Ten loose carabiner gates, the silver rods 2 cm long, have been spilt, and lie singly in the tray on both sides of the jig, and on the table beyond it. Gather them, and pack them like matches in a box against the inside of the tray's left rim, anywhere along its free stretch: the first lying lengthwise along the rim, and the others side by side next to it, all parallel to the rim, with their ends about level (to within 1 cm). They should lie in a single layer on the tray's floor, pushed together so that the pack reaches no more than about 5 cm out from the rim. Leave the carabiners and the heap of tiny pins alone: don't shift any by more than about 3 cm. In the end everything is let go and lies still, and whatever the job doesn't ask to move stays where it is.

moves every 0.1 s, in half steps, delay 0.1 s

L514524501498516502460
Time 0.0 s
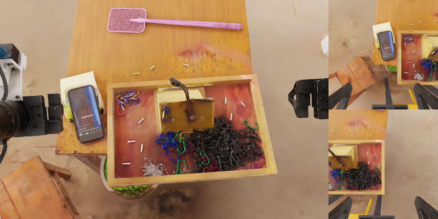C569 R572633308496591542600501506095 L435630303499589546600498506094

L530548504495532503460
L543566507495546505460
L550558515503556507466
L551552519507558508476
L551548521509560506492
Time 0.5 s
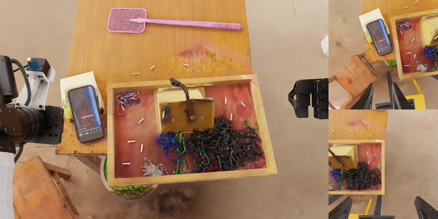C569 R572633308496591542600501506095 L441643302506593536599499486026

L551550521509560506500
L551552521507560504500
L551554521507560504500
L553556522505560503500
L553562522503560503500
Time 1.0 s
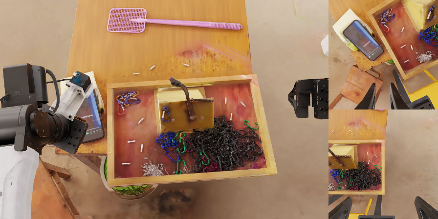C569 R572633308496591542600501506095 L450657303515594530588501452022

L553566522502562502500
L553566522502560502500
L553566520502560502500
L553566518502560500500
L553566518502560500500
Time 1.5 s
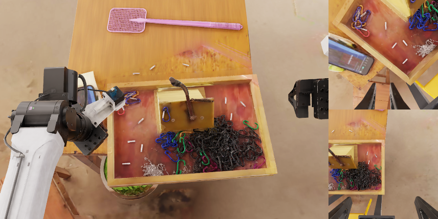C569 R572633308496591542600501506095 L459672306521596519565501424022

L551568517500560500500
L552566515500558500500
L539546511500542498500
L533540507501538496500
L529536506501536496500
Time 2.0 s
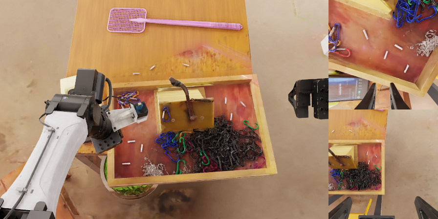C569 R572633308496591542600501506095 L468685308522597508538499407022

L532540505498536498500
L529536500497530497500
L523530499499524496500
L517524498499520496500
L517522498497518495500
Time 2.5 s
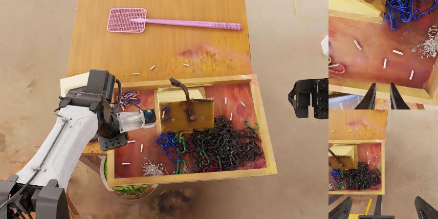C569 R572633308496591542600501506095 L471691309522597504522499402022

L517522498497516495500
L515522495497514495500
L515520495497514495500
L516520493495514497500
L516516493495512497500
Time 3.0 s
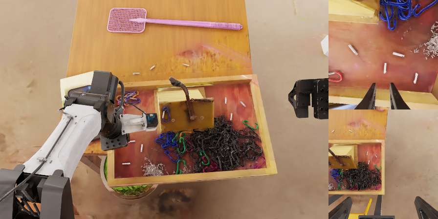C569 R572633308496591542600501506095 L472695309522598502514499401022

L513510495497508495500
L509504496499506496500
L509502496497504495500
L508502493497504495500
L508502492497502495500
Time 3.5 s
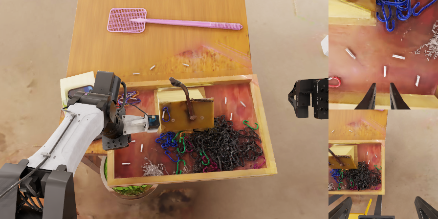C569 R572633308496591542600501506095 L473696310522598501511499401022

L508502492497502495500
L508502492495502495500
L508500492495502495500
L508500493495502495500
L508500493497502495500
L510500494497502495500
L510500494497502495500
L508500493495502495500
L508500493497502495500
L508500493497502495500
L510500494497502495500
L508500493495502495500
L508500493495502495500
L508500493497502495500
L510500494497502495500
L510500494497502495500
L508500493495502495500
L508500493495502495500
L508500493497502495500
L513514497
L516526500497500495500
L519534496495500495500
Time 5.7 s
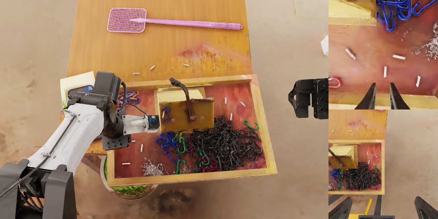C569 R572633308496591542600501506095 L473697310522598502511499401022

L520536492495500495500
L518524494495498495500
L516520493495498495500
L513518495495498495500
L512520490493498496500
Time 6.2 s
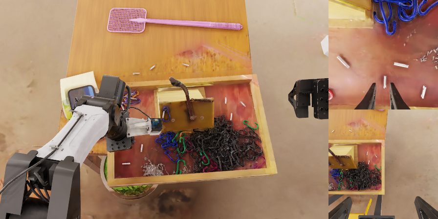C569 R572633308496591542600501506095 L475702310522598501510499401022

L509520486493498496500
L508518481490498498500
L505520479488500497500
L505522477488500499500
L505522477488500499500
L505522477488500499500
L505522477488500499500
L505522477488500499500
L505522477488500499500
L505522477488500499500
L505522477488500499500
L505522477488500499500
L505514485493500496500
L503504495497502495500
L504506493497502495495
L506506493497502495495
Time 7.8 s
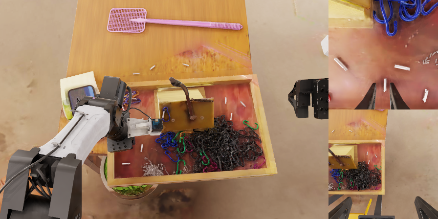C569 R572633308496591542600501506095 L475703310522598501510498401021

L506506491497502495494
L506506489495502495494
L507506487495502497494
L505506485495502497495
L505506485493502496495
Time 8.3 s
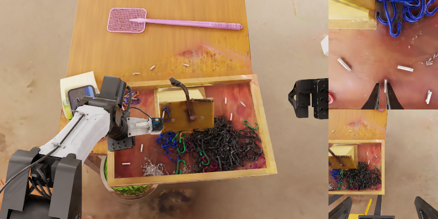C569 R572633308496591542600501506095 L475703311522597502510500401011

L503506484493502496495
L505506485493502496495
L506506483493502496500
L506506483493502496500
L504506482493502496500
L504506482493502496500
L504484482493498496507
L502460482493494496500
L501456484493478496500
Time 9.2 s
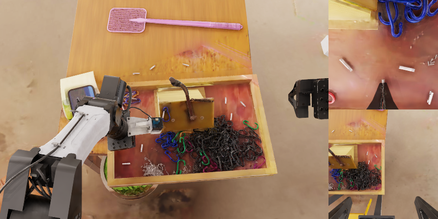C569 R572633308496591542600501506095 L475703311522597502510500401003

L504454491497462495500
L504460499499450496500
L504468499499444496500
L501478496497442497500
L501482494497440497500
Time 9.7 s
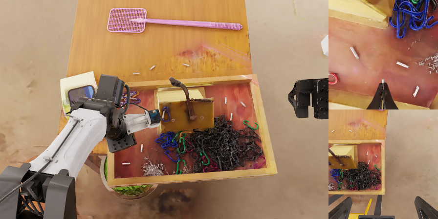C569 R572633308496591542600501506095 L474698310522597506533499405003

L502480502498440498500
L498480508500438498500
L497480512501438496500
L495484513503438497500
L495488513502438498500
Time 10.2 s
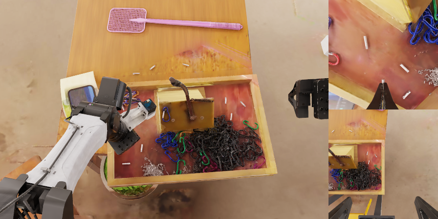C569 R572633308496591542600501506095 L473696310518598512563498422003

L497490516502438498500
L495492515502438498500
L493494515504438499500
L493496513504438499500
L493498513504438499500
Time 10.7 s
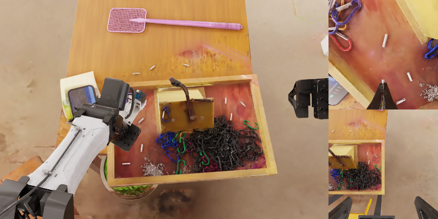C569 R572633308496591542600501506095 L471696311511598517586499449003

L491498512505438497500
L491500512505438497500
L490502508504438499500
L492504508504438499500
L490508506504448501500
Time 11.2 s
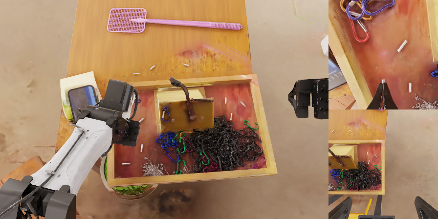C569 R572633308496591542600501506095 L469697311505598520598499482003

L489512506502460500500
L487516503502468500500
L489518502500476500500
L492514500500484502500
L493508503502490502500
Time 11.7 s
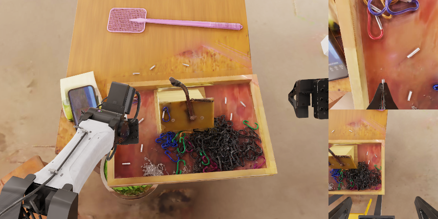C569 R572633308496591542600501506095 L467699311501598522600499503003

L495506503502494502500
L496504501
L496504501
L496504501
L496504501
L496504501
L496504501
L498504500
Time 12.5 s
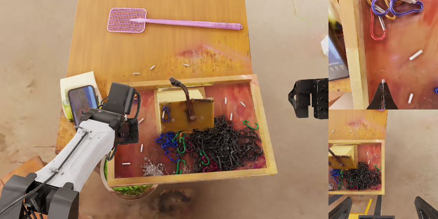C569 R572633308496591542600501506095 L467699311500597523600499505003

hold
hold
hold
hold
L488514499496498501500
L478526499491498502500
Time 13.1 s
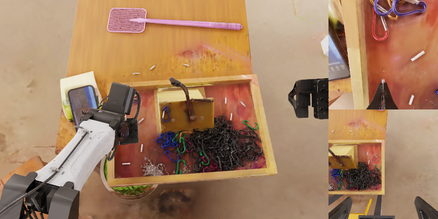C569 R572633308496591542600501506095 L467699311499597523600500506003

L478528497491500502500
L482522498493500503500
L491512496496502501500
L493512492494504501500
L489514494493502503500
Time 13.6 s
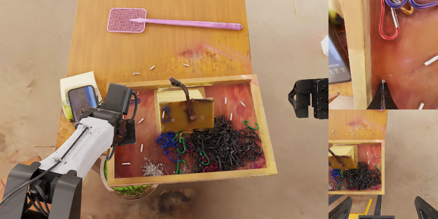C569 R572633308496591542600501506095 L464703311497598519600501509003

L483512494493502503500
L483512494493502503514
L485512493493502503506
L488512491493502503500
L488512491493502505500
L490512492493504503500
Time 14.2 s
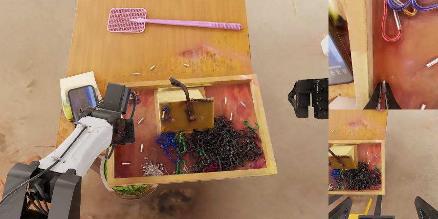C569 R572633308496591542600501506095 L464703311497598519600501509008

L490512490493504503500
L490512490493502503500
L497478495502504500500
L504444499509504498500
L521422488509506498500
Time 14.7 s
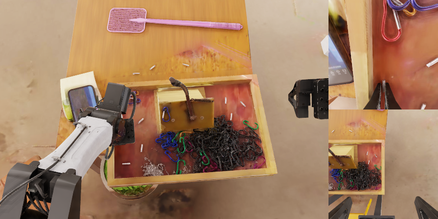C569 R572633308496591542600501506095 L464703311497598519600501508008

L539404482509508498500
L560432470505508497516
L565464463500506498516
L547488463498500500510
L534502468
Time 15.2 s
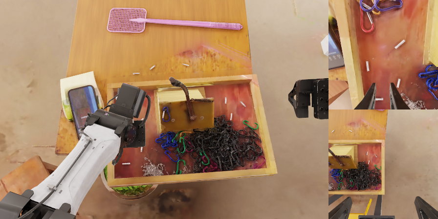C569 R572633308496591542600501506095 L473693307500597523600500502023

L524506473500496500500
L523506478
L525500487
L519500496
L512504501504498499500
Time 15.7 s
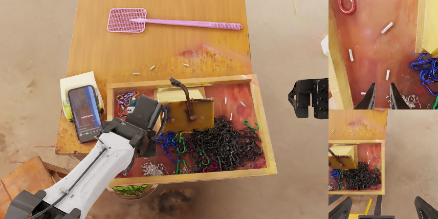C569 R572633308496591542600501506095 L479696302499598521600501502023

L508508500
L508510500
L509514498
L507514497502502500500
L504508499
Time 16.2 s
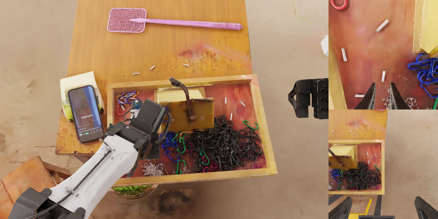C569 R572633308496591542600501506095 L480698301499598522600500502023

L503502503
L503498505
L502498502
hold
hold
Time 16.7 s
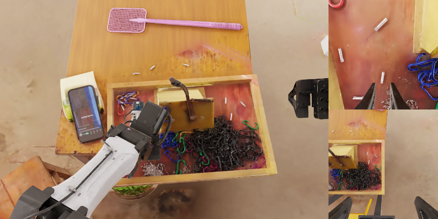C569 R572633308496591542600501506095 L481699301499597522600500502023

L500508500498500502500
L498520498495500503500
L498522498495500503500
L500518500
L500512502498498502500
L502512502
L500512502
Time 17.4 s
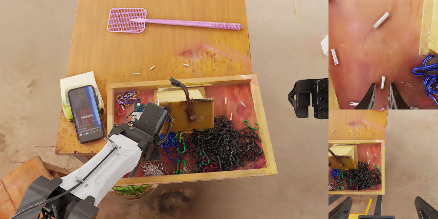C569 R572633308496591542600501506095 L480703301498598519600502502023

L500514502498500502500
L498518498495500503500
L495522493493500505500
L497522493493500505495
L497522493493500503495
L495522493495500503500
L493522492495500503500
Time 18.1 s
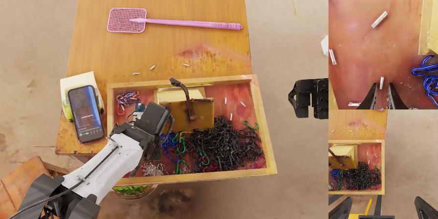C569 R572633308496591542600501506095 L481703301498598519600502502019

L493522492495500503500
L493522492495500503500
L493522492495500503495
L493522492495500503495
L493522492495500505494
L492522492493498505494
L490522492493498505495
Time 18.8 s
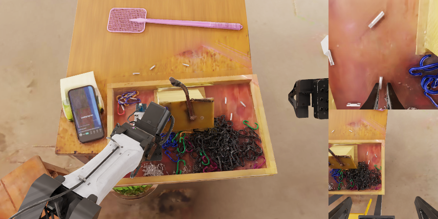C569 R572633308496591542600501506095 L482703301498598519600501501012

L488522491493498505495
L486522491492498507495
L488522489493498505495
L490522490493498503500
L490522490493498503500
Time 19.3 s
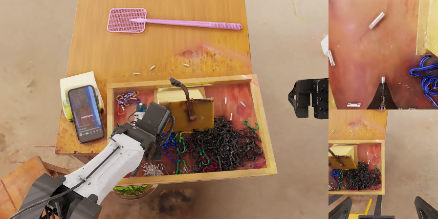C569 R572633308496591542600501506095 L482703301498598520600502501003

L490522490493498503500
L493490496500500500507
L495456503507500495500
L485430513507498495500
L474408523507498495500
L460432540505496497500
L456464542
L463492527
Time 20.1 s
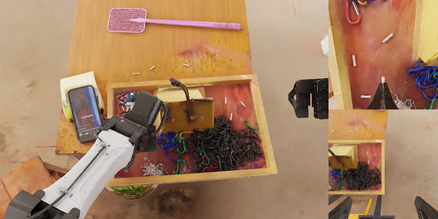C569 R572633308496591542600501506095 L477694306498597525600500506003

L471506520494504499500
L481508520497506497500
L483506523
L489502524503506497500
L495502521503506497500
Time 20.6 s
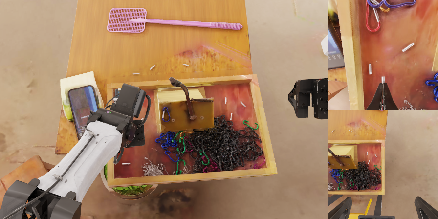C569 R572633308496591542600501506095 L470697309497598521600502508003

L496506518503506497500
L495506513503504497500
L494508511503504497500
L492512507
L495512503
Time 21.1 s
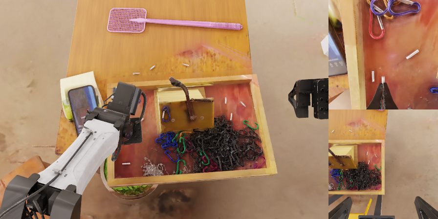C569 R572633308496591542600501506095 L468698311497597523600501508003

L499508504
L501502504
hold
hold
hold
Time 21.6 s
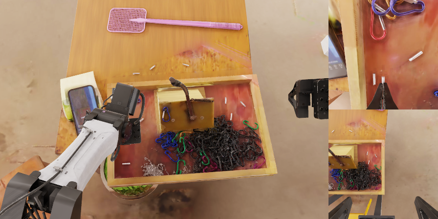C569 R572633308496591542600501506095 L468699311497597523600501508003

hold
hold
hold
hold
hold
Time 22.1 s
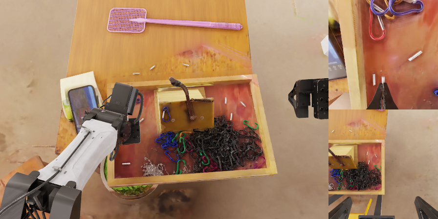C569 R572633308496591542600501506095 L468699311498597523600500506003

hold
hold
L498510491498500500500
L495522485497500497500
L494524480
L495522485
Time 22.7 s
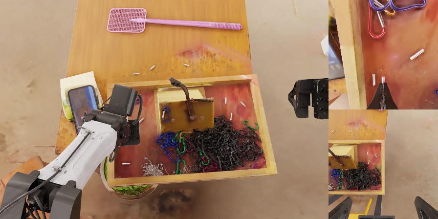C569 R572633308496591542600501506095 L467701310499598521600499506003

L500514492498502498500
L501512496
L500512492498502500500
L499514487496500499500
L490514490
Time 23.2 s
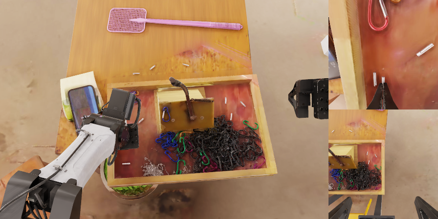C569 R572633308496591542600501506095 L467703308500598520600499505003

L482514490495500503500
L477514493
L471516494497498505500
L471516492496498507514
L473516492496496509506
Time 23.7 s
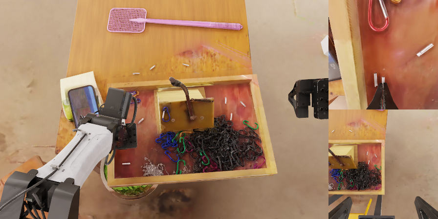C569 R572633308496591542600501506095 L466703309503598520600496505005

L478516487496498509500
L500500500500500500500
L500500500
hold
hold
hold
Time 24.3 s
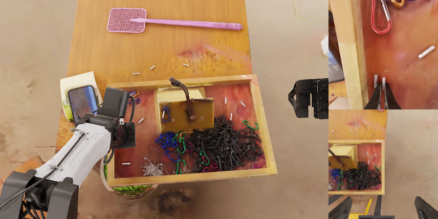C569 R572633308496591542600501506095 L466703309504598520600495505008

hold
L498466498
L501434496
L502430490502516502500
L505436489504532501500
L505462477502546502500
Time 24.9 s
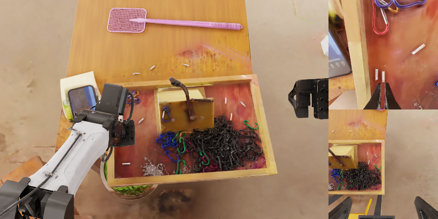C569 R572633308496591542600501506095 L466698309504598521600495502008

L504478470500554502500
L506484471500558500500
L507486469502558500500
L509488467502560500500
L510488465502560500500
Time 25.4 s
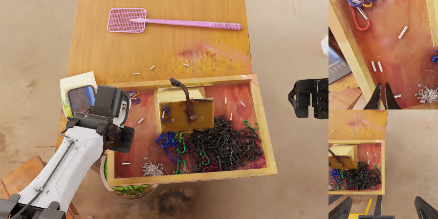C569 R572633308496591542600501506095 L467695306510598519596496471008

L509488467502562498514
L509490467502562498514
L510492465502562498508
L512494466500562498500
L512492466500560498500
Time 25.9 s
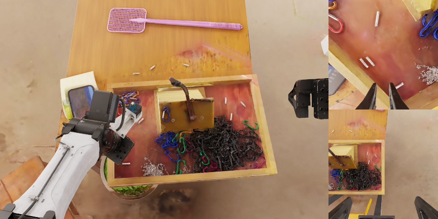C569 R572633308496591542600501506095 L468695302515598515579497439020

L512494466500560498500
L510496463500562498500
L510496463500562498500
L510496465503562497500
L510498465501560496500
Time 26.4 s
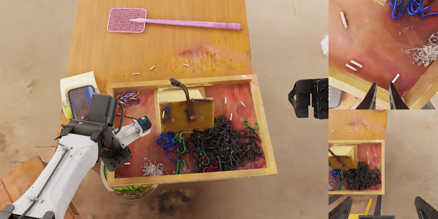C569 R572633308496591542600501506095 L470696299519598508552497415020

L510502465501560496500
L511502470501556496500
L510502474499544496500
L509506477499538496500
L509512477497532497500
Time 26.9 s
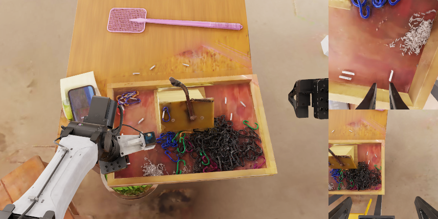C569 R572633308496591542600501506095 L471697296521598505522500403020

L507518477495532497500
L507516479495526497500
L508508483495518495500
L509502488497510495500
L508498490497504495500
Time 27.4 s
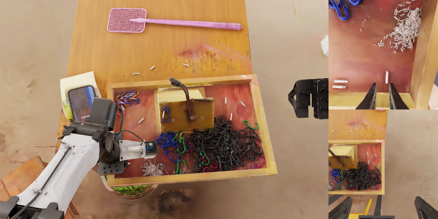C569 R572633308496591542600501506095 L471699294521598500507499400020

L508498490495502495500
L509498488495502495500
L508498490495502495500
L508498490497502495500
L508498490497500495500
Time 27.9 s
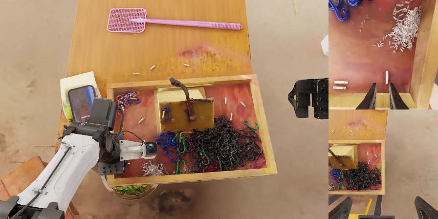C569 R572633308496591542600501506095 L471699294521598500506499400021

L508498490497500495500
L506498489495500495500
L506498489495500495500
L507498487495500495500
L508498490495500495500
L508498490495500495500
L508498490495500495500
L508498490495500495500
L508498490497500495500
L506498491
L504498491
L504498493
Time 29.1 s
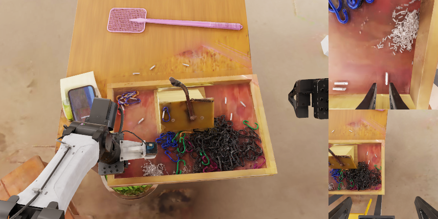C569 R572633308496591542600501506095 L472699294523597500506499400021

L504498493
L504498493
L504498493
L504498493
L504498493
L503498495
L501496496
L500496498
L500496498
L502506500
L502518502502502498500
L502520500
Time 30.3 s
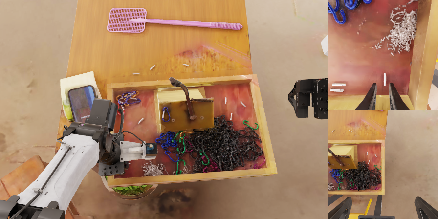C569 R572633308496591542600501506095 L472700293523597499506498400021

L502520500
L503516503
L502516502500502500500
L500516498498500502500
L497516493496500501500
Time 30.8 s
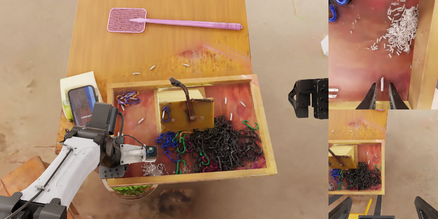C569 R572633308496591542600501506095 L472703292524597499506498400021

L497512495496500501496
L497512495
L499512494
L499512494
L499512494
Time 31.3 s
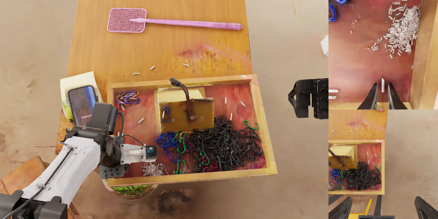C569 R572633308496591542600501506095 L472703293524597499506498400018

L497512493
L497512493496502501495
L499512494496502501495
L500512492496502501494
L498512489495502503495
L498512489493500503495
L497512487493500503495
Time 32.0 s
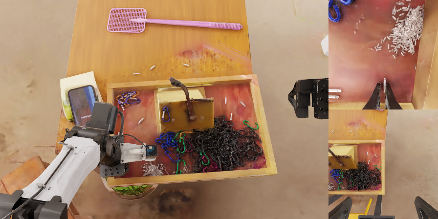C569 R572633308496591542600501506095 L472703294524597501506500400008

L497512485491500502495
L496512483491500502500
L496512483491500502500
L496512481491500502500
L498512481491502502507
L497480485491500502500
L496448489494500501500
L498442498496486501500
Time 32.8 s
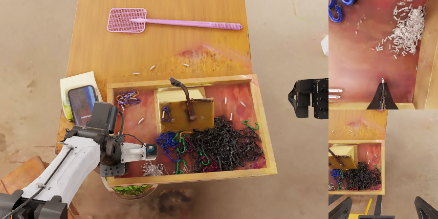C569 R572633308496591542600501506095 L472703293524597500506498400003

L502442517502472500500
L504458521502458500500
L503472523500448502500
L504476529502444502500
L502476537503442503500
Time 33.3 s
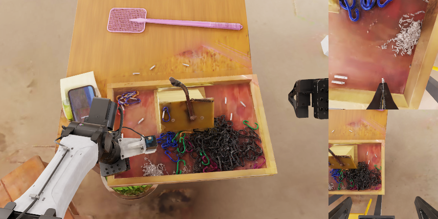C569 R572633308496591542600501506095 L472697294524597501524495403003

L500476545507440504500
L500476547509440504500
L501478549511440505500
L501478551511438505500
L500478555512438503500
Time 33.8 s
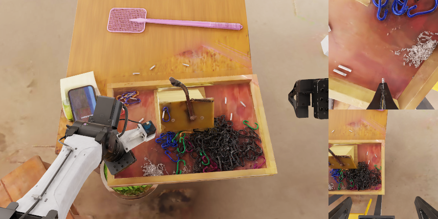C569 R572633308496591542600501506095 L472697296521598505554493416003

L500478557512438503500
L500482557511438505500
L501486553511438505500
L499488553509438504500
L497488553509438504500
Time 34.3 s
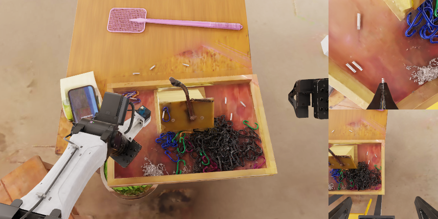C569 R572633308496591542600501506095 L473696301516598512579495439003

L498486557511438505500
L498488555511438505500
L497490553511438505500
L493492552511436505500
L491494551511436505500
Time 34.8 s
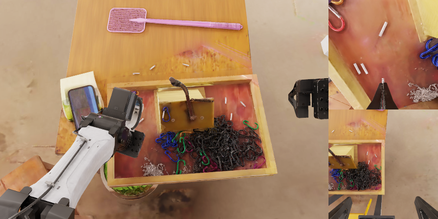C569 R572633308496591542600501506095 L473697305509598516595496469003

L489494549513440505500
L491492543513454505500
L489492539513464505500
L488494534513472505500
L488498534513476507500
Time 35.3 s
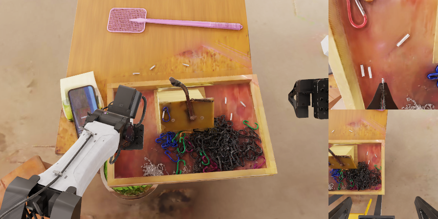C569 R572633308496591542600501506095 L471699307503598517600497496003

L487500532511478506500
L488500528511484506500
L488494526511488506500
L491490525511492506500
L491490523509494506500
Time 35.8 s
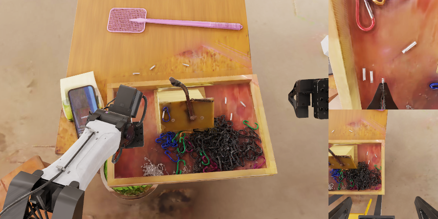C569 R572633308496591542600501506095 L471701309501598519600498504003

L491492521509494506500
L491492521509494506500
L491492521509496506500
L491492521509496506500
L491492521509496506500
L491492521509496506500
L492492519509496506500
L492492519509496506500
L492492517507496506500
L493492515507496506500
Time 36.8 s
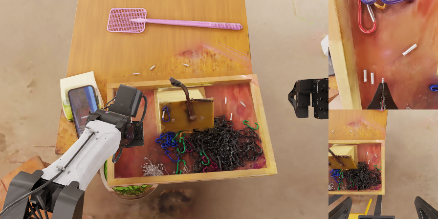C569 R572633308496591542600501506095 L470700309500598520600498505003

L495492515505496503500
L495492515505496503500
L495492515505496503500
L495492513505496503500
L495492513505496503500
L497492514505498503500
L497492514505498503500
L497492514505498503500
L495492513505496503500
L495492513505496503500
L495492513505498503500
L495500515505496505500
L494508519505496507500
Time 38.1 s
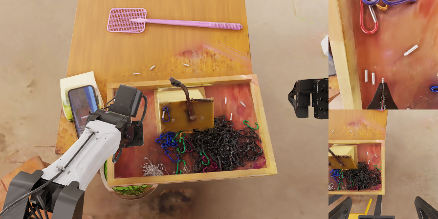C569 R572633308496591542600501506095 L470700309500598520600499506003

L492512519505496507500
L491510521505496507500
L493506515505496505500
L494506509503496505500
L485506503499496506500
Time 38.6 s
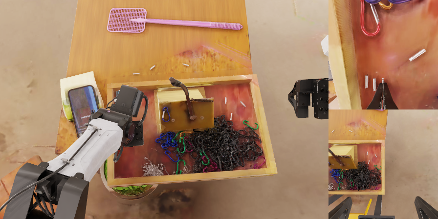C569 R572633308496591542600501506095 L469703310497598520600502507003

L476506499496496507500
L476506497494498507500
L472506496494498507500
L471508494494498509500
L469508491492500508500
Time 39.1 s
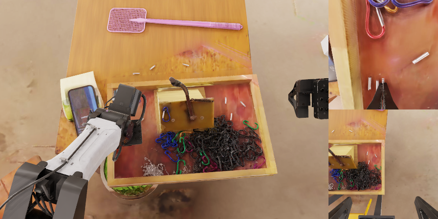C569 R572633308496591542600501506095 L468703311497598520600502508003

L470508489492500508500
L468508487490500508500
L468508485490500510500
L472508486492502508500
L479508485492502508500
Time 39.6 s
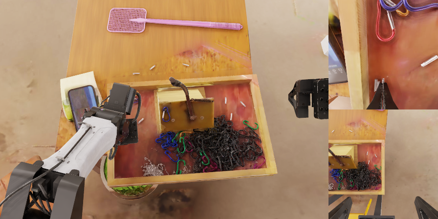C569 R572633308496591542600501506095 L465703311496598519600502509003

L481508486492500508500
L483508484492500508500
L483508486492500508500
L483508486492500507500
L483508486492500507500
L485508486492500507500
L485508486492500507500
L485508486492500507500
L485508486492500507500
L485508486492500507500
L485508486492500507500
L487508487492500507500
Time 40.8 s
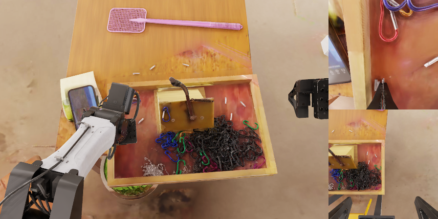C569 R572633308496591542600501506095 L464703311495598519600503508003

L489508485492500507500
L490506488493500505500
L492508488493500505500
L492508488493500503500
L492506488495500503500
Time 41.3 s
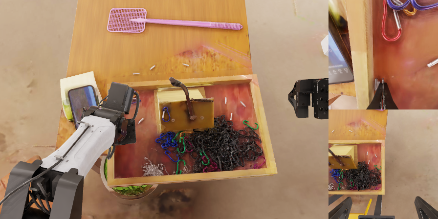C569 R572633308496591542600501506095 L464703311494598518600505508003

L494508489
L494508489495500503514
L494506489495500503506
L492506488
L487506487495498505500
L488506489495498505500
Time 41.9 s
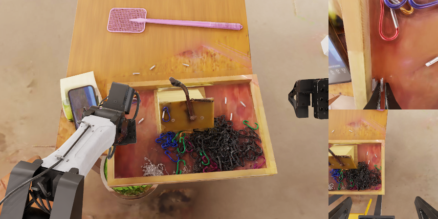C569 R572633308496591542600501506095 L464703311495598518600504507008

L488506489495498505500
L488506489495498505500
L501470494504500499500
L513436499512502490500
L521430507519516490500
L530432521525530487500
L538454531527542488500
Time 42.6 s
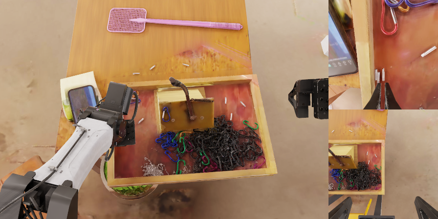C569 R572633308496591542600501506095 L464698310496598520600503505008

L544472534525550489500
L547476539529554488514
L549474546532556486514
L553472548534556485508
L552470550536556485500
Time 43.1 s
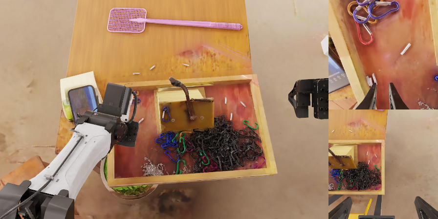C569 R572633308496591542600501506095 L469697313506596526597500478020

L552472552538556486500
L550476550538556486500
L549480548536554485500
L545484545534550485500
L542488540530544486500
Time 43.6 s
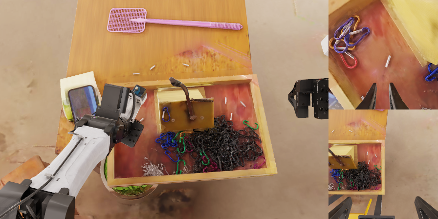C569 R572633308496591542600501506095 L475697318520592534586500449021

L537490535525538487500
L532490530523532487500
L529492527523528487500
L527494524523528489500
L527490524521524488500
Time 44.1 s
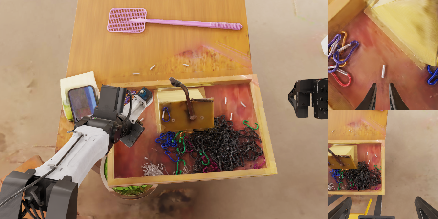C569 R572633308496591542600501506095 L477700320529589535576501435021

L525484524519518490500
L524478524517512489500
L520478521515508489500
L520478519515506489500
L518478518512506490500
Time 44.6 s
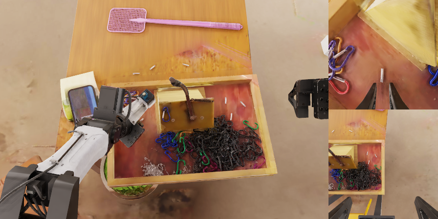C569 R572633308496591542600501506095 L478701321532588536571503430021

L519480516512506490500
L519478516512506490500
L519478516512506490500
L519480516512506490500
L519480516512506490500
L519478516512504490500
L519478516512504490500
L519480516512504490500
L519478516512504490500
L519478516512504490500
L519478516512504490500
L519478516512504490500
L519478516512504490500
L517480516510504490500
L515482514508504492500
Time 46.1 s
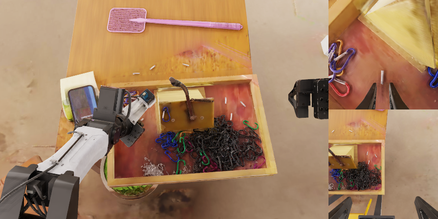C569 R572633308496591542600501506095 L479701322534586537571503429021

L510486508507502495500
L507488506
L505488505
L503490505
L503488505
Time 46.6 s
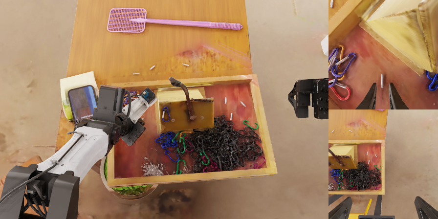C569 R572633308496591542600501506095 L480700323536585539570503429021

L503496503500502498500
L504502501
L504506501
L503510503498502500500
L503514503
L503516503
L503512507
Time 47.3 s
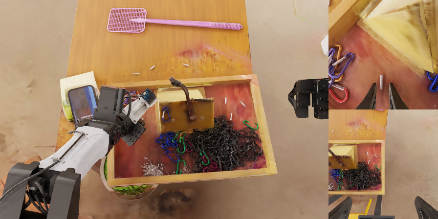C569 R572633308496591542600501506095 L480702323536585538570502429021

L504510509
L503510505
L502512502500502502500
L499516496496502501500
L498520491493502503500
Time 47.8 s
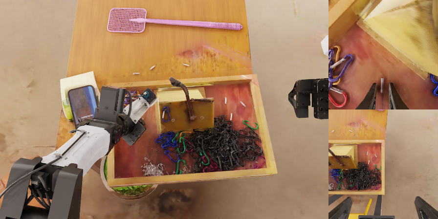C569 R572633308496591542600501506095 L480703324537585538570502428021

L498520489493500503496
L498520489493500503500
L496520489493500503500
L496520489493500505500
L496520489493500505500
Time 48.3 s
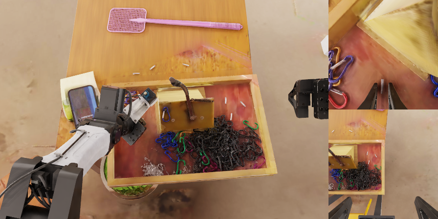C569 R572633308496591542600501506095 L481703324537584539570502428018

L496520489493500505500
L494520489493500505495
L494520489493500505495
L495520487493500505494
L495520487491500502495
L495520485491500502495
L498520483491500502495
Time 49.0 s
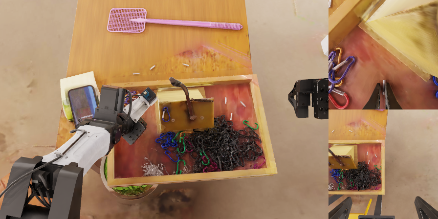C569 R572633308496591542600501506095 L480703325536584540570503429008

L498520481489502502495
L498520481489500504500
L498520481489500504500
L498520481489500502500
L496520483489500502507
L495486487496500501500
L498452491500500500500
L495444487500486498500
L492438488503472497500
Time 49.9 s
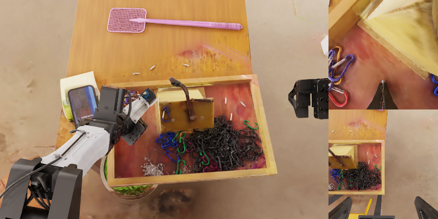C569 R572633308496591542600501506095 L480701323536585539570503429003

L488450487503458497500
L483472476498450498500
L480486471497444497500
L475488476498440498500
L473486482501440496500
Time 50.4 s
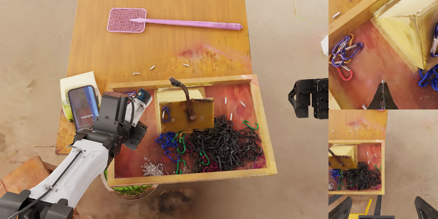C569 R572633308496591542600501506095 L478696318527585546584502446003

L472484488505438497500
L472486490505438497500
L472486490507438497500
L471490494507438495500
L470494496507442497500
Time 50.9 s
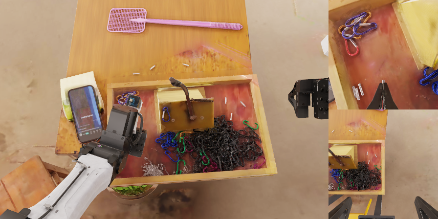C569 R572633308496591542600501506095 L475697313512586550597501475003

L473492500509452498500
L476494505509462498500
L476496505508470500500
L480498508508476500500
L482500508508478500500
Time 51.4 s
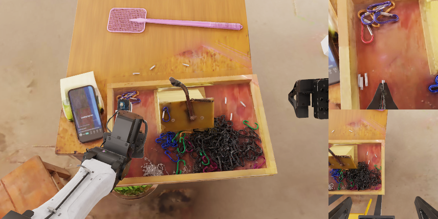C569 R572633308496591542600501506095 L471699310501586552600500498003

L486500509508482502500
L488498508506486501500
L492494508506490501500
L494492509506492501500
L494492509506494501500
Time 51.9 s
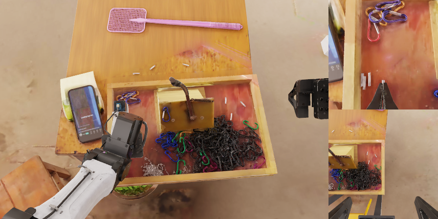C569 R572633308496591542600501506095 L469700310498585552600500504003

L494492509506494501500
L494492507505494503500
L494492507505494503500
L494494507505494503500
L494494507505496503500
L494494507506496501500
L494494507506496501500
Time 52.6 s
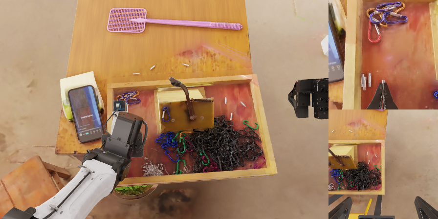C569 R572633308496591542600501506095 L469700310498585553600500505003

L494492507505496503500
L496492507505496503500
L496492507505496503500
L496492507505496503500
L496492507503496503500
L496492507506496501500
L496492507504496501500
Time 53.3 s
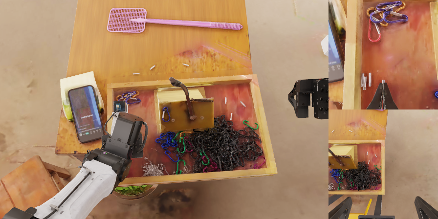C569 R572633308496591542600501506095 L469700310498585553600500505003

L496492507504496501500
L496492507
L496492507
L496492507
L496492507
L496492507
L497492505
L499492506
L499494506
L501494504
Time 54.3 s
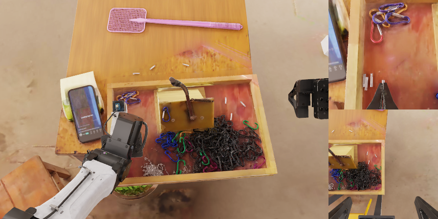C569 R572633308496591542600501506095 L469700310496584553600501506003

L501494504
L497500503500498500500
L496508501498498502500
L494512501
L494514501496498501500
L493510503
L491512504498496502500
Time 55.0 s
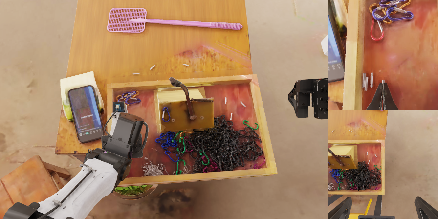C569 R572633308496591542600501506095 L468702310495586551600502506003

L490510506
L489512506498496502500
L487514501496496501500
L487518495494496501500
L488522487489496502500
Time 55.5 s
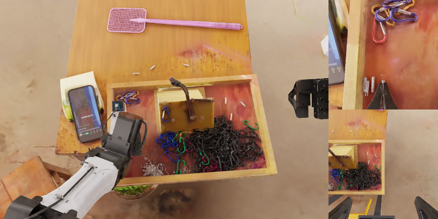C569 R572633308496591542600501506095 L467703311494585552600502508003

L488526481487498503500
L482526480487498505500
L476526480486500507500
L478528479486500507514
L480528477486500507506
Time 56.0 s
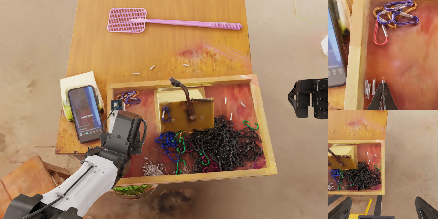C569 R572633308496591542600501506095 L467703312494585553600502509005

L483528476486502507500
L483528474484502507500
L488528473485504505500
L488528473485502505500
L488526473485502505500
L496482481494506501500
L506438489503508495500
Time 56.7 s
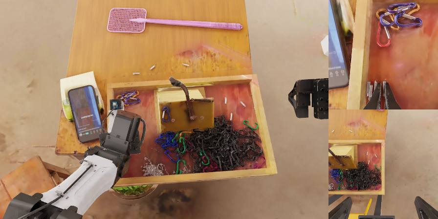C569 R572633308496591542600501506095 L466703312493584553599503510008

L520418523498522498514
L533410565496534499514
L537434584489542504508
L532468568482544508500
L529494547477542509500
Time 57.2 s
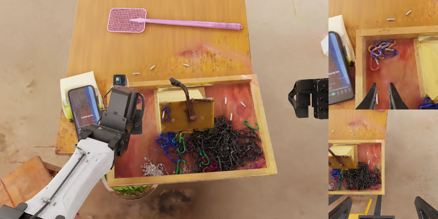C569 R572633308496591542600501506095 L470687325500583556600501498020

L529496547477542509500
L531490556482542508500
L530488558484542507500
L530494560484542507500
L530500560482542506500
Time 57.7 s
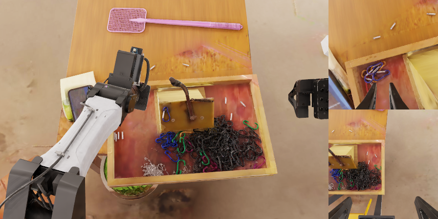C569 R572633308496591542600501506095 L476684340506587548597506477020

L528504557482540506500
L529510555480542506500
L529514555480542506500
L527518553481540504500
L525536544480540506500
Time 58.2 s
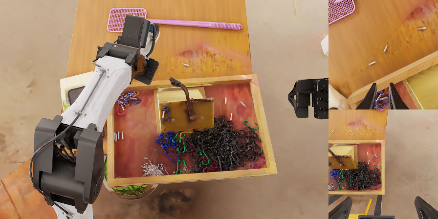C569 R572633308496591542600501506095 L483684358512590541589508456020

L522548538478542505500
L519550527481536504500
L513554513481534504500
L508552502481530502500
L506546501485528501500
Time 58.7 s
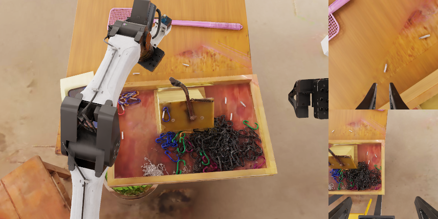C569 R572633308496591542600501506095 L487692370515593532579508439021

L504540499488524499500
L504536493488520499500
L504528493490516498500
L504526493490514498500
L504524493490512498500
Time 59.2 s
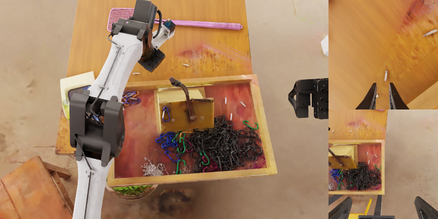C569 R572633308496591542600501506095 L488698372516595527572507431021

L503526495491512496500
L502528492491512496500
L502526490491510496500
L500518490493508496500
L502512490493508496500
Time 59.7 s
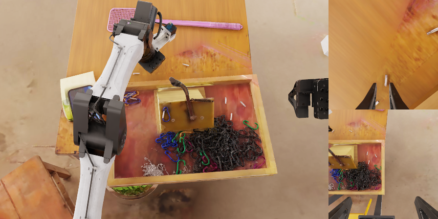C569 R572633308496591542600501506095 L489702373516596525570507428021

L502508490495506495500
L502508492495506495500
L502508490495506495500
L502508492495506495500
L502508492495504495500
L502508490495504495500
L502508490495504495500
L502508492495504495500
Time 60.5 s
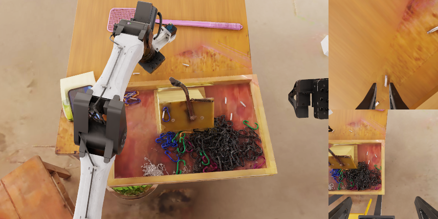C569 R572633308496591542600501506095 L489702372516596524569507428021

L502506492495504495500
L502504492495504495500
L502504492495504495500
L502506492495504495500
L502506492495504495500
L502504492495504495500
L502504492495504495500
L502504492495504495500
L502506492495504495500
L502504492495504495500
L501504494495504495500
L501506494495504497500
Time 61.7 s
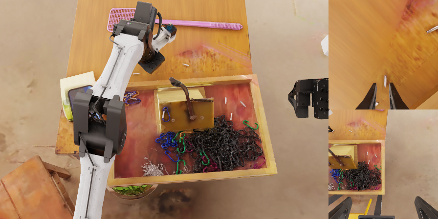C569 R572633308496591542600501506095 L489702372517596524569506428021

L501504494495504497500
L502508492495504497500
L500510490495504497500
L500510490495504497500
L499520487492504498500
L499530485490504498500
L498536483488504499500
L498542481488504499500
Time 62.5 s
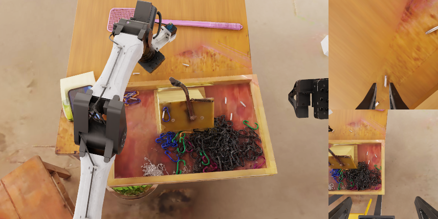C569 R572633308496591542600501506095 L489702373517596524568506427021

L498540481488504499500
L498530483490504498500
L498528483490504498500
L498532481488504499500
L498534483490504500500
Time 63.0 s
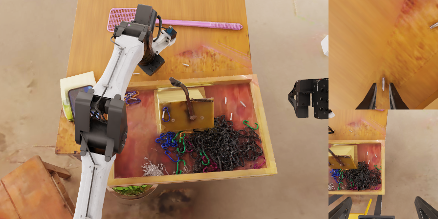C569 R572633308496591542600501506095 L489705371517596521568504427021

L498534481488504499500
L498528483490504498496
L498528483490504498500
L498528483490504498500
L498528483490502500500
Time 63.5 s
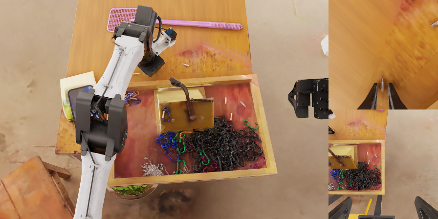C569 R572633308496591542600501506095 L489706371517597520567504426018

L496528483490502500500
L497528485490502500500
L497528485490502500495
L497528485490502500495
L495528485492502500494
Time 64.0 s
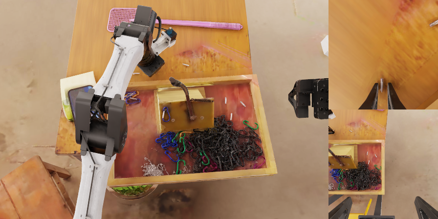C569 R572633308496591542600501506095 L489706371518596519567502426015

L493526486491502502495
L492526488493500503495
L492526488493500503495
L495526487491500502495
L498526483491500502500
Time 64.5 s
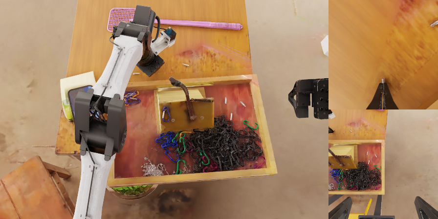C569 R572633308496591542600501506095 L489706371519596520567502426003

L498526483491500502500
L498528483491500502500
L498526483491500502507
L495490487498500502500
L494452489504498499500
L478424469504484499500
L462398449503470497500
L447378441507458497500
L441362452517448496500
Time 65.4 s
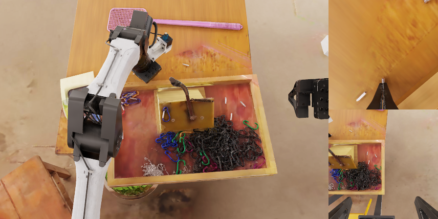C569 R572633308496591542600501506095 L485704362516598514571498430003

L449380452519448496500
L461410446517450496500
L472436451515458497500
L481458445513458497500
L488466442515456497500
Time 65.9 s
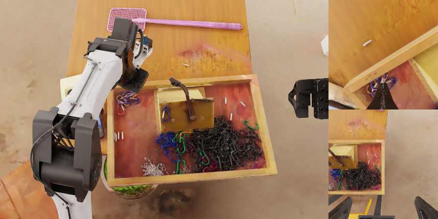C569 R572633308496591542600501506095 L475691347511597520588500452003

L494466445515460497500
L501468447517458496500
L505474448519458496500
L505480448517460496500
L505484448517458498500
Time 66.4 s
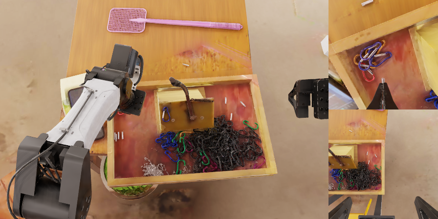C569 R572633308496591542600501506095 L473693330506598521596500473003

L504486456519458498500
L502486464517464498500
L500486471517468498500
L498486481517470498500
L498488483515474497500
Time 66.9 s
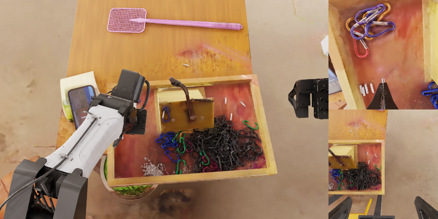C569 R572633308496591542600501506095 L472697317501597523600501492003

L499486487515478497500
L500480498515484497500
L499480504515486497500
L496482507515490499500
L495486505515490499500
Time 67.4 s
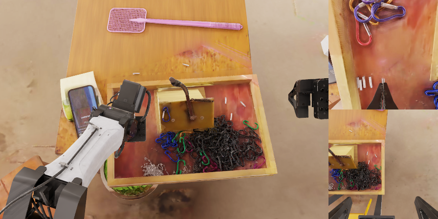C569 R572633308496591542600501506095 L472699313499597524600501501003

L493488503513490499500
L493488505513490499500
L492486507515492499500
L496482507515494499500
L498476510512494501500
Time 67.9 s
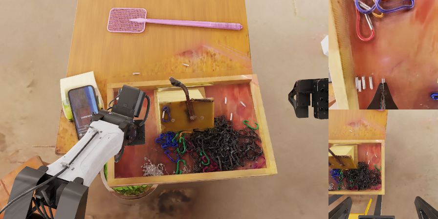C569 R572633308496591542600501506095 L471702311498597524600501504003

L499472514512496501500
L499472514512496501500
L499472514513496499500
L499472514513496499500
L499472514513496499500
L499472514513496499500
L499472512512496501500
L499476512510496500500
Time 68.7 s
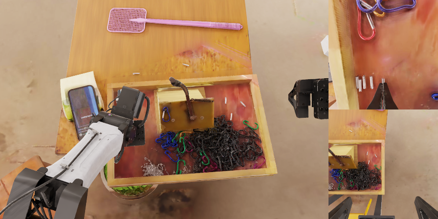C569 R572633308496591542600501506095 L471701312498597525600500505003

L499486506506498501500
L499494504
L499494504
L501494504
L501494504
L499494504
L501494504
L499494504
L501494504
L501494504
L501494504
L502494502
L499494504
L499494504
L502494502
L498504498
L495514493504498501500
L494520490
L494518489
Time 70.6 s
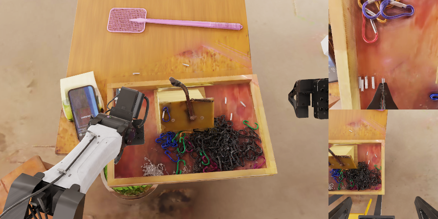C569 R572633308496591542600501506095 L470701312498596528600501506003

L497512493
L497510493502498500500
L489506495500498502500
L480506498499498504500
L476506499
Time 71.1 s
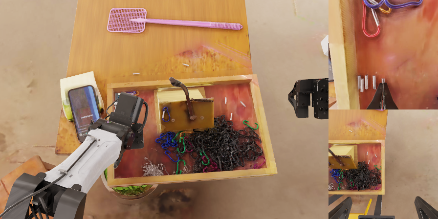C569 R572633308496591542600501506095 L469703310497596528600501507003

L474506498499500506500
L480506496497502505514
L487506495497504505506
L493506494497504503500
L493506494
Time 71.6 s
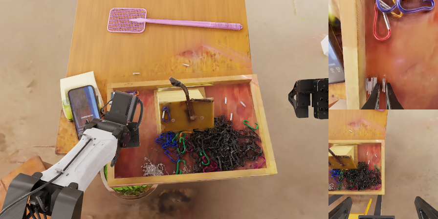C569 R572633308496591542600501506095 L466703311496596529600501509010

L493506492
L493506492
L495506493
L501472494500504500500
L509440496501504496500
L512426519502518498500
L515428544502534498500
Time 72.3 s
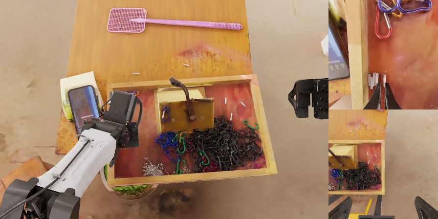C569 R572633308496591542600501506095 L466699311496596529600501508008

L515452554498546500516
L509474553491554502516
L511490552489558504509
L515492552489562504500
L517490555491562502500
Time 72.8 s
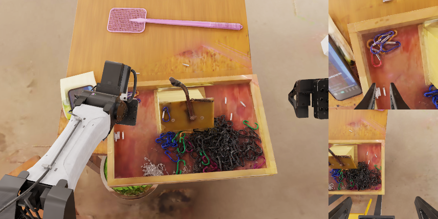C569 R572633308496591542600501506095 L468688326504594533599502484023

L518488557493564503500
L516490557493562503500
L517492555491564502500
L517494555491564502500
L517496553492564500500
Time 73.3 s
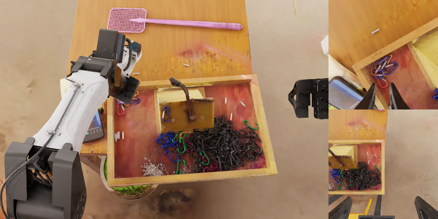C569 R572633308496591542600501506095 L470683343512594531588504452023

L518504549490562500500
L518510549490562500500
L518528547490562500500
L518542541488562499500
L516560530488562499500
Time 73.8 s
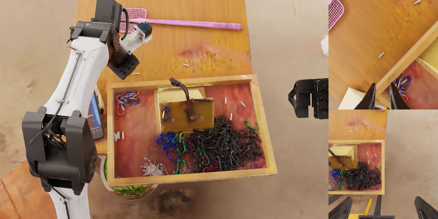C569 R572633308496591542600501506095 L473682359519595526567507426023

L514570521488562499500
L512556501488548497500
L511554494489544495500
L512550492491540496500
L512550501493538494500
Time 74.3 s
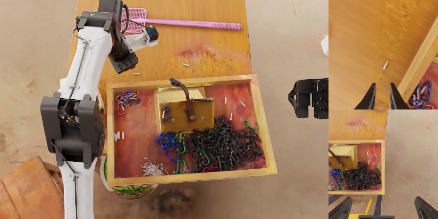C569 R572633308496591542600501506095 L474691366523596517543506410023

L511548494493530494500
L511546488491526494500
L509538488491522494500
L508538490493520494500
L508538490491518494500
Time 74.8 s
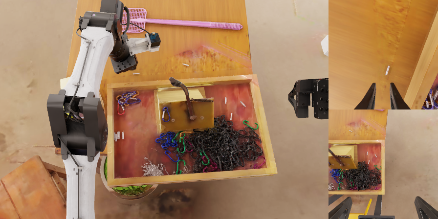C569 R572633308496591542600501506095 L475696367525596514529506405023

L508538490491516494500
L508540490492516492500
L509538488492514492500
L509530488492512492500
L509526488492508492500
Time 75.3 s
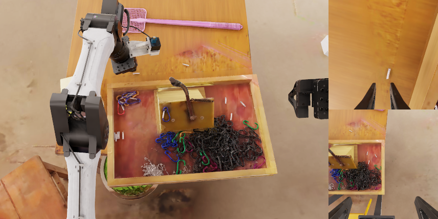C569 R572633308496591542600501506095 L475700368525596512522506403023

L511522488492506492500
L509520488492506492500
L509520488492504492500
L509520488492504492500
L509520486491504494500
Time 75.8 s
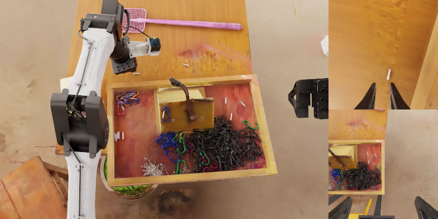C569 R572633308496591542600501506095 L475700368526596512521506402023

L509520486491504494500
L509520486492504492500
L509520488492504492500
L509522486491504494500
L509522486491504494500
L509522486491504494500
L509522486491504494500
L509522486491504494500
L509520488491504494500
L506514491493504494500
L503504495
L502496498
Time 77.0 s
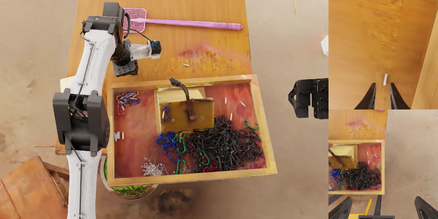C569 R572633308496591542600501506095 L476703367528596508520502402023

L500492500
L500492500
L500492502
L500492502
L500494502
L500496500
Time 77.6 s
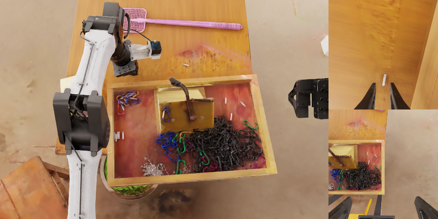C569 R572633308496591542600501506095 L476703367528596507519502402023

L500496500
L500496500
L500506498
L500514498
L501518496
L500512502
L501506506
L501504506
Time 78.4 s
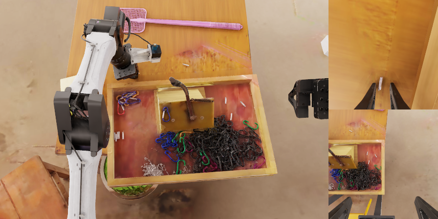C569 R572633308496591542600501506095 L476707365528596505519500402023

L501508504
L500512502502500500500
L500516500
L498520500500500502500
L498520500500500502496
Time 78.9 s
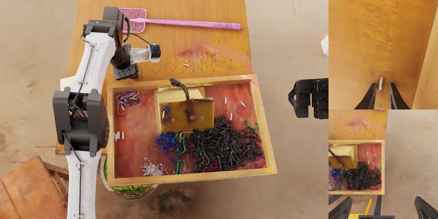C569 R572633308496591542600501506095 L476706365529595506519500402023

L498520500
L498520498
L499520496
L499520496
L499520496
L499520496498500502495
L499520496498500502495
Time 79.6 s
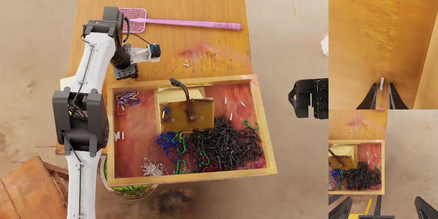C569 R572633308496591542600501506095 L476706366530595507519501402019

L499520494498500502494
L500520492496502501494
L500520492495502503495
L500520490495502503495
L500520490495500503495
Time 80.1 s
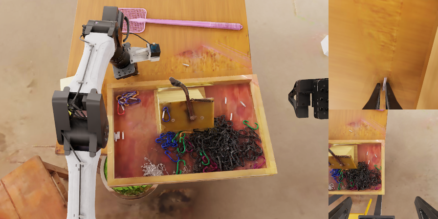C569 R572633308496591542600501506095 L476706367530595508519502402008

L500520490495500503495
L501520488493500503500
L501520486493500503500
L499520485493500503500
L499520487493500503507
L500484484495500503500
L500450484498500502500
L501428478498484502500
L500406473500470502500
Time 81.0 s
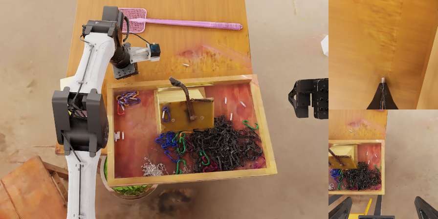C569 R572633308496591542600501506095 L476706366530595507520501402003

L501394467504456501500
L499390467508448502500
L504408464510444500500
L506426464512442501500
L505448460510440500500
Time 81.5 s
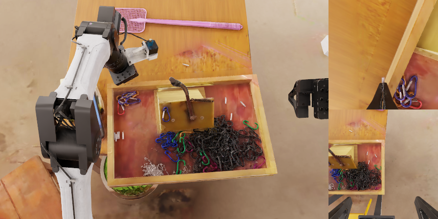C569 R572633308496591542600501506095 L475694355527596509543496410003

L503454460512438503500
L502460462514438501500
L502462464516438501500
L500466463516438501500
L499468465516436501500
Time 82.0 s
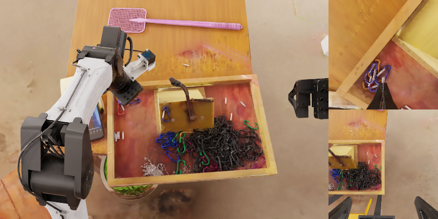C569 R572633308496591542600501506095 L475692340521597514570496429003

L498470463516436501500
L498472461516436501500
L496476460516436501500
L494480460516436501500
L492486459514436501500
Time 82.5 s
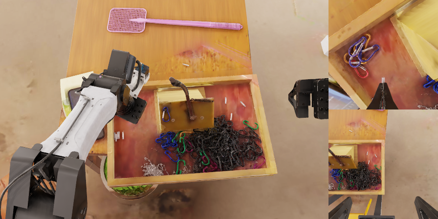C569 R572633308496591542600501506095 L475692326512597520590498456003

L490492461514436501500
L490488481514450501500
L488494489516454501500
L487496495516458501500
L488502489516460501500
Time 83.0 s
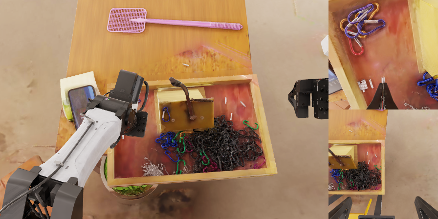C569 R572633308496591542600501506095 L474695316505597522599499484003

L491496496516468501500
L490492506516474501500
L491492514516478501500
L489494514516482501500
L490498510514484503500
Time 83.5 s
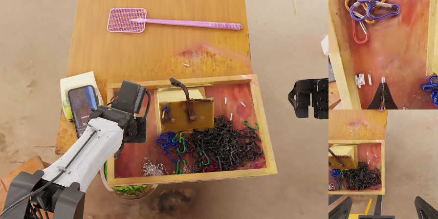C569 R572633308496591542600501506095 L473698313501597524600499499003

L488500510512486503500
L489498512514486503500
L489496512512488503500
L492494510511490505500
L491490512511492505500
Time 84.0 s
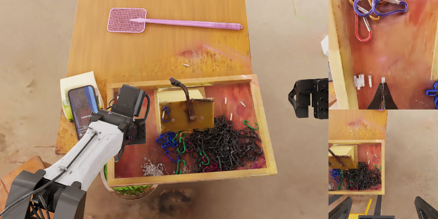C569 R572633308496591542600501506095 L472700312500597525600499504003

L492490510509494504500
L492492508509494504500
L492492508509494504500
L492492508509494504500
L492492508509494504500
L492490508509496504500
L494490509507496504500
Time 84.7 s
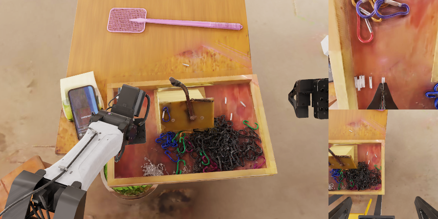C569 R572633308496591542600501506095 L472700312500597526600499505003

L494488509507496504500
L494488509507496504500
L496488507507496504500
L496488507508496502500
L496488507508498502500
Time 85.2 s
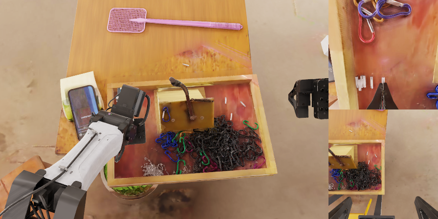C569 R572633308496591542600501506095 L471700312499597526600499506003

L496488507508498502500
L496488507508498502500
L496488507508498502500
L496490507507498504500
L497490505507498504500
L496490507507498504500
L497490505508498502500
L497490505506498501500
L497490505506498501500
L499488506506498501500
L499488506506498501500
L495494503505498503500
L492502498505496503500
L489506494505496503500
L487508493505496505500
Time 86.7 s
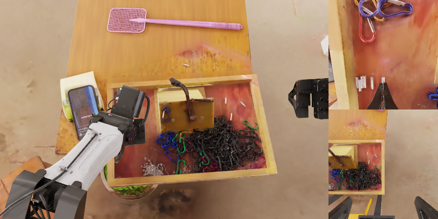C569 R572633308496591542600501506095 L471701312499597526600500506003

L491506496505496505500
L492502500505496505500
L489500502505496505500
L484500500505494507500
R495528511498494500460 L482500500504494509500
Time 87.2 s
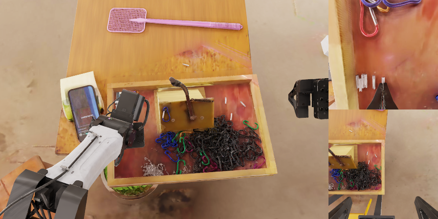C569 R572633308496591542600501506095 L470703310497597526600501507003

R489554522495486497460 L482500500504494511500
R489554522495486497460 L484500499504496509500
R487556532497482497463 L486500499502496509514
R487562542499480496473 L488500497503496507506
R482576543497476495491 L488500497503496507500
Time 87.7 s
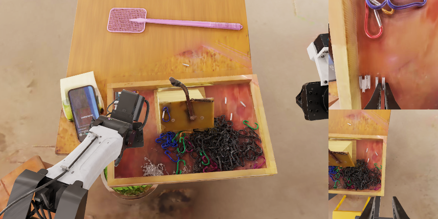C569 R571642310495593538599501512023 L469703311495596527600503508009

R480582547497474497500 L492478498504498501500
R481578549499474496500 L496456499505500497500
R481576549499474496500 L500438498506504493500
R477578548498474498500 L489416502508504493522
R477580548498474498500 L476402505509502496522
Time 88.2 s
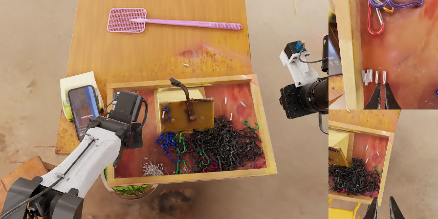C569 R568658317493595531597499526019 L469699310496596527600502507012

R478580546498474498500 L467400503506502499512
R478580546498474498500 L448416495
R476580544497474497500 L433432489
R476580542496474499500 L421446485
R481556529498480500500 L447458488502506502500
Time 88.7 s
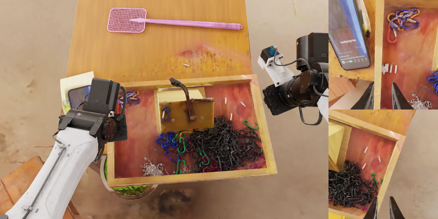C569 R566674324491596525592498539019 L459685310498596529599499510028

R482554525498482500500 L448462495504510501500
R482556525498480500500 L439466497506510501500
R480568526496478499500 L423464497508508502500
R481576522492478500500 L420462501510508502500
R482568518494480501500 L434462502510510502500
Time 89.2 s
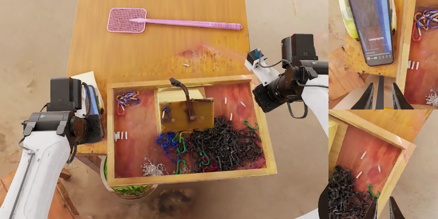C569 R564685330490597522587498549019 L444682308497596528599499512028

R482556515496482501500 L446464505510512502500
R483542511498486502500 L462468506508512502500
R485536505498488502500 L468470505508510502500
R485534501496490501500 L474472507508508502500
R486534497494490501500 L476476505508508502500
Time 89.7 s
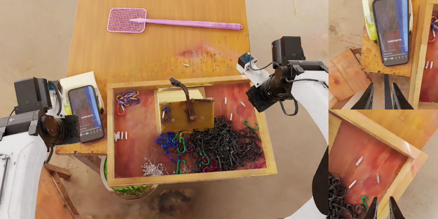C569 R563693333490597520583497555019 L434679308498596529600499510029

R489534495493492503500 L480478506506506501500
R489530494493492503500 L482478506506506501500
R489528494495494503500 L482478508506506501500
R489528494493494503500 L480480508506504501500
R490530492493494503500 L482482506506504501500
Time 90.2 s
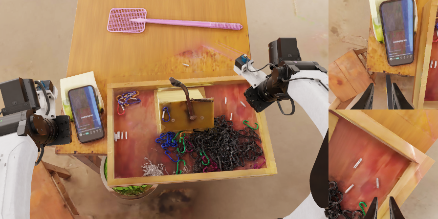C569 R563697334490598519582497557019 L430678307499595530600499509029

R490526492493494503500 L488486508504504501500
R490520492495494503500 L494486507
R490516490495496503500 L498486508
R490516490493496503500 L498486508
R490516488493496503500 L496486507
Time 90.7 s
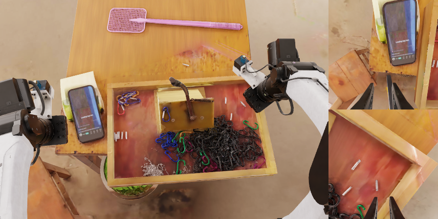C569 R563698334490598519581497558019 L428678307499595530600499508029

R490516488493496503500 L496486507
R490516488493496503500 L496486507
R490516488493496503500 L496488507
R490516488493496503500 L496488507
R490514488493498503500 L496486507
R492510490 L496488507
R495506493 L496488507
R497502495 L496488507
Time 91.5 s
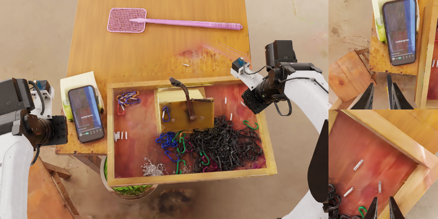C569 R562700333489598517580499560019 L428678307499595530600499508029

R499502496 L496488507
R499502496 L496486507
R499502496 L498488508
R499502496 L499490506
R499502496 L499494504
R499502496 L499494504
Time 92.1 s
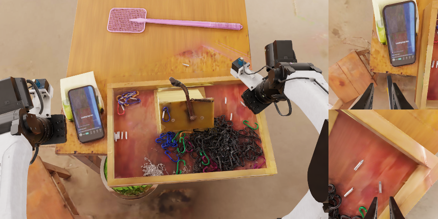C569 R562700333489598517580499560019 L428677308499595531600499507029

L500494502
L500494502
L500494502
L500494502
L500494502
L500496502
L500496502
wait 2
R496510501
R492518500498504502500
R490526500496502501500
R489528502
R491524504498502502500
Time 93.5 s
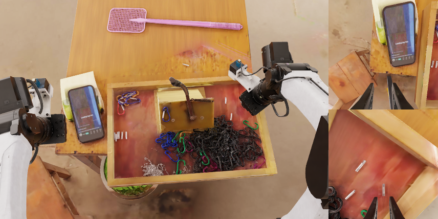C569 R560703332488598514580501560019 L428676308499595532600499507029

R492520507
R494514507
R495512503500500500500
R498516500
R499520496496500499500
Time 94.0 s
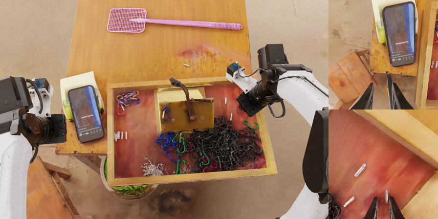C569 R559705332488599512581503559019 L428676308499595532600499507029

R497520495
R499520496
R497520495
R497520495
R499520496
R499520496
R497520495
R497520495
R497520495
R497512503504500499500
R496506509511498498500
R496508509511498498495
R498508510509498498495
R496508509506498499494
R495508505504498499495
R495508503504498499495
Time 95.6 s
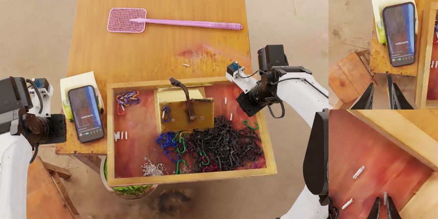C569 R559705333488598515581501559012 L428676308499595532600499507029

R499508504504498499495
R501508504504498499495
R503508507
R505508507
R505508507
R505508507
R505478505505500497507
R505448503
R487414487505506497500
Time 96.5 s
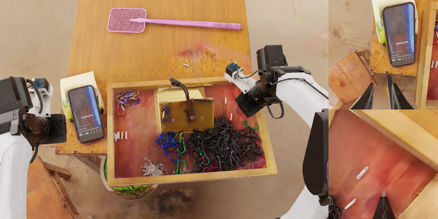C569 R558705333487598514580502560003 L428676308499595532600499507029

R469378473507512497500
R444366455509520498500
R431374440507526497500
R437406433503528497500
R447432431499528496500
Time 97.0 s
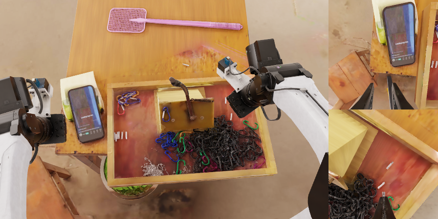C569 R547687326487598518583500556003 L428676308499595532600499507029

R459448434497530495500
R482464453497526495500
R476464458499524496500
R466464458501524496500
R451458452503524497500
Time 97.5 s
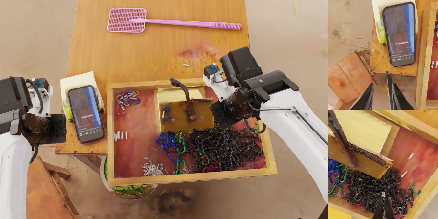C569 R536680315490598516588501547003 L428676308499595532600499507029

R465460466507520497500
R464464476507522497500
R454466484509526498500
R436468482509526498500
R450470493508520500500
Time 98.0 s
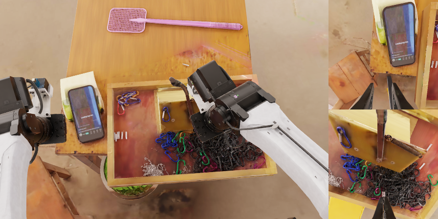C569 R523678306492599515591501541003 L428676308499595532600499507029

R454486502507524497500
R451498508507526497500
R433504508507526497500
R447498509508520500500
R448500521510522500500
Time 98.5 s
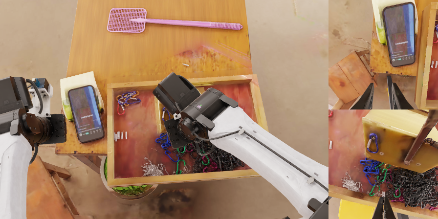C569 R509680303495599515594500534003 L428676308499595532600499507029

R445502529512524501500
R429510536512524501500
R443506526512518501500
R445508529512518501500
R444508533512520501500
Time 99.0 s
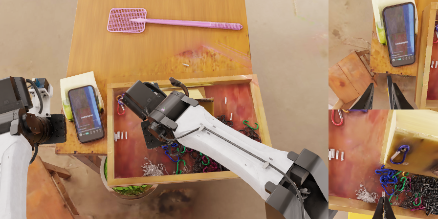C569 R497685304498599514597499525003 L428676308499595532600499507029

R431512534514520503500
R430524530512522501500
R435526527510522500500
R447518529512520501500
R457516527512518501500
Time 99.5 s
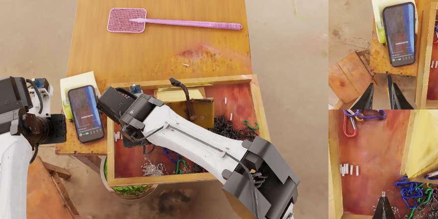C569 R484693306499599515599498517003 L428676308499595532600499507029

R468512524512516501500
R470510524512514503500
R474508523512512503500
R479504522512510501500
R483500523512508501500
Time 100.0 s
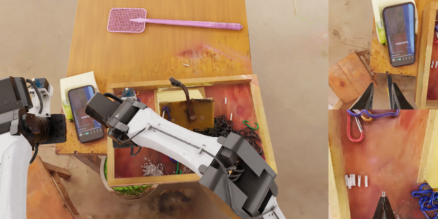C569 R478699307500599516599498510003 L428676308499595532600499507029

R485498523512506501500
R487498522510506500500
R487500522510506500500
R486500519510506500500
R490496518510504500500
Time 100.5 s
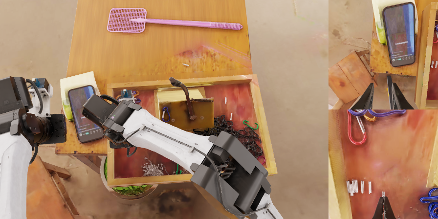C569 R476703307501599516600498508003 L428676308499595532600499507029

R492490519512504501500
R493484521512504501500
R496484520512504501500
R496484518510504500500
R496484518510502500500
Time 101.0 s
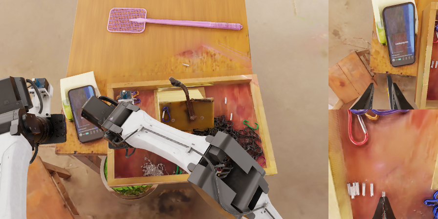C569 R475704307500599516600498507003 L428676308499595532600499507029

R498484518510502500500
R498486518511502498500
R498486518511502498500
R498486518511502498500
R498486518511502498500
R498486518511502498500
R499486514508502500500
R500492510
R501494504
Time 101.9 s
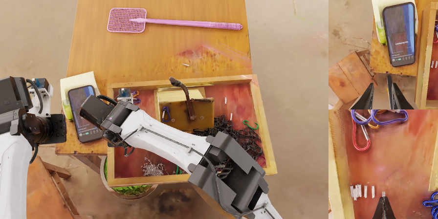C569 R475702309501598520600498507003 L428676308499595532600499507029

R499496504
R499496504
R500496502
R500496502
R500496502
R500496502
R500496502
R500496502
R500496502
R500496502
R496504501
R492514500498500500500
R490516500
R490520500498500498500
R495520497
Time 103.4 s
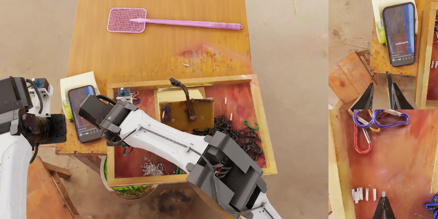C569 R474703310501598520600498506003 L428676308499595532600499507029

R497516497497502497500
R498516498
R503516497497500497500
R493512494498498500500
R483508494499498504500
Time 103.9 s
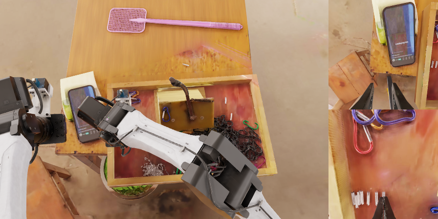C569 R473705310502598520600497506003 L428676308499595532600499507029

R477508495501498506500
R475506494503496507500
R480504498501498506514
R488506497499498504507
R494506499
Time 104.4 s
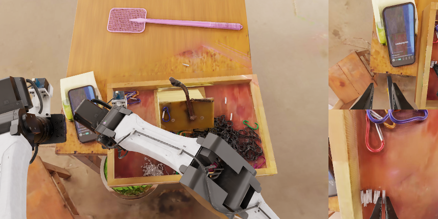C569 R470705309499598522600500507010 L428676308499595532600499507029

R496506499
R497506497
R498508498
R497508497
R506470499497500497500
R513434499497502495500
R516390503499488496513
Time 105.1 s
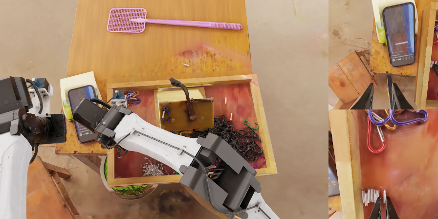C569 R469703310498598522600500507009 L428676308499595532600499507029

R521364507500474498513
R531346519502462498508
R535332534504456501500
R548348562503452503500
R561374577502450500500
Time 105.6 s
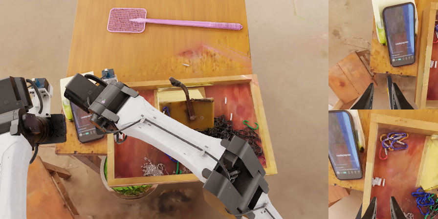C569 R469679316493596526598501522022 L428676308499595532600499507029

R566420574498452498500
R559456566497454497500
R547496555493454494500
R529518535490462492500
R527520537491462496500
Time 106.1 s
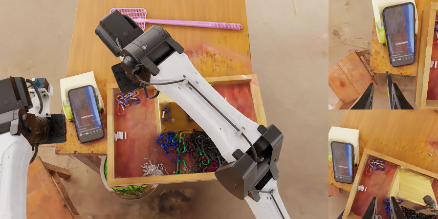C569 R482663335486595529591501541022 L428676308499595532600499507029

R534514542494462499500
R544510553496462501500
R539510547497470503500
R542520544497468503500
R541528538495464503500
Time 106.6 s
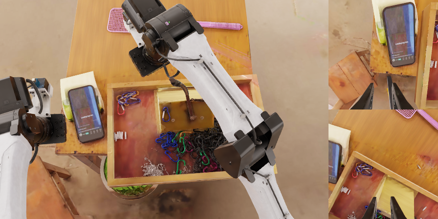C569 R491664346483595527584499555022 L428676308499595532600499507029

R541534546497462505500
R530530541499468506500
R535532545500468508500
R536530543502464511500
R541534548504462511500
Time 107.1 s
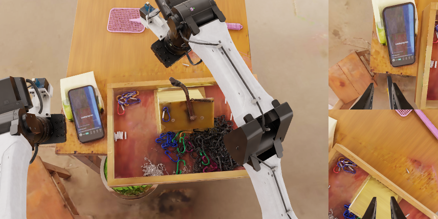C569 R502669354480595523574499567022 L428676308499595532600499507029

R531538535500468508500
R531554535500468508500
R528564533498464510500
R531570535500462510500
R520558529500468510500
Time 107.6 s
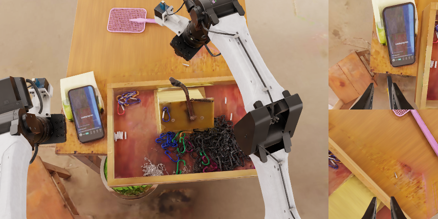C569 R511676362475595521563499578022 L428676308499595532600499507029

R518562529502468511500
R511568525503466513500
R509576524501466513500
R504584519501466513500
R502576517501470513500
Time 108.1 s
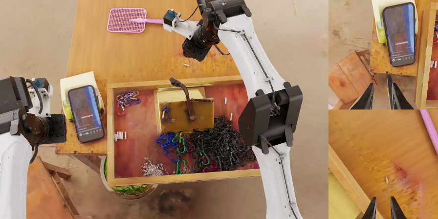C569 R518688368471594518550499587022 L428676308499595532600499507029

R497560512501472513500
R492546508501476513500
R489540504501480513500
R489530504501484513500
R491524504501486513500
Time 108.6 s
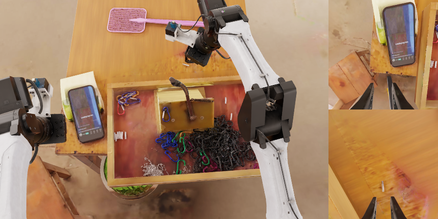C569 R519699371468594515539499592022 L428676308499595532600499507029

R494528501500488510500
R495534497496490509500
R495536495496490509500
R495536495494490511500
R495530493494492511500
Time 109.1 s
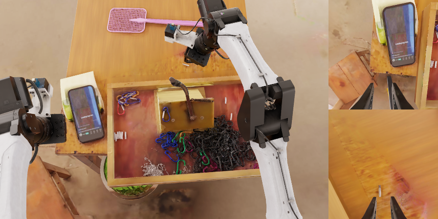C569 R519702372467593516535497593022 L428676308499595532600499507029

R497524493494494511500
R495512495496494509500
R495508495496494509500
R495508495496494509500
R493508494496496509500
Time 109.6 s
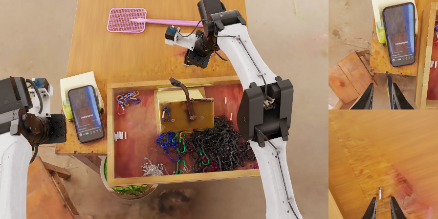C569 R519704372466593515534497594022 L428676308499595532600499507029

R495508495496496509500
R495506495496496509500
R495506495496496509500
R495506495496496509500
R495506495496496509500
R493506494496496509500
R495506495496496509500
R497506495496498507500
R497506495497498505500
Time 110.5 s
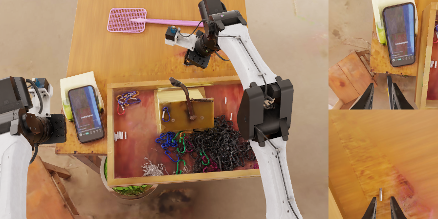C569 R519704372464592514533499594022 L428676308499595532600499507029

R497504495
R497506495
R499506496
R499506496
R499506496
R499506496
R499506496
R499506496
R499506496
R499506496
R499506496
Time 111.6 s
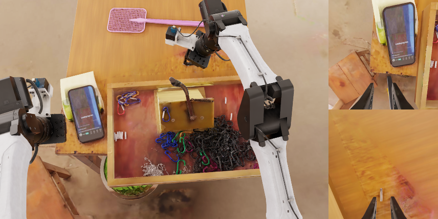C569 R518704372463592513533500594022 L428676308499595532600499507029

R499514494
R500524492496498501500
R500528490494496501500
R501524494496496499500
R501524494
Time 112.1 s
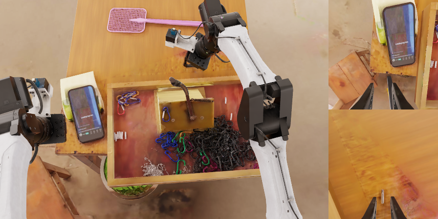C569 R518707371463592512532501595022 L428676308499595532600499507029

R501518494496498501500
R501514494
R502518492494498499500
R502522490494498499500
R505526489492500498500
R505526489492500498495
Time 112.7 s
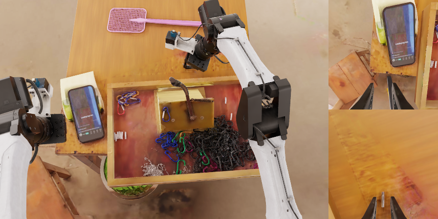C569 R518709371463592511531501595022 L428676308499595532600499507029

R505524489492500498495
R505526489492500498500
R505524489495500497500
R505524489495500497500
R505526489493500496500
R505526489493500496495
R505526489493500496495
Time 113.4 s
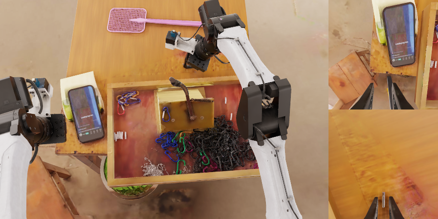C569 R518709371462592510531502595017 L428676308499595532600499507029

R505524489495500497494
R506524491495500497495
R506526491495500497495
R506526491495500495495
R508526492495500495495
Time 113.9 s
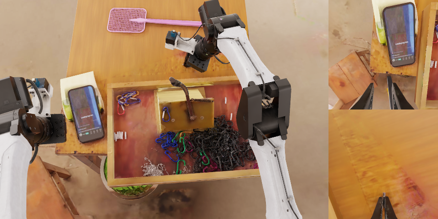C569 R518709370461592510531503595004 L428676308499595532600499507029

R508524492495500495500
R508526492495500495500
R508526492495500495500
R508488493501502496507
R507450495504504499500
R502408490504516499500
R497366487504530499500
R478332479507542497500
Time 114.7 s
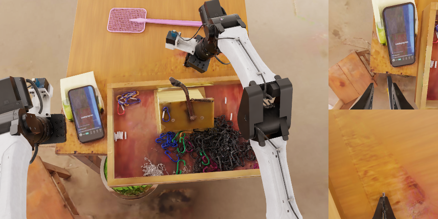C569 R518706370462592510534503594003 L428676308499595532600499507029

R479358483506534499500
R461370471504536499500
R442398457498542498500
R426402445495550497500
R419408441498548498500
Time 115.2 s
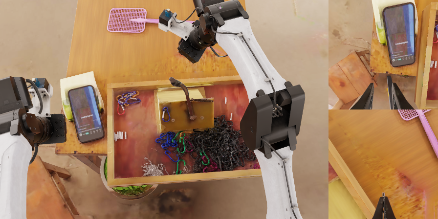C569 R510684366465592521553501585003 L428676308499595532600499507029

R424414446502546498500
R438422456504546499500
R469442473504538499500
R474456468504538499500
R471456457506538499500
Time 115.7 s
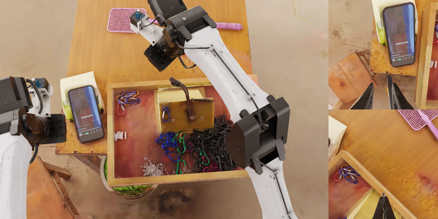C569 R493676356472593525569501573003 L428676308499595532600499507029

R459452446508540500500
R460446460512530503500
R466458460513532505500
R479476455513536505500
R484486443512540503500
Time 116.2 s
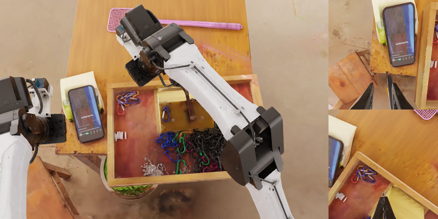C569 R485676344478594526579501561003 L428676308499595532600499507029

R481472467515532505500
R477474466519532508500
R488484463519536508500
R497498446515540505500
R493484466517532506500
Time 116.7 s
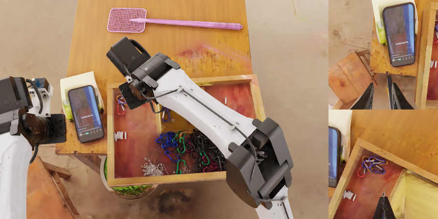C569 R482683331486595529588499547003 L428676308499595532600499507029

R488486469519532508500
R493494468519534508500
R497504456517538506500
R490510451517538508500
R487512456517538508500
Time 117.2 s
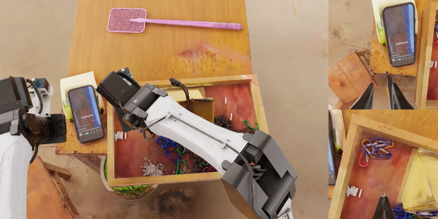C569 R480690319493595532594496533003 L428676308499595532600499507029

R490504469517536508500
R491500486517534508500
R491502494517530508500
R495510495515526505500
R497516495512522501500
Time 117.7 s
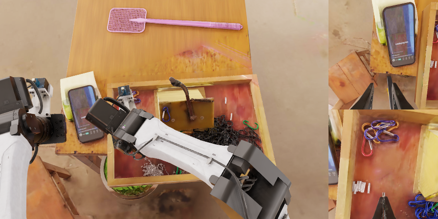C569 R477696311495593535599498517003 L428676308499595532600499507029

R498518498510518500500
R500518502509514498500
R501516506509512498500
R501514506511510496500
R499514506511508496500
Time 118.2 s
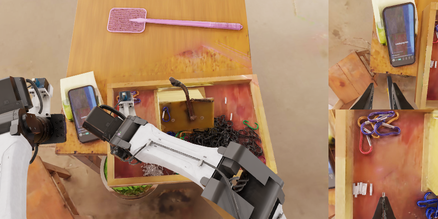C569 R476700310497593536600499510003 L428676308499595532600499507029

R497512503511508498500
R499506506509506498500
R503500507509506498500
R505498507509506496500
R503496507509504498500
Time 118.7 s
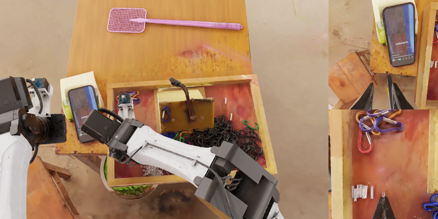C569 R475702309498593537600499508003 L428676308499595532600499507029

R503496507509504498500
R503494507509504498500
R503494507509504496500
R503494507509504496500
R503494507509504496500
R503492507509504498500
R503490507509504498500
R503492507509502498500
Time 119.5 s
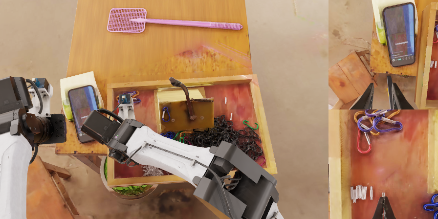C569 R475703310499593537600499507003 L428676308499595532600499507029

R503492507509502498500
R503492505507502497500
R501492504506502499500
R501492504506502499500
R501492504506502499500
R501494504506502499500
R501494504506502499500
R501494504506502499500
R501492504506502499500
R501494504506502499500
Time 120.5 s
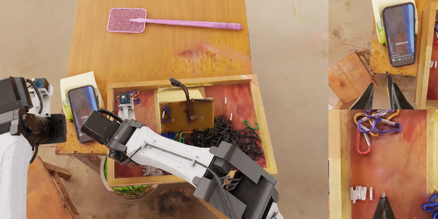C569 R475703310499592538600498507003 L428676308499595532600499507029

R502494502
R502494502
R503494503
R502502502503500497500
R502510502503496495500
R499514504503496497500
R495514505
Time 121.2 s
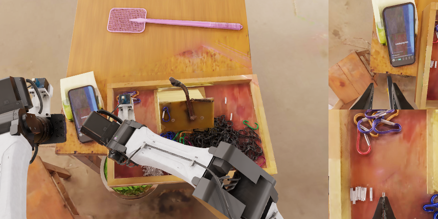C569 R475703310500592539600498507003 L428676308499595532600499507029

R495514505
R493514503
R495512503
R493510503
R498512502
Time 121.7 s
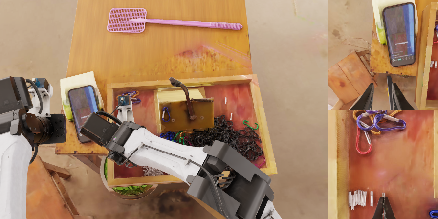C569 R474706310500592539600497507003 L428676308499595532600499507029

R500516498501498496500
R493514496500496498500
R485510493502494500500
R485512493502494500514
R487512493500494500507
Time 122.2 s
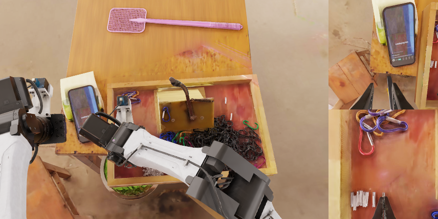C569 R473706310499591540600498508005 L428676308499595532600499507029

R493512496
R497512497
R501512496
R501512496
R501512496
R502474498498502498500
R506434501498506498500
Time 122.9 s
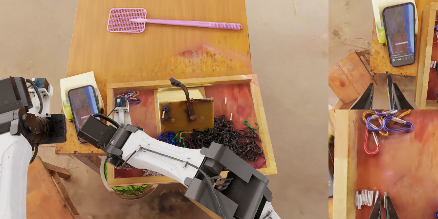C569 R472706310498591541600498509009 L428676308499595532600499507029

R540408507496506499514
R575392512495504503514
R612390512493502505508
R631388518492500507500
R615408515493496505500
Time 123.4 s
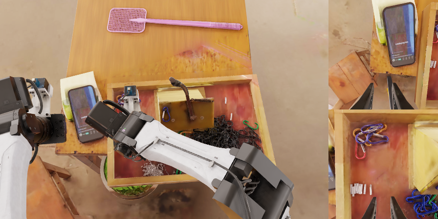C569 R482692312498592539600499506023 L428676308499595532600499507029

R595430504491492502500
R584446498491490502500
R559464490492490500500
R561458493493492503500
R566452500493492503500
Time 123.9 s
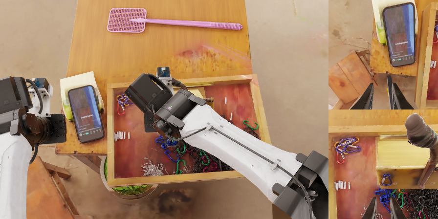C569 R499680316496594535600502506023 L428676308499595532600499507029

R581446503493494505500
R564454500495494503500
R564458500495492503500
R566462500495492503500
R577458505495492505500
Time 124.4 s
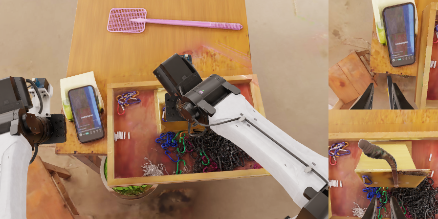C569 R511674319495595532600504506023 L428676308499595532600499507029

R565460504497494505500
R560462507497492505500
R559466513497490505500
R569462523496490507500
R555462520501492506500
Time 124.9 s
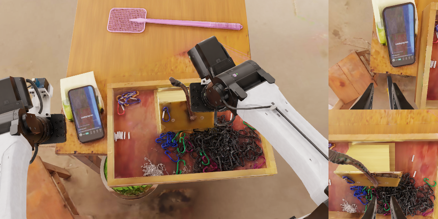C569 R525671323493596527600505506023 L428676308499595532600499507029

R546476524501490506500
R543494528499488506500
R555504541496490507500
R544504534497492505500
R529522527499492506500
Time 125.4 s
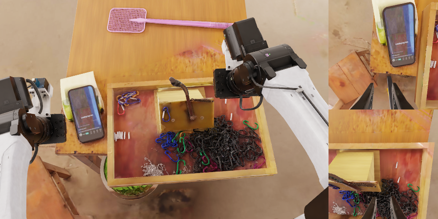C569 R538670331492596525600507506023 L428676308499595532600499507029

R518538522498490508500
R520556529500490510500
R525578526496492507500
R518584520496494507500
R505570515500492508500
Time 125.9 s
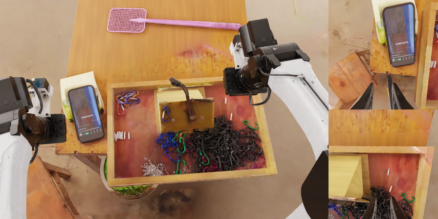C569 R545681335490597520599509508023 L428676308499595532600499507029

R499558514504494509500
R499548514504494509500
R499542514505496507500
R499536512505496507500
R499530506503498507500
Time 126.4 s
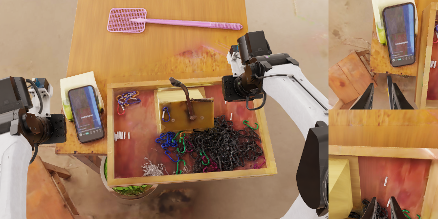C569 R545694336487598518599511510023 L428676308499595532600499507029

R499522504503498507500
R499520504503498507500
R498518502
R498520500
R498518500
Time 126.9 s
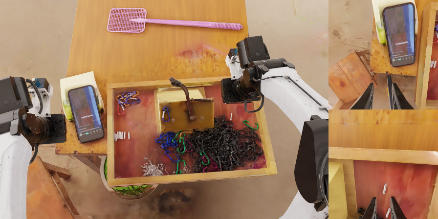C569 R545699337486597519599512510023 L428676308499595532600499507029

R498518498
R498512498
R498506498
hold
hold
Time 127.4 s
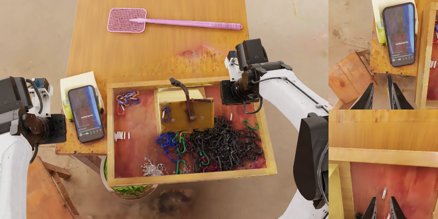C569 R545701337486597519599512510023 L428676308499595532600499507029

R499502496
R499502496
R501502496
hold
hold
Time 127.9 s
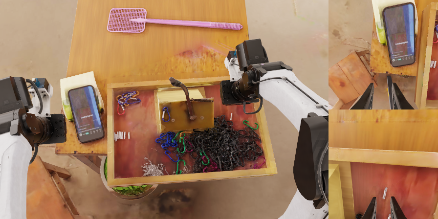C569 R545701337485597519599513511023 L428676308499595532600499507029

hold
hold
hold
hold
hold
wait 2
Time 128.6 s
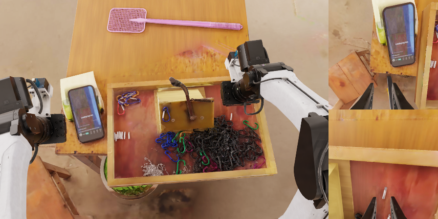C569 R545702336484597519598514511023 L428676308499595532600499507029

hold
R502508498496500499500
R505520495492500498500
R505524495492500498500
R506524493492500498500
R503518495492500498500
R503514495494500499500
R504516491492500498500
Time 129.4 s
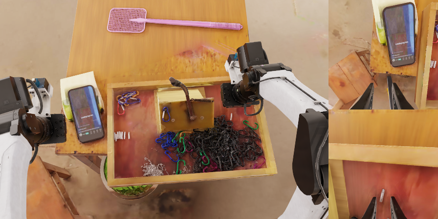C569 R546705336484597516598514511023 L428676308499595532600499507029

R505518489492500498500
R504518491492500498495
R504518491492500498495
R502518490493500496500
R500518490493500496500
R500518490492500498500
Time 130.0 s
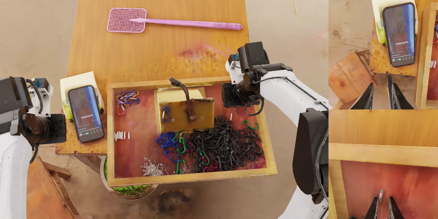C569 R547705336484597516598515510018 L428676308499595532600499507029

R502518490492500498500
R502518490492500498495
R500518490492500498495
R500516490492500498494
R500516490493500496495
R500516490493500496495
R500516490493500496495
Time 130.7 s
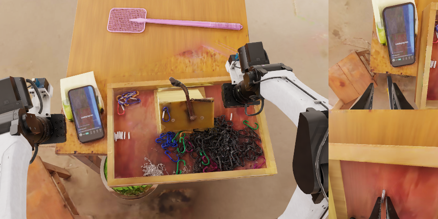C569 R547705336484598515598514510008 L428676308499595532600499507029

R500516490492500498495
R500516490492500498500
R502514490492500498500
R500514490492500498500
R498482498500500500507
R494448507508500502500
R487406503508500500500
R479362502509502498500
R461332500511502496500
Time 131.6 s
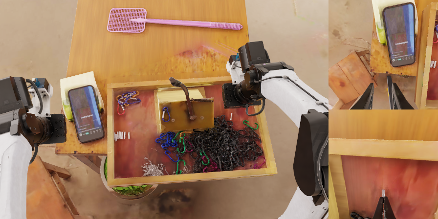C569 R546701335484598514598514510003 L428676308499595532600499507029

R450330487508502493500
R438352464500504492500
R435370449494508489500
R437400443494510489500
R439420444496512491500
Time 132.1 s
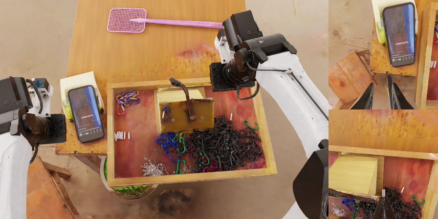C569 R532673335485597520598512514003 L428676308499595532600499507029

R444436449498512491500
R468450466499512494500
R463466471503512495500
R453486469504512493500
R438494466504510493500
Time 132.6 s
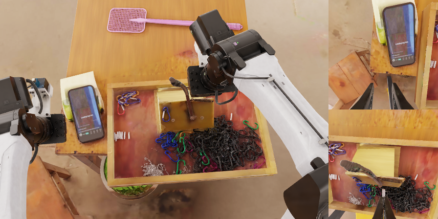C569 R520666327489598517599509512003 L428676308499595532600499507029

R448494474505508495500
R455508482503510495500
R454524486504512493500
R442538483504510491500
R450530485506508493500
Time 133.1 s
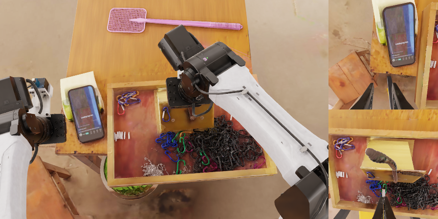C569 R508669321492598517599507511003 L428676308499595532600499507029

R454534488507508495500
R455538490507512495500
R445548490507510495500
R453540492507508495500
R453540490507508495500
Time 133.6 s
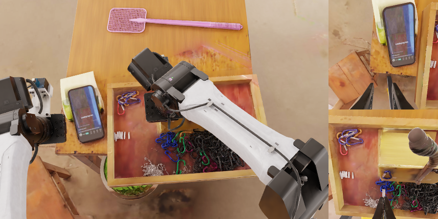C569 R497677315494598517599504511003 L428676308499595532600499507029

R453540492507510495500
R447546490508510493500
R439556487508508493500
R441552491509508496500
R449534499511508498500
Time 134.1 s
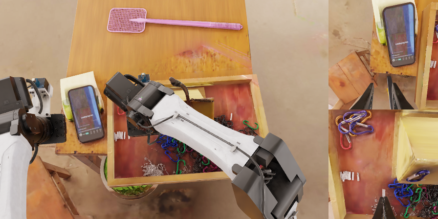C569 R487689310499599515599500510003 L428676308499595532600499507029

R458526507512508501500
R463518512512508501500
R467516511512508501500
R469514510510506500500
R477504509510506500500
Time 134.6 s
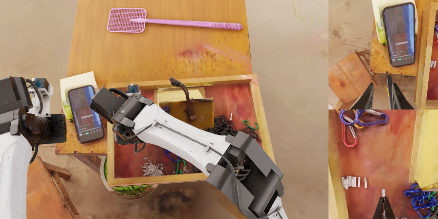C569 R480697308500599516600498509003 L428676308499595532600499507029

R481502512510504500500
R482500515510504500500
R483504513510504500500
R481506510508504500500
R482506508508504500500
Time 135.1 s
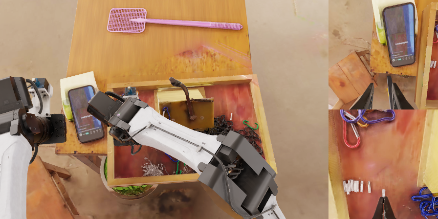C569 R478700308500599517600498508003 L428676308499595532600499507029

R484506509508504500500
R486500509508502500500
R487496512508502500500
R490492510508502500500
R492492510509502498500
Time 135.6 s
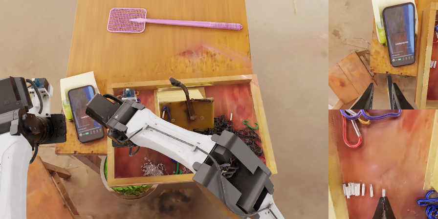C569 R477703308500599517600499507003 L428676308499595532600499507029

R492492510509502498500
R492492510509502498500
R492492508508502500500
R492490508508502500500
R492490508508502500500
R494492507507502497500
R494492507507502497500
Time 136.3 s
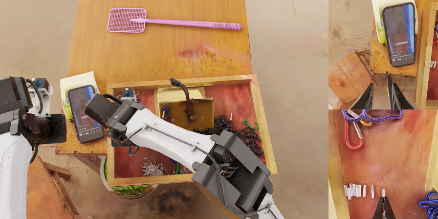C569 R477703309500598517600499507003 L428676308499595532600499507029

R494492507507502497500
R494492507507502497500
R494492507507502497500
R497492505506502499500
R499496504
R502498502
R504498501
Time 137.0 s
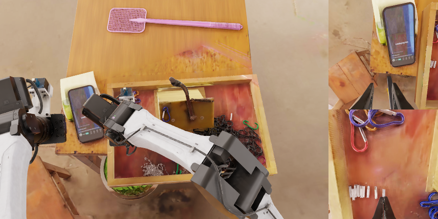C569 R475702310500598520600499507003 L428676308499595532600499507029

hold
R504498499
R504498499
R504498499
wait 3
R503510497498502498500
R501520496497502495500
R501524496497502495500
R501526496497502495500
R498520498
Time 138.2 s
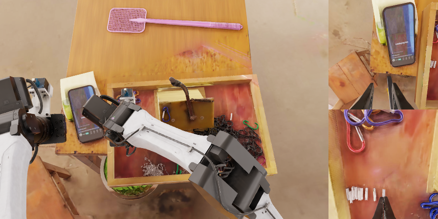C569 R476704309502598520600497506003 L428676308499595532600499507029

R496514499
R498516498498500498500
R501520496497500495500
R493518496498500500500
R482510498499498504500
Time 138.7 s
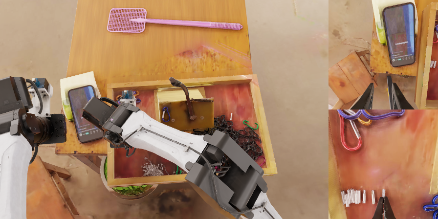C569 R476705309503598519600496505003 L428676308499595532600499507029

R478510497
R476510497501498506500
R476508499501498506500
R476508499501498506500
R482510500499498506514
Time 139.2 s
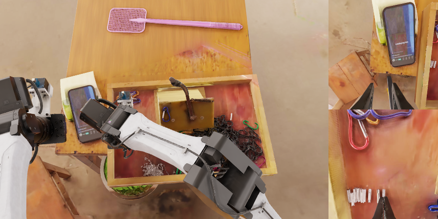C569 R474705308502598520600497506003 L428676308499595532600499507029

R485508501499498504507
R488508499
R488508499
R490508500
R490508500
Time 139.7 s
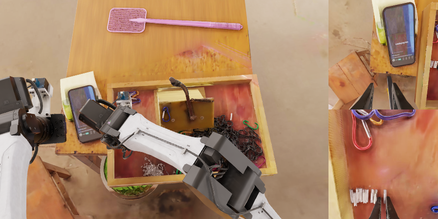C569 R473705309501598521600498506009 L428676308499595532600499507029

R490508500
R496474499
R502438500500500500500
R532412493498504502514
R563394483495506505513
R598390472492508507507
R616396468488510508500
R609420471488510508500
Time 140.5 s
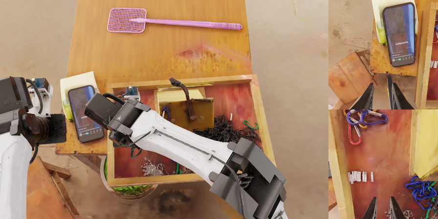C569 R482691306500598520600499503022 L428676308499595532600499507029

R594440471487506505500
R583454469487502505500
R581462475487502505500
R586464482489502506500
R587466486489502506500
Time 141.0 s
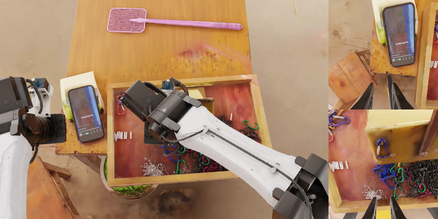C569 R501680303499599515600501496022 L428676308499595532600499507029

R587476496488502508500
R585488502488500508500
R584496508488498508500
R579506515490498508500
R571512524492496508500
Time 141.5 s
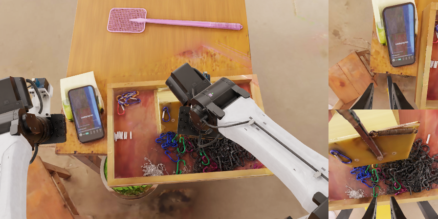C569 R520678306499600510599502488022 L428676308499595532600499507029

R565518531492496510500
R557524537494496511500
R552532544494496511500
R548542543492494510500
R545550545492496510500
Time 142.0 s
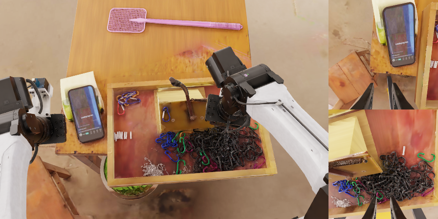C569 R535682313497600505599503483022 L428676308499595532600499507029

R543550546494496511500
R532540540497496512500
R523538536497496512500
R514534532500496510500
R510534529500496510500
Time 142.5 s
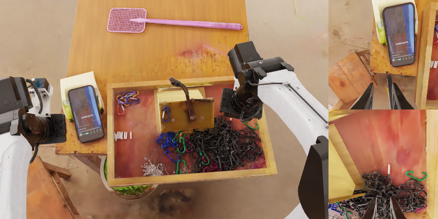C569 R545692320496600500598504480022 L428676308499595532600499507029

R507528526500496510500
R502524521502496511500
R499520516502498509500
R495518513502498509500
R496522507500498508500
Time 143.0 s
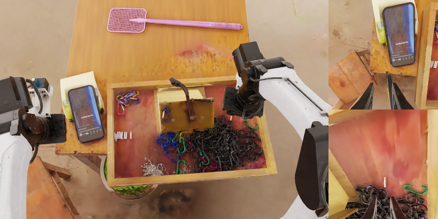C569 R547697323494600499598505480022 L428676308499595532600499507029

R497526503498498508500
R498526500496498507500
R498524500496498507500
R498518500496498507500
R496512499498498508500
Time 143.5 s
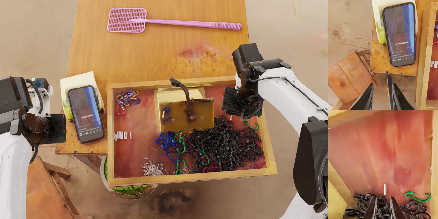C569 R548700324494600500598506480022 L428676308499595532600499507029

R497510497498498508500
R495508497498498508500
R497508495496498507500
R497506497496498507500
R497506497496498507500
R497506497496498507500
R495506497496498507500
R495506497496498507500
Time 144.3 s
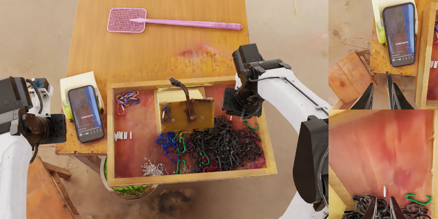C569 R548701324494600499598506480022 L428676308499595532600499507029

R497504497499498506500
R497502497
R497502497
R497502497
R497502497
hold
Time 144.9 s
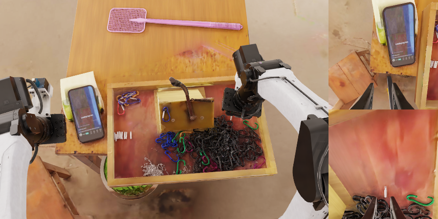C569 R547701324492600499598507481022 L428676308499595532600499507029

hold
hold
hold
hold
R502512500498500502500
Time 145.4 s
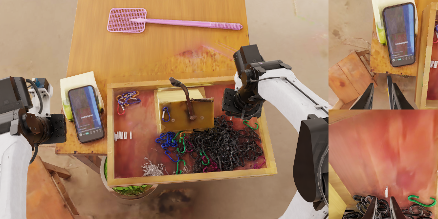C569 R547701324490600499598509481022 L428676308499595532600499507029

R504524501495500503500
R504526501493500503500
R502526498493500503500
R498520498494500501500
R498516498
R499516496496500501500
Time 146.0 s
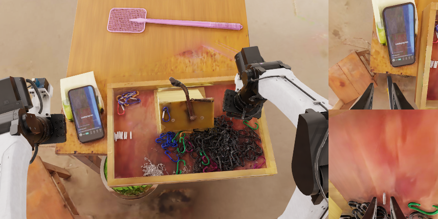C569 R548704324489599496598510481022 L428676308499595532600499507029

R499516494494500501500
R500516492494500499496
R499516494
R499516494
R499516494
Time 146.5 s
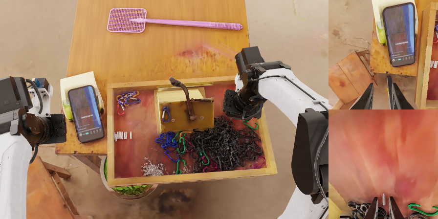C569 R548705324489599496598510480019 L428676308499595532600499507029

R499516494
R499516494
R499516494494498499495
R501516494494500499495
R499516494496500501494
R499514496496500501495
R497514495496498501495
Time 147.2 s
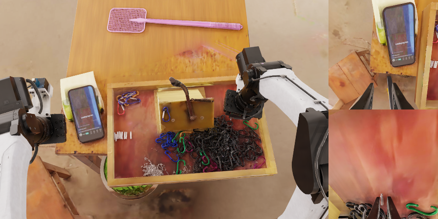C569 R549705324489599495597510480011 L428676308499595532600499507029

R495514493496498501495
R493514494496498501495
R491514494
R491514494
R491514494
R491514494
R490480498502498500507
R490446500507498497500
R463414484507496495500
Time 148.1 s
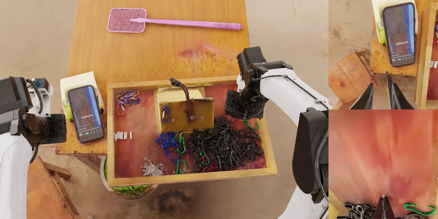C569 R549705323490599495597509479003 L428676308499595532600499507029

R438382466507492495500
R417364451509492496500
R408366433505492495500
R414378426501496494500
R417388422500498492500
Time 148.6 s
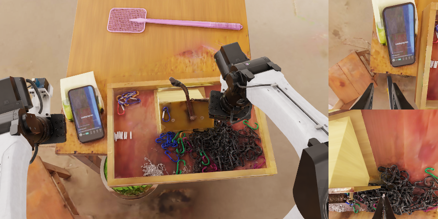C569 R534688316491600497599509490003 L428676308499595532600499507029

R429404433502502492500
R439416444502504492500
R447424452504504493500
R466438468503506495500
R457454472503504495500
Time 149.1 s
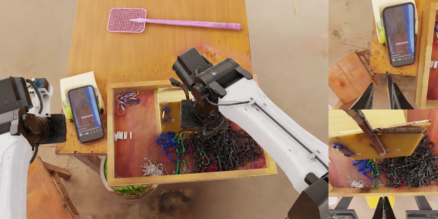C569 R517675305494600496600506496003 L428676308499595532600499507029

R448466476504504493500
R429472478504502493500
R444480484503502495500
R453500500503504495500
R455514511504502493500
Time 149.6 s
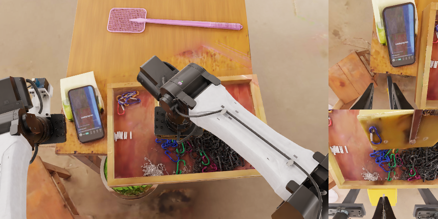C569 R503671300495600495600505499003 L428676308499595532600499507029

R440526520504500493500
R450520516505500495500
R451522520507498497500
R453526529508500500500
R442536539510498500500
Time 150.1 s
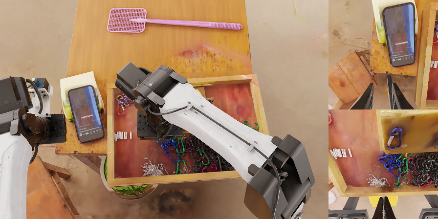C569 R494680302500600492600500501003 L428676308499595532600499507029

R457528529510498500500
R455530527510498500500
R453528529510496500500
R450530530510496500500
R454534525508496500500
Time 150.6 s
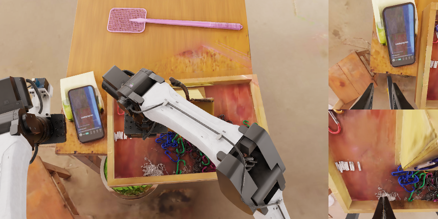C569 R486690306501600493600500503003 L428676308499595532600499507029

R463528519508498500500
R467518519510498500500
R469512518510498500500
R478502516510498500500
R481500512508500500500
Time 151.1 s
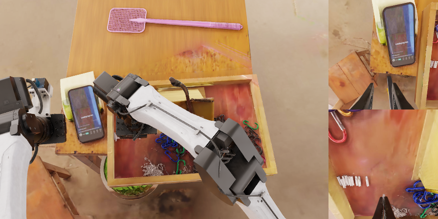C569 R480698308502600493600498506003 L428676308499595532600499507029

R485498511508500500500
R483500511508500502500
R484504509508500500500
R484504509508500500500
R484506507508500500500
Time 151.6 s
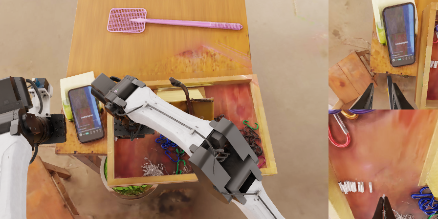C569 R479701308502600493600499506003 L428676308499595532600499507029

R486502507508500500500
R488494508508500500500
R492492507506502499500
R494492507506502499500
R494492507506502499500
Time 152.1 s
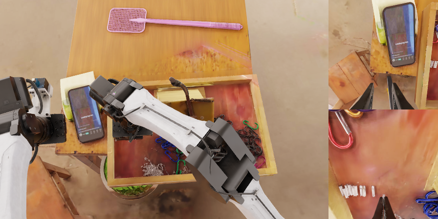C569 R478703308502600494600499507003 L428676308499595532600499507029

R494490507506502499500
R494490507506502499500
R494490507506502499500
R494490507506502499500
R494490507506502499500
R494490507506502499500
R493490505
R495492505
R498496502
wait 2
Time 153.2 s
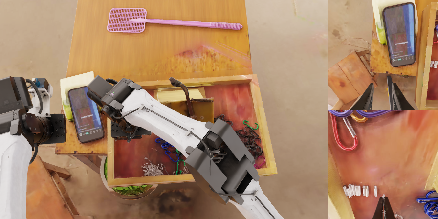C569 R477702309502600496600499506003 L428676308499595532600499507029

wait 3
R500506502498498498500
R497516503498496498500
R498522502497496497500
R502522498495496495500
R503518497497496495500
R505514495497496497500
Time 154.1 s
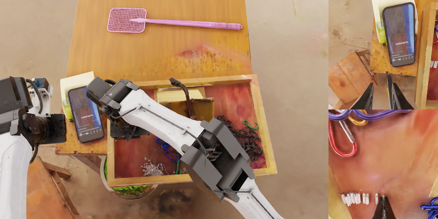C569 R476705310503600496600497506003 L428676308499595532600499507029

R499510494498498500500
R489508495500498502500
R485508495501498504500
R480508496
R480508496501500506500
R482506496501500506500
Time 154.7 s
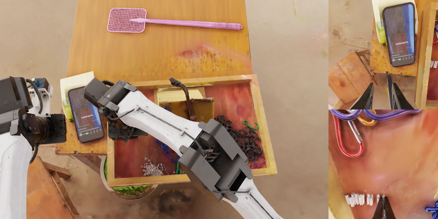C569 R474705310502600497600498507003 L428676308499595532600499507029

R486508497501502504514
R491508496499500504507
R495508497
R497508495
R497508493
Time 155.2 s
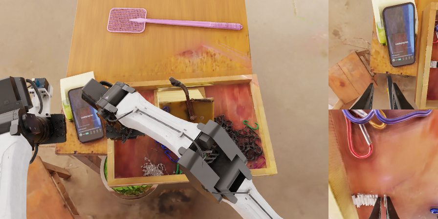C569 R472705310500600499600500507009 L428676308499595532600499507029

R499508494
R499508494
R510480494496500499500
R520450492495500495500
R538444496495500497500
R551448503
R559458501
R550460505
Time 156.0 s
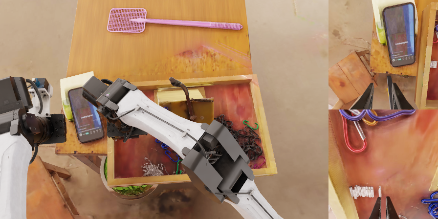C569 R476702309502600497600498506009 L428676308499595532600499507029

R528474502
R511488498
R507494495
R498494498
R494496499
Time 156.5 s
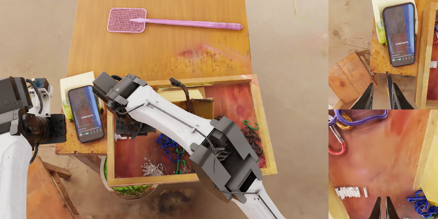C569 R480701311503600496600497505009 L428676308499595532600499507029

R492500498
R491504496
R487508495
R489508494
R493508496
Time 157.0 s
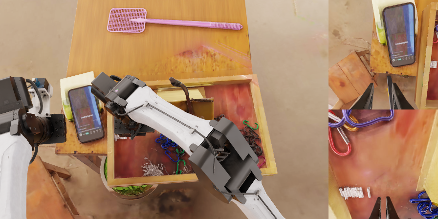C569 R479701311502600497600498506009 L428676308499595532600499507029

R496506499
R498504500
hold
hold
hold
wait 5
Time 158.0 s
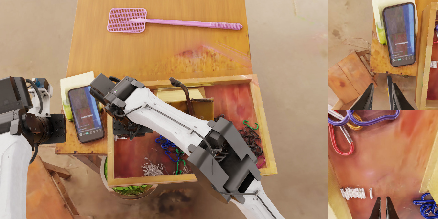C569 R478702310502600497600499506009 L428676308499595532600499507029

hold
hold
hold
R494512499
R488522497500502500500
R488522499
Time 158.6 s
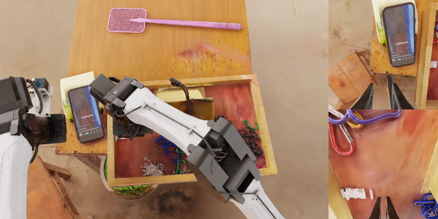C569 R478703310502600497600499506009 L428676308499595532600499507029

R486516499
R488510499
R486510499
R488514497
R493520494500502498500
R485518493500500500500
R479516493502500502500
R477516493
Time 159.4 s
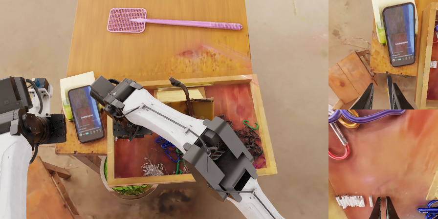C569 R478705310502600496600498506009 L428676308499595532600499507029

R475516492
R471516494503500505500
R471516494503500507500
R471516494503500507500
R473516492501500506500
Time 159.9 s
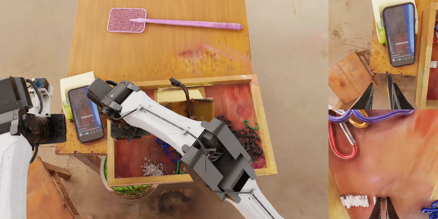C569 R476705310502600498600498507009 L428676308499595532600499507029

R475516492
R479516493
R481516494
R481516494
R481516494
R481516492
R483514492
R483516492
R479516493
R477516493501500504500
R475516492501500506500
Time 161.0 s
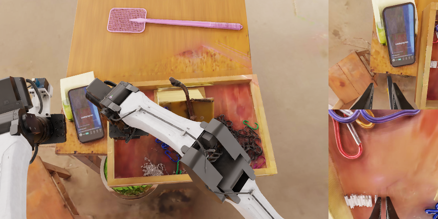C569 R475705310501600499600500506009 L428676308499595532600499507029

R475516492501500506500
R475516492501500506500
R477516493501500506500
R477516493501500506500
R477516493501500506500
R477516493501500506500
R477516493501500506500
R477516493501500506500
R477516493501500506500
R475516492501498506500
R473516492503498507500
R469514491502498509500
R467516491502498509500
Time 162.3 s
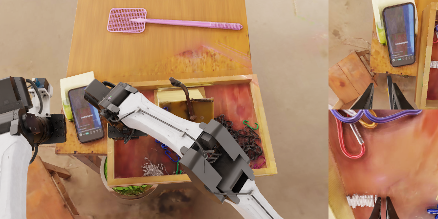C569 R474705310501600500600500506009 L428676308499595532600499507029

R489506495499500504500
R508498502498500500500
R514486501
R520472500
R520438500
R521402498
R520366500500500500540
R517338506503502503540
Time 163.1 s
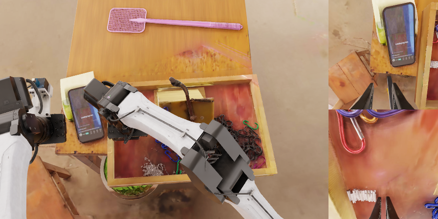C569 R474702309501600498600499507018 L428676308499595532600499507029

R522346501503502503540
R532368493500500498522
R537410488497500495513
R533436489
R531464490497500493500
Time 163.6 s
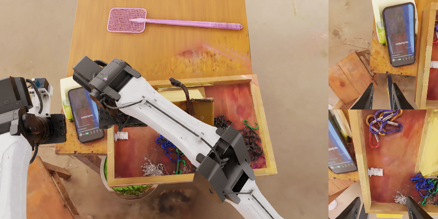C569 R473682311498600500600502507070 L428676308499595532600499507029

R526470493
R519470498
R516470501
R514470501
R514470501
R514470503
R514470503
R514470503
R514470503
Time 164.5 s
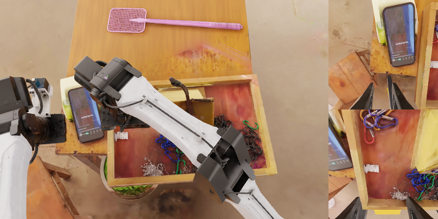C569 R475682310500600498600500507070 L428676308499595532600499507029

R514470503
R514470503
R514470503
R514470503
R512474503
R511474505
R511474505
R511474505
R511474505
R511474505
R511476505
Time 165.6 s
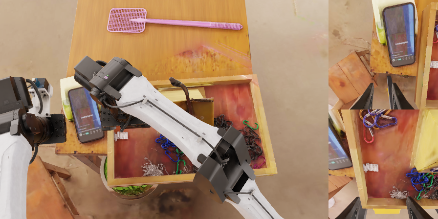C569 R475681309501600498600500507070 L428676308499595532600499507029

R509476504
R507478504
R503478503
R503478503
R503478503
R503478503
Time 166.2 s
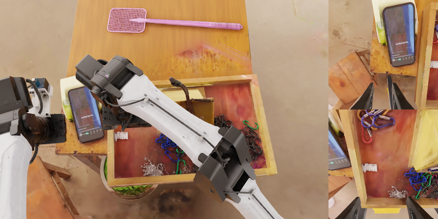C569 R476681310501600497600499506070 L428676308499595532600499507029

R503478503
R503478503
R503480503
R503480503
R503482503
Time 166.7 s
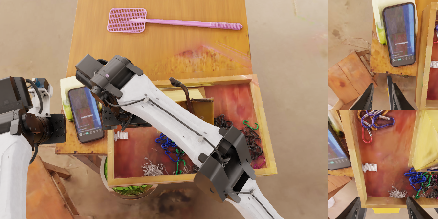C569 R476680310501600497600499507070 L428676308499595532600499507029

R503484503
R502488502
R502492500
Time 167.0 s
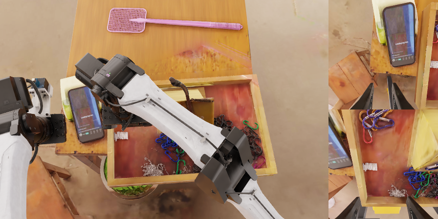C569 R476679310500600498600500507070 L428676308499595532600499507029

done
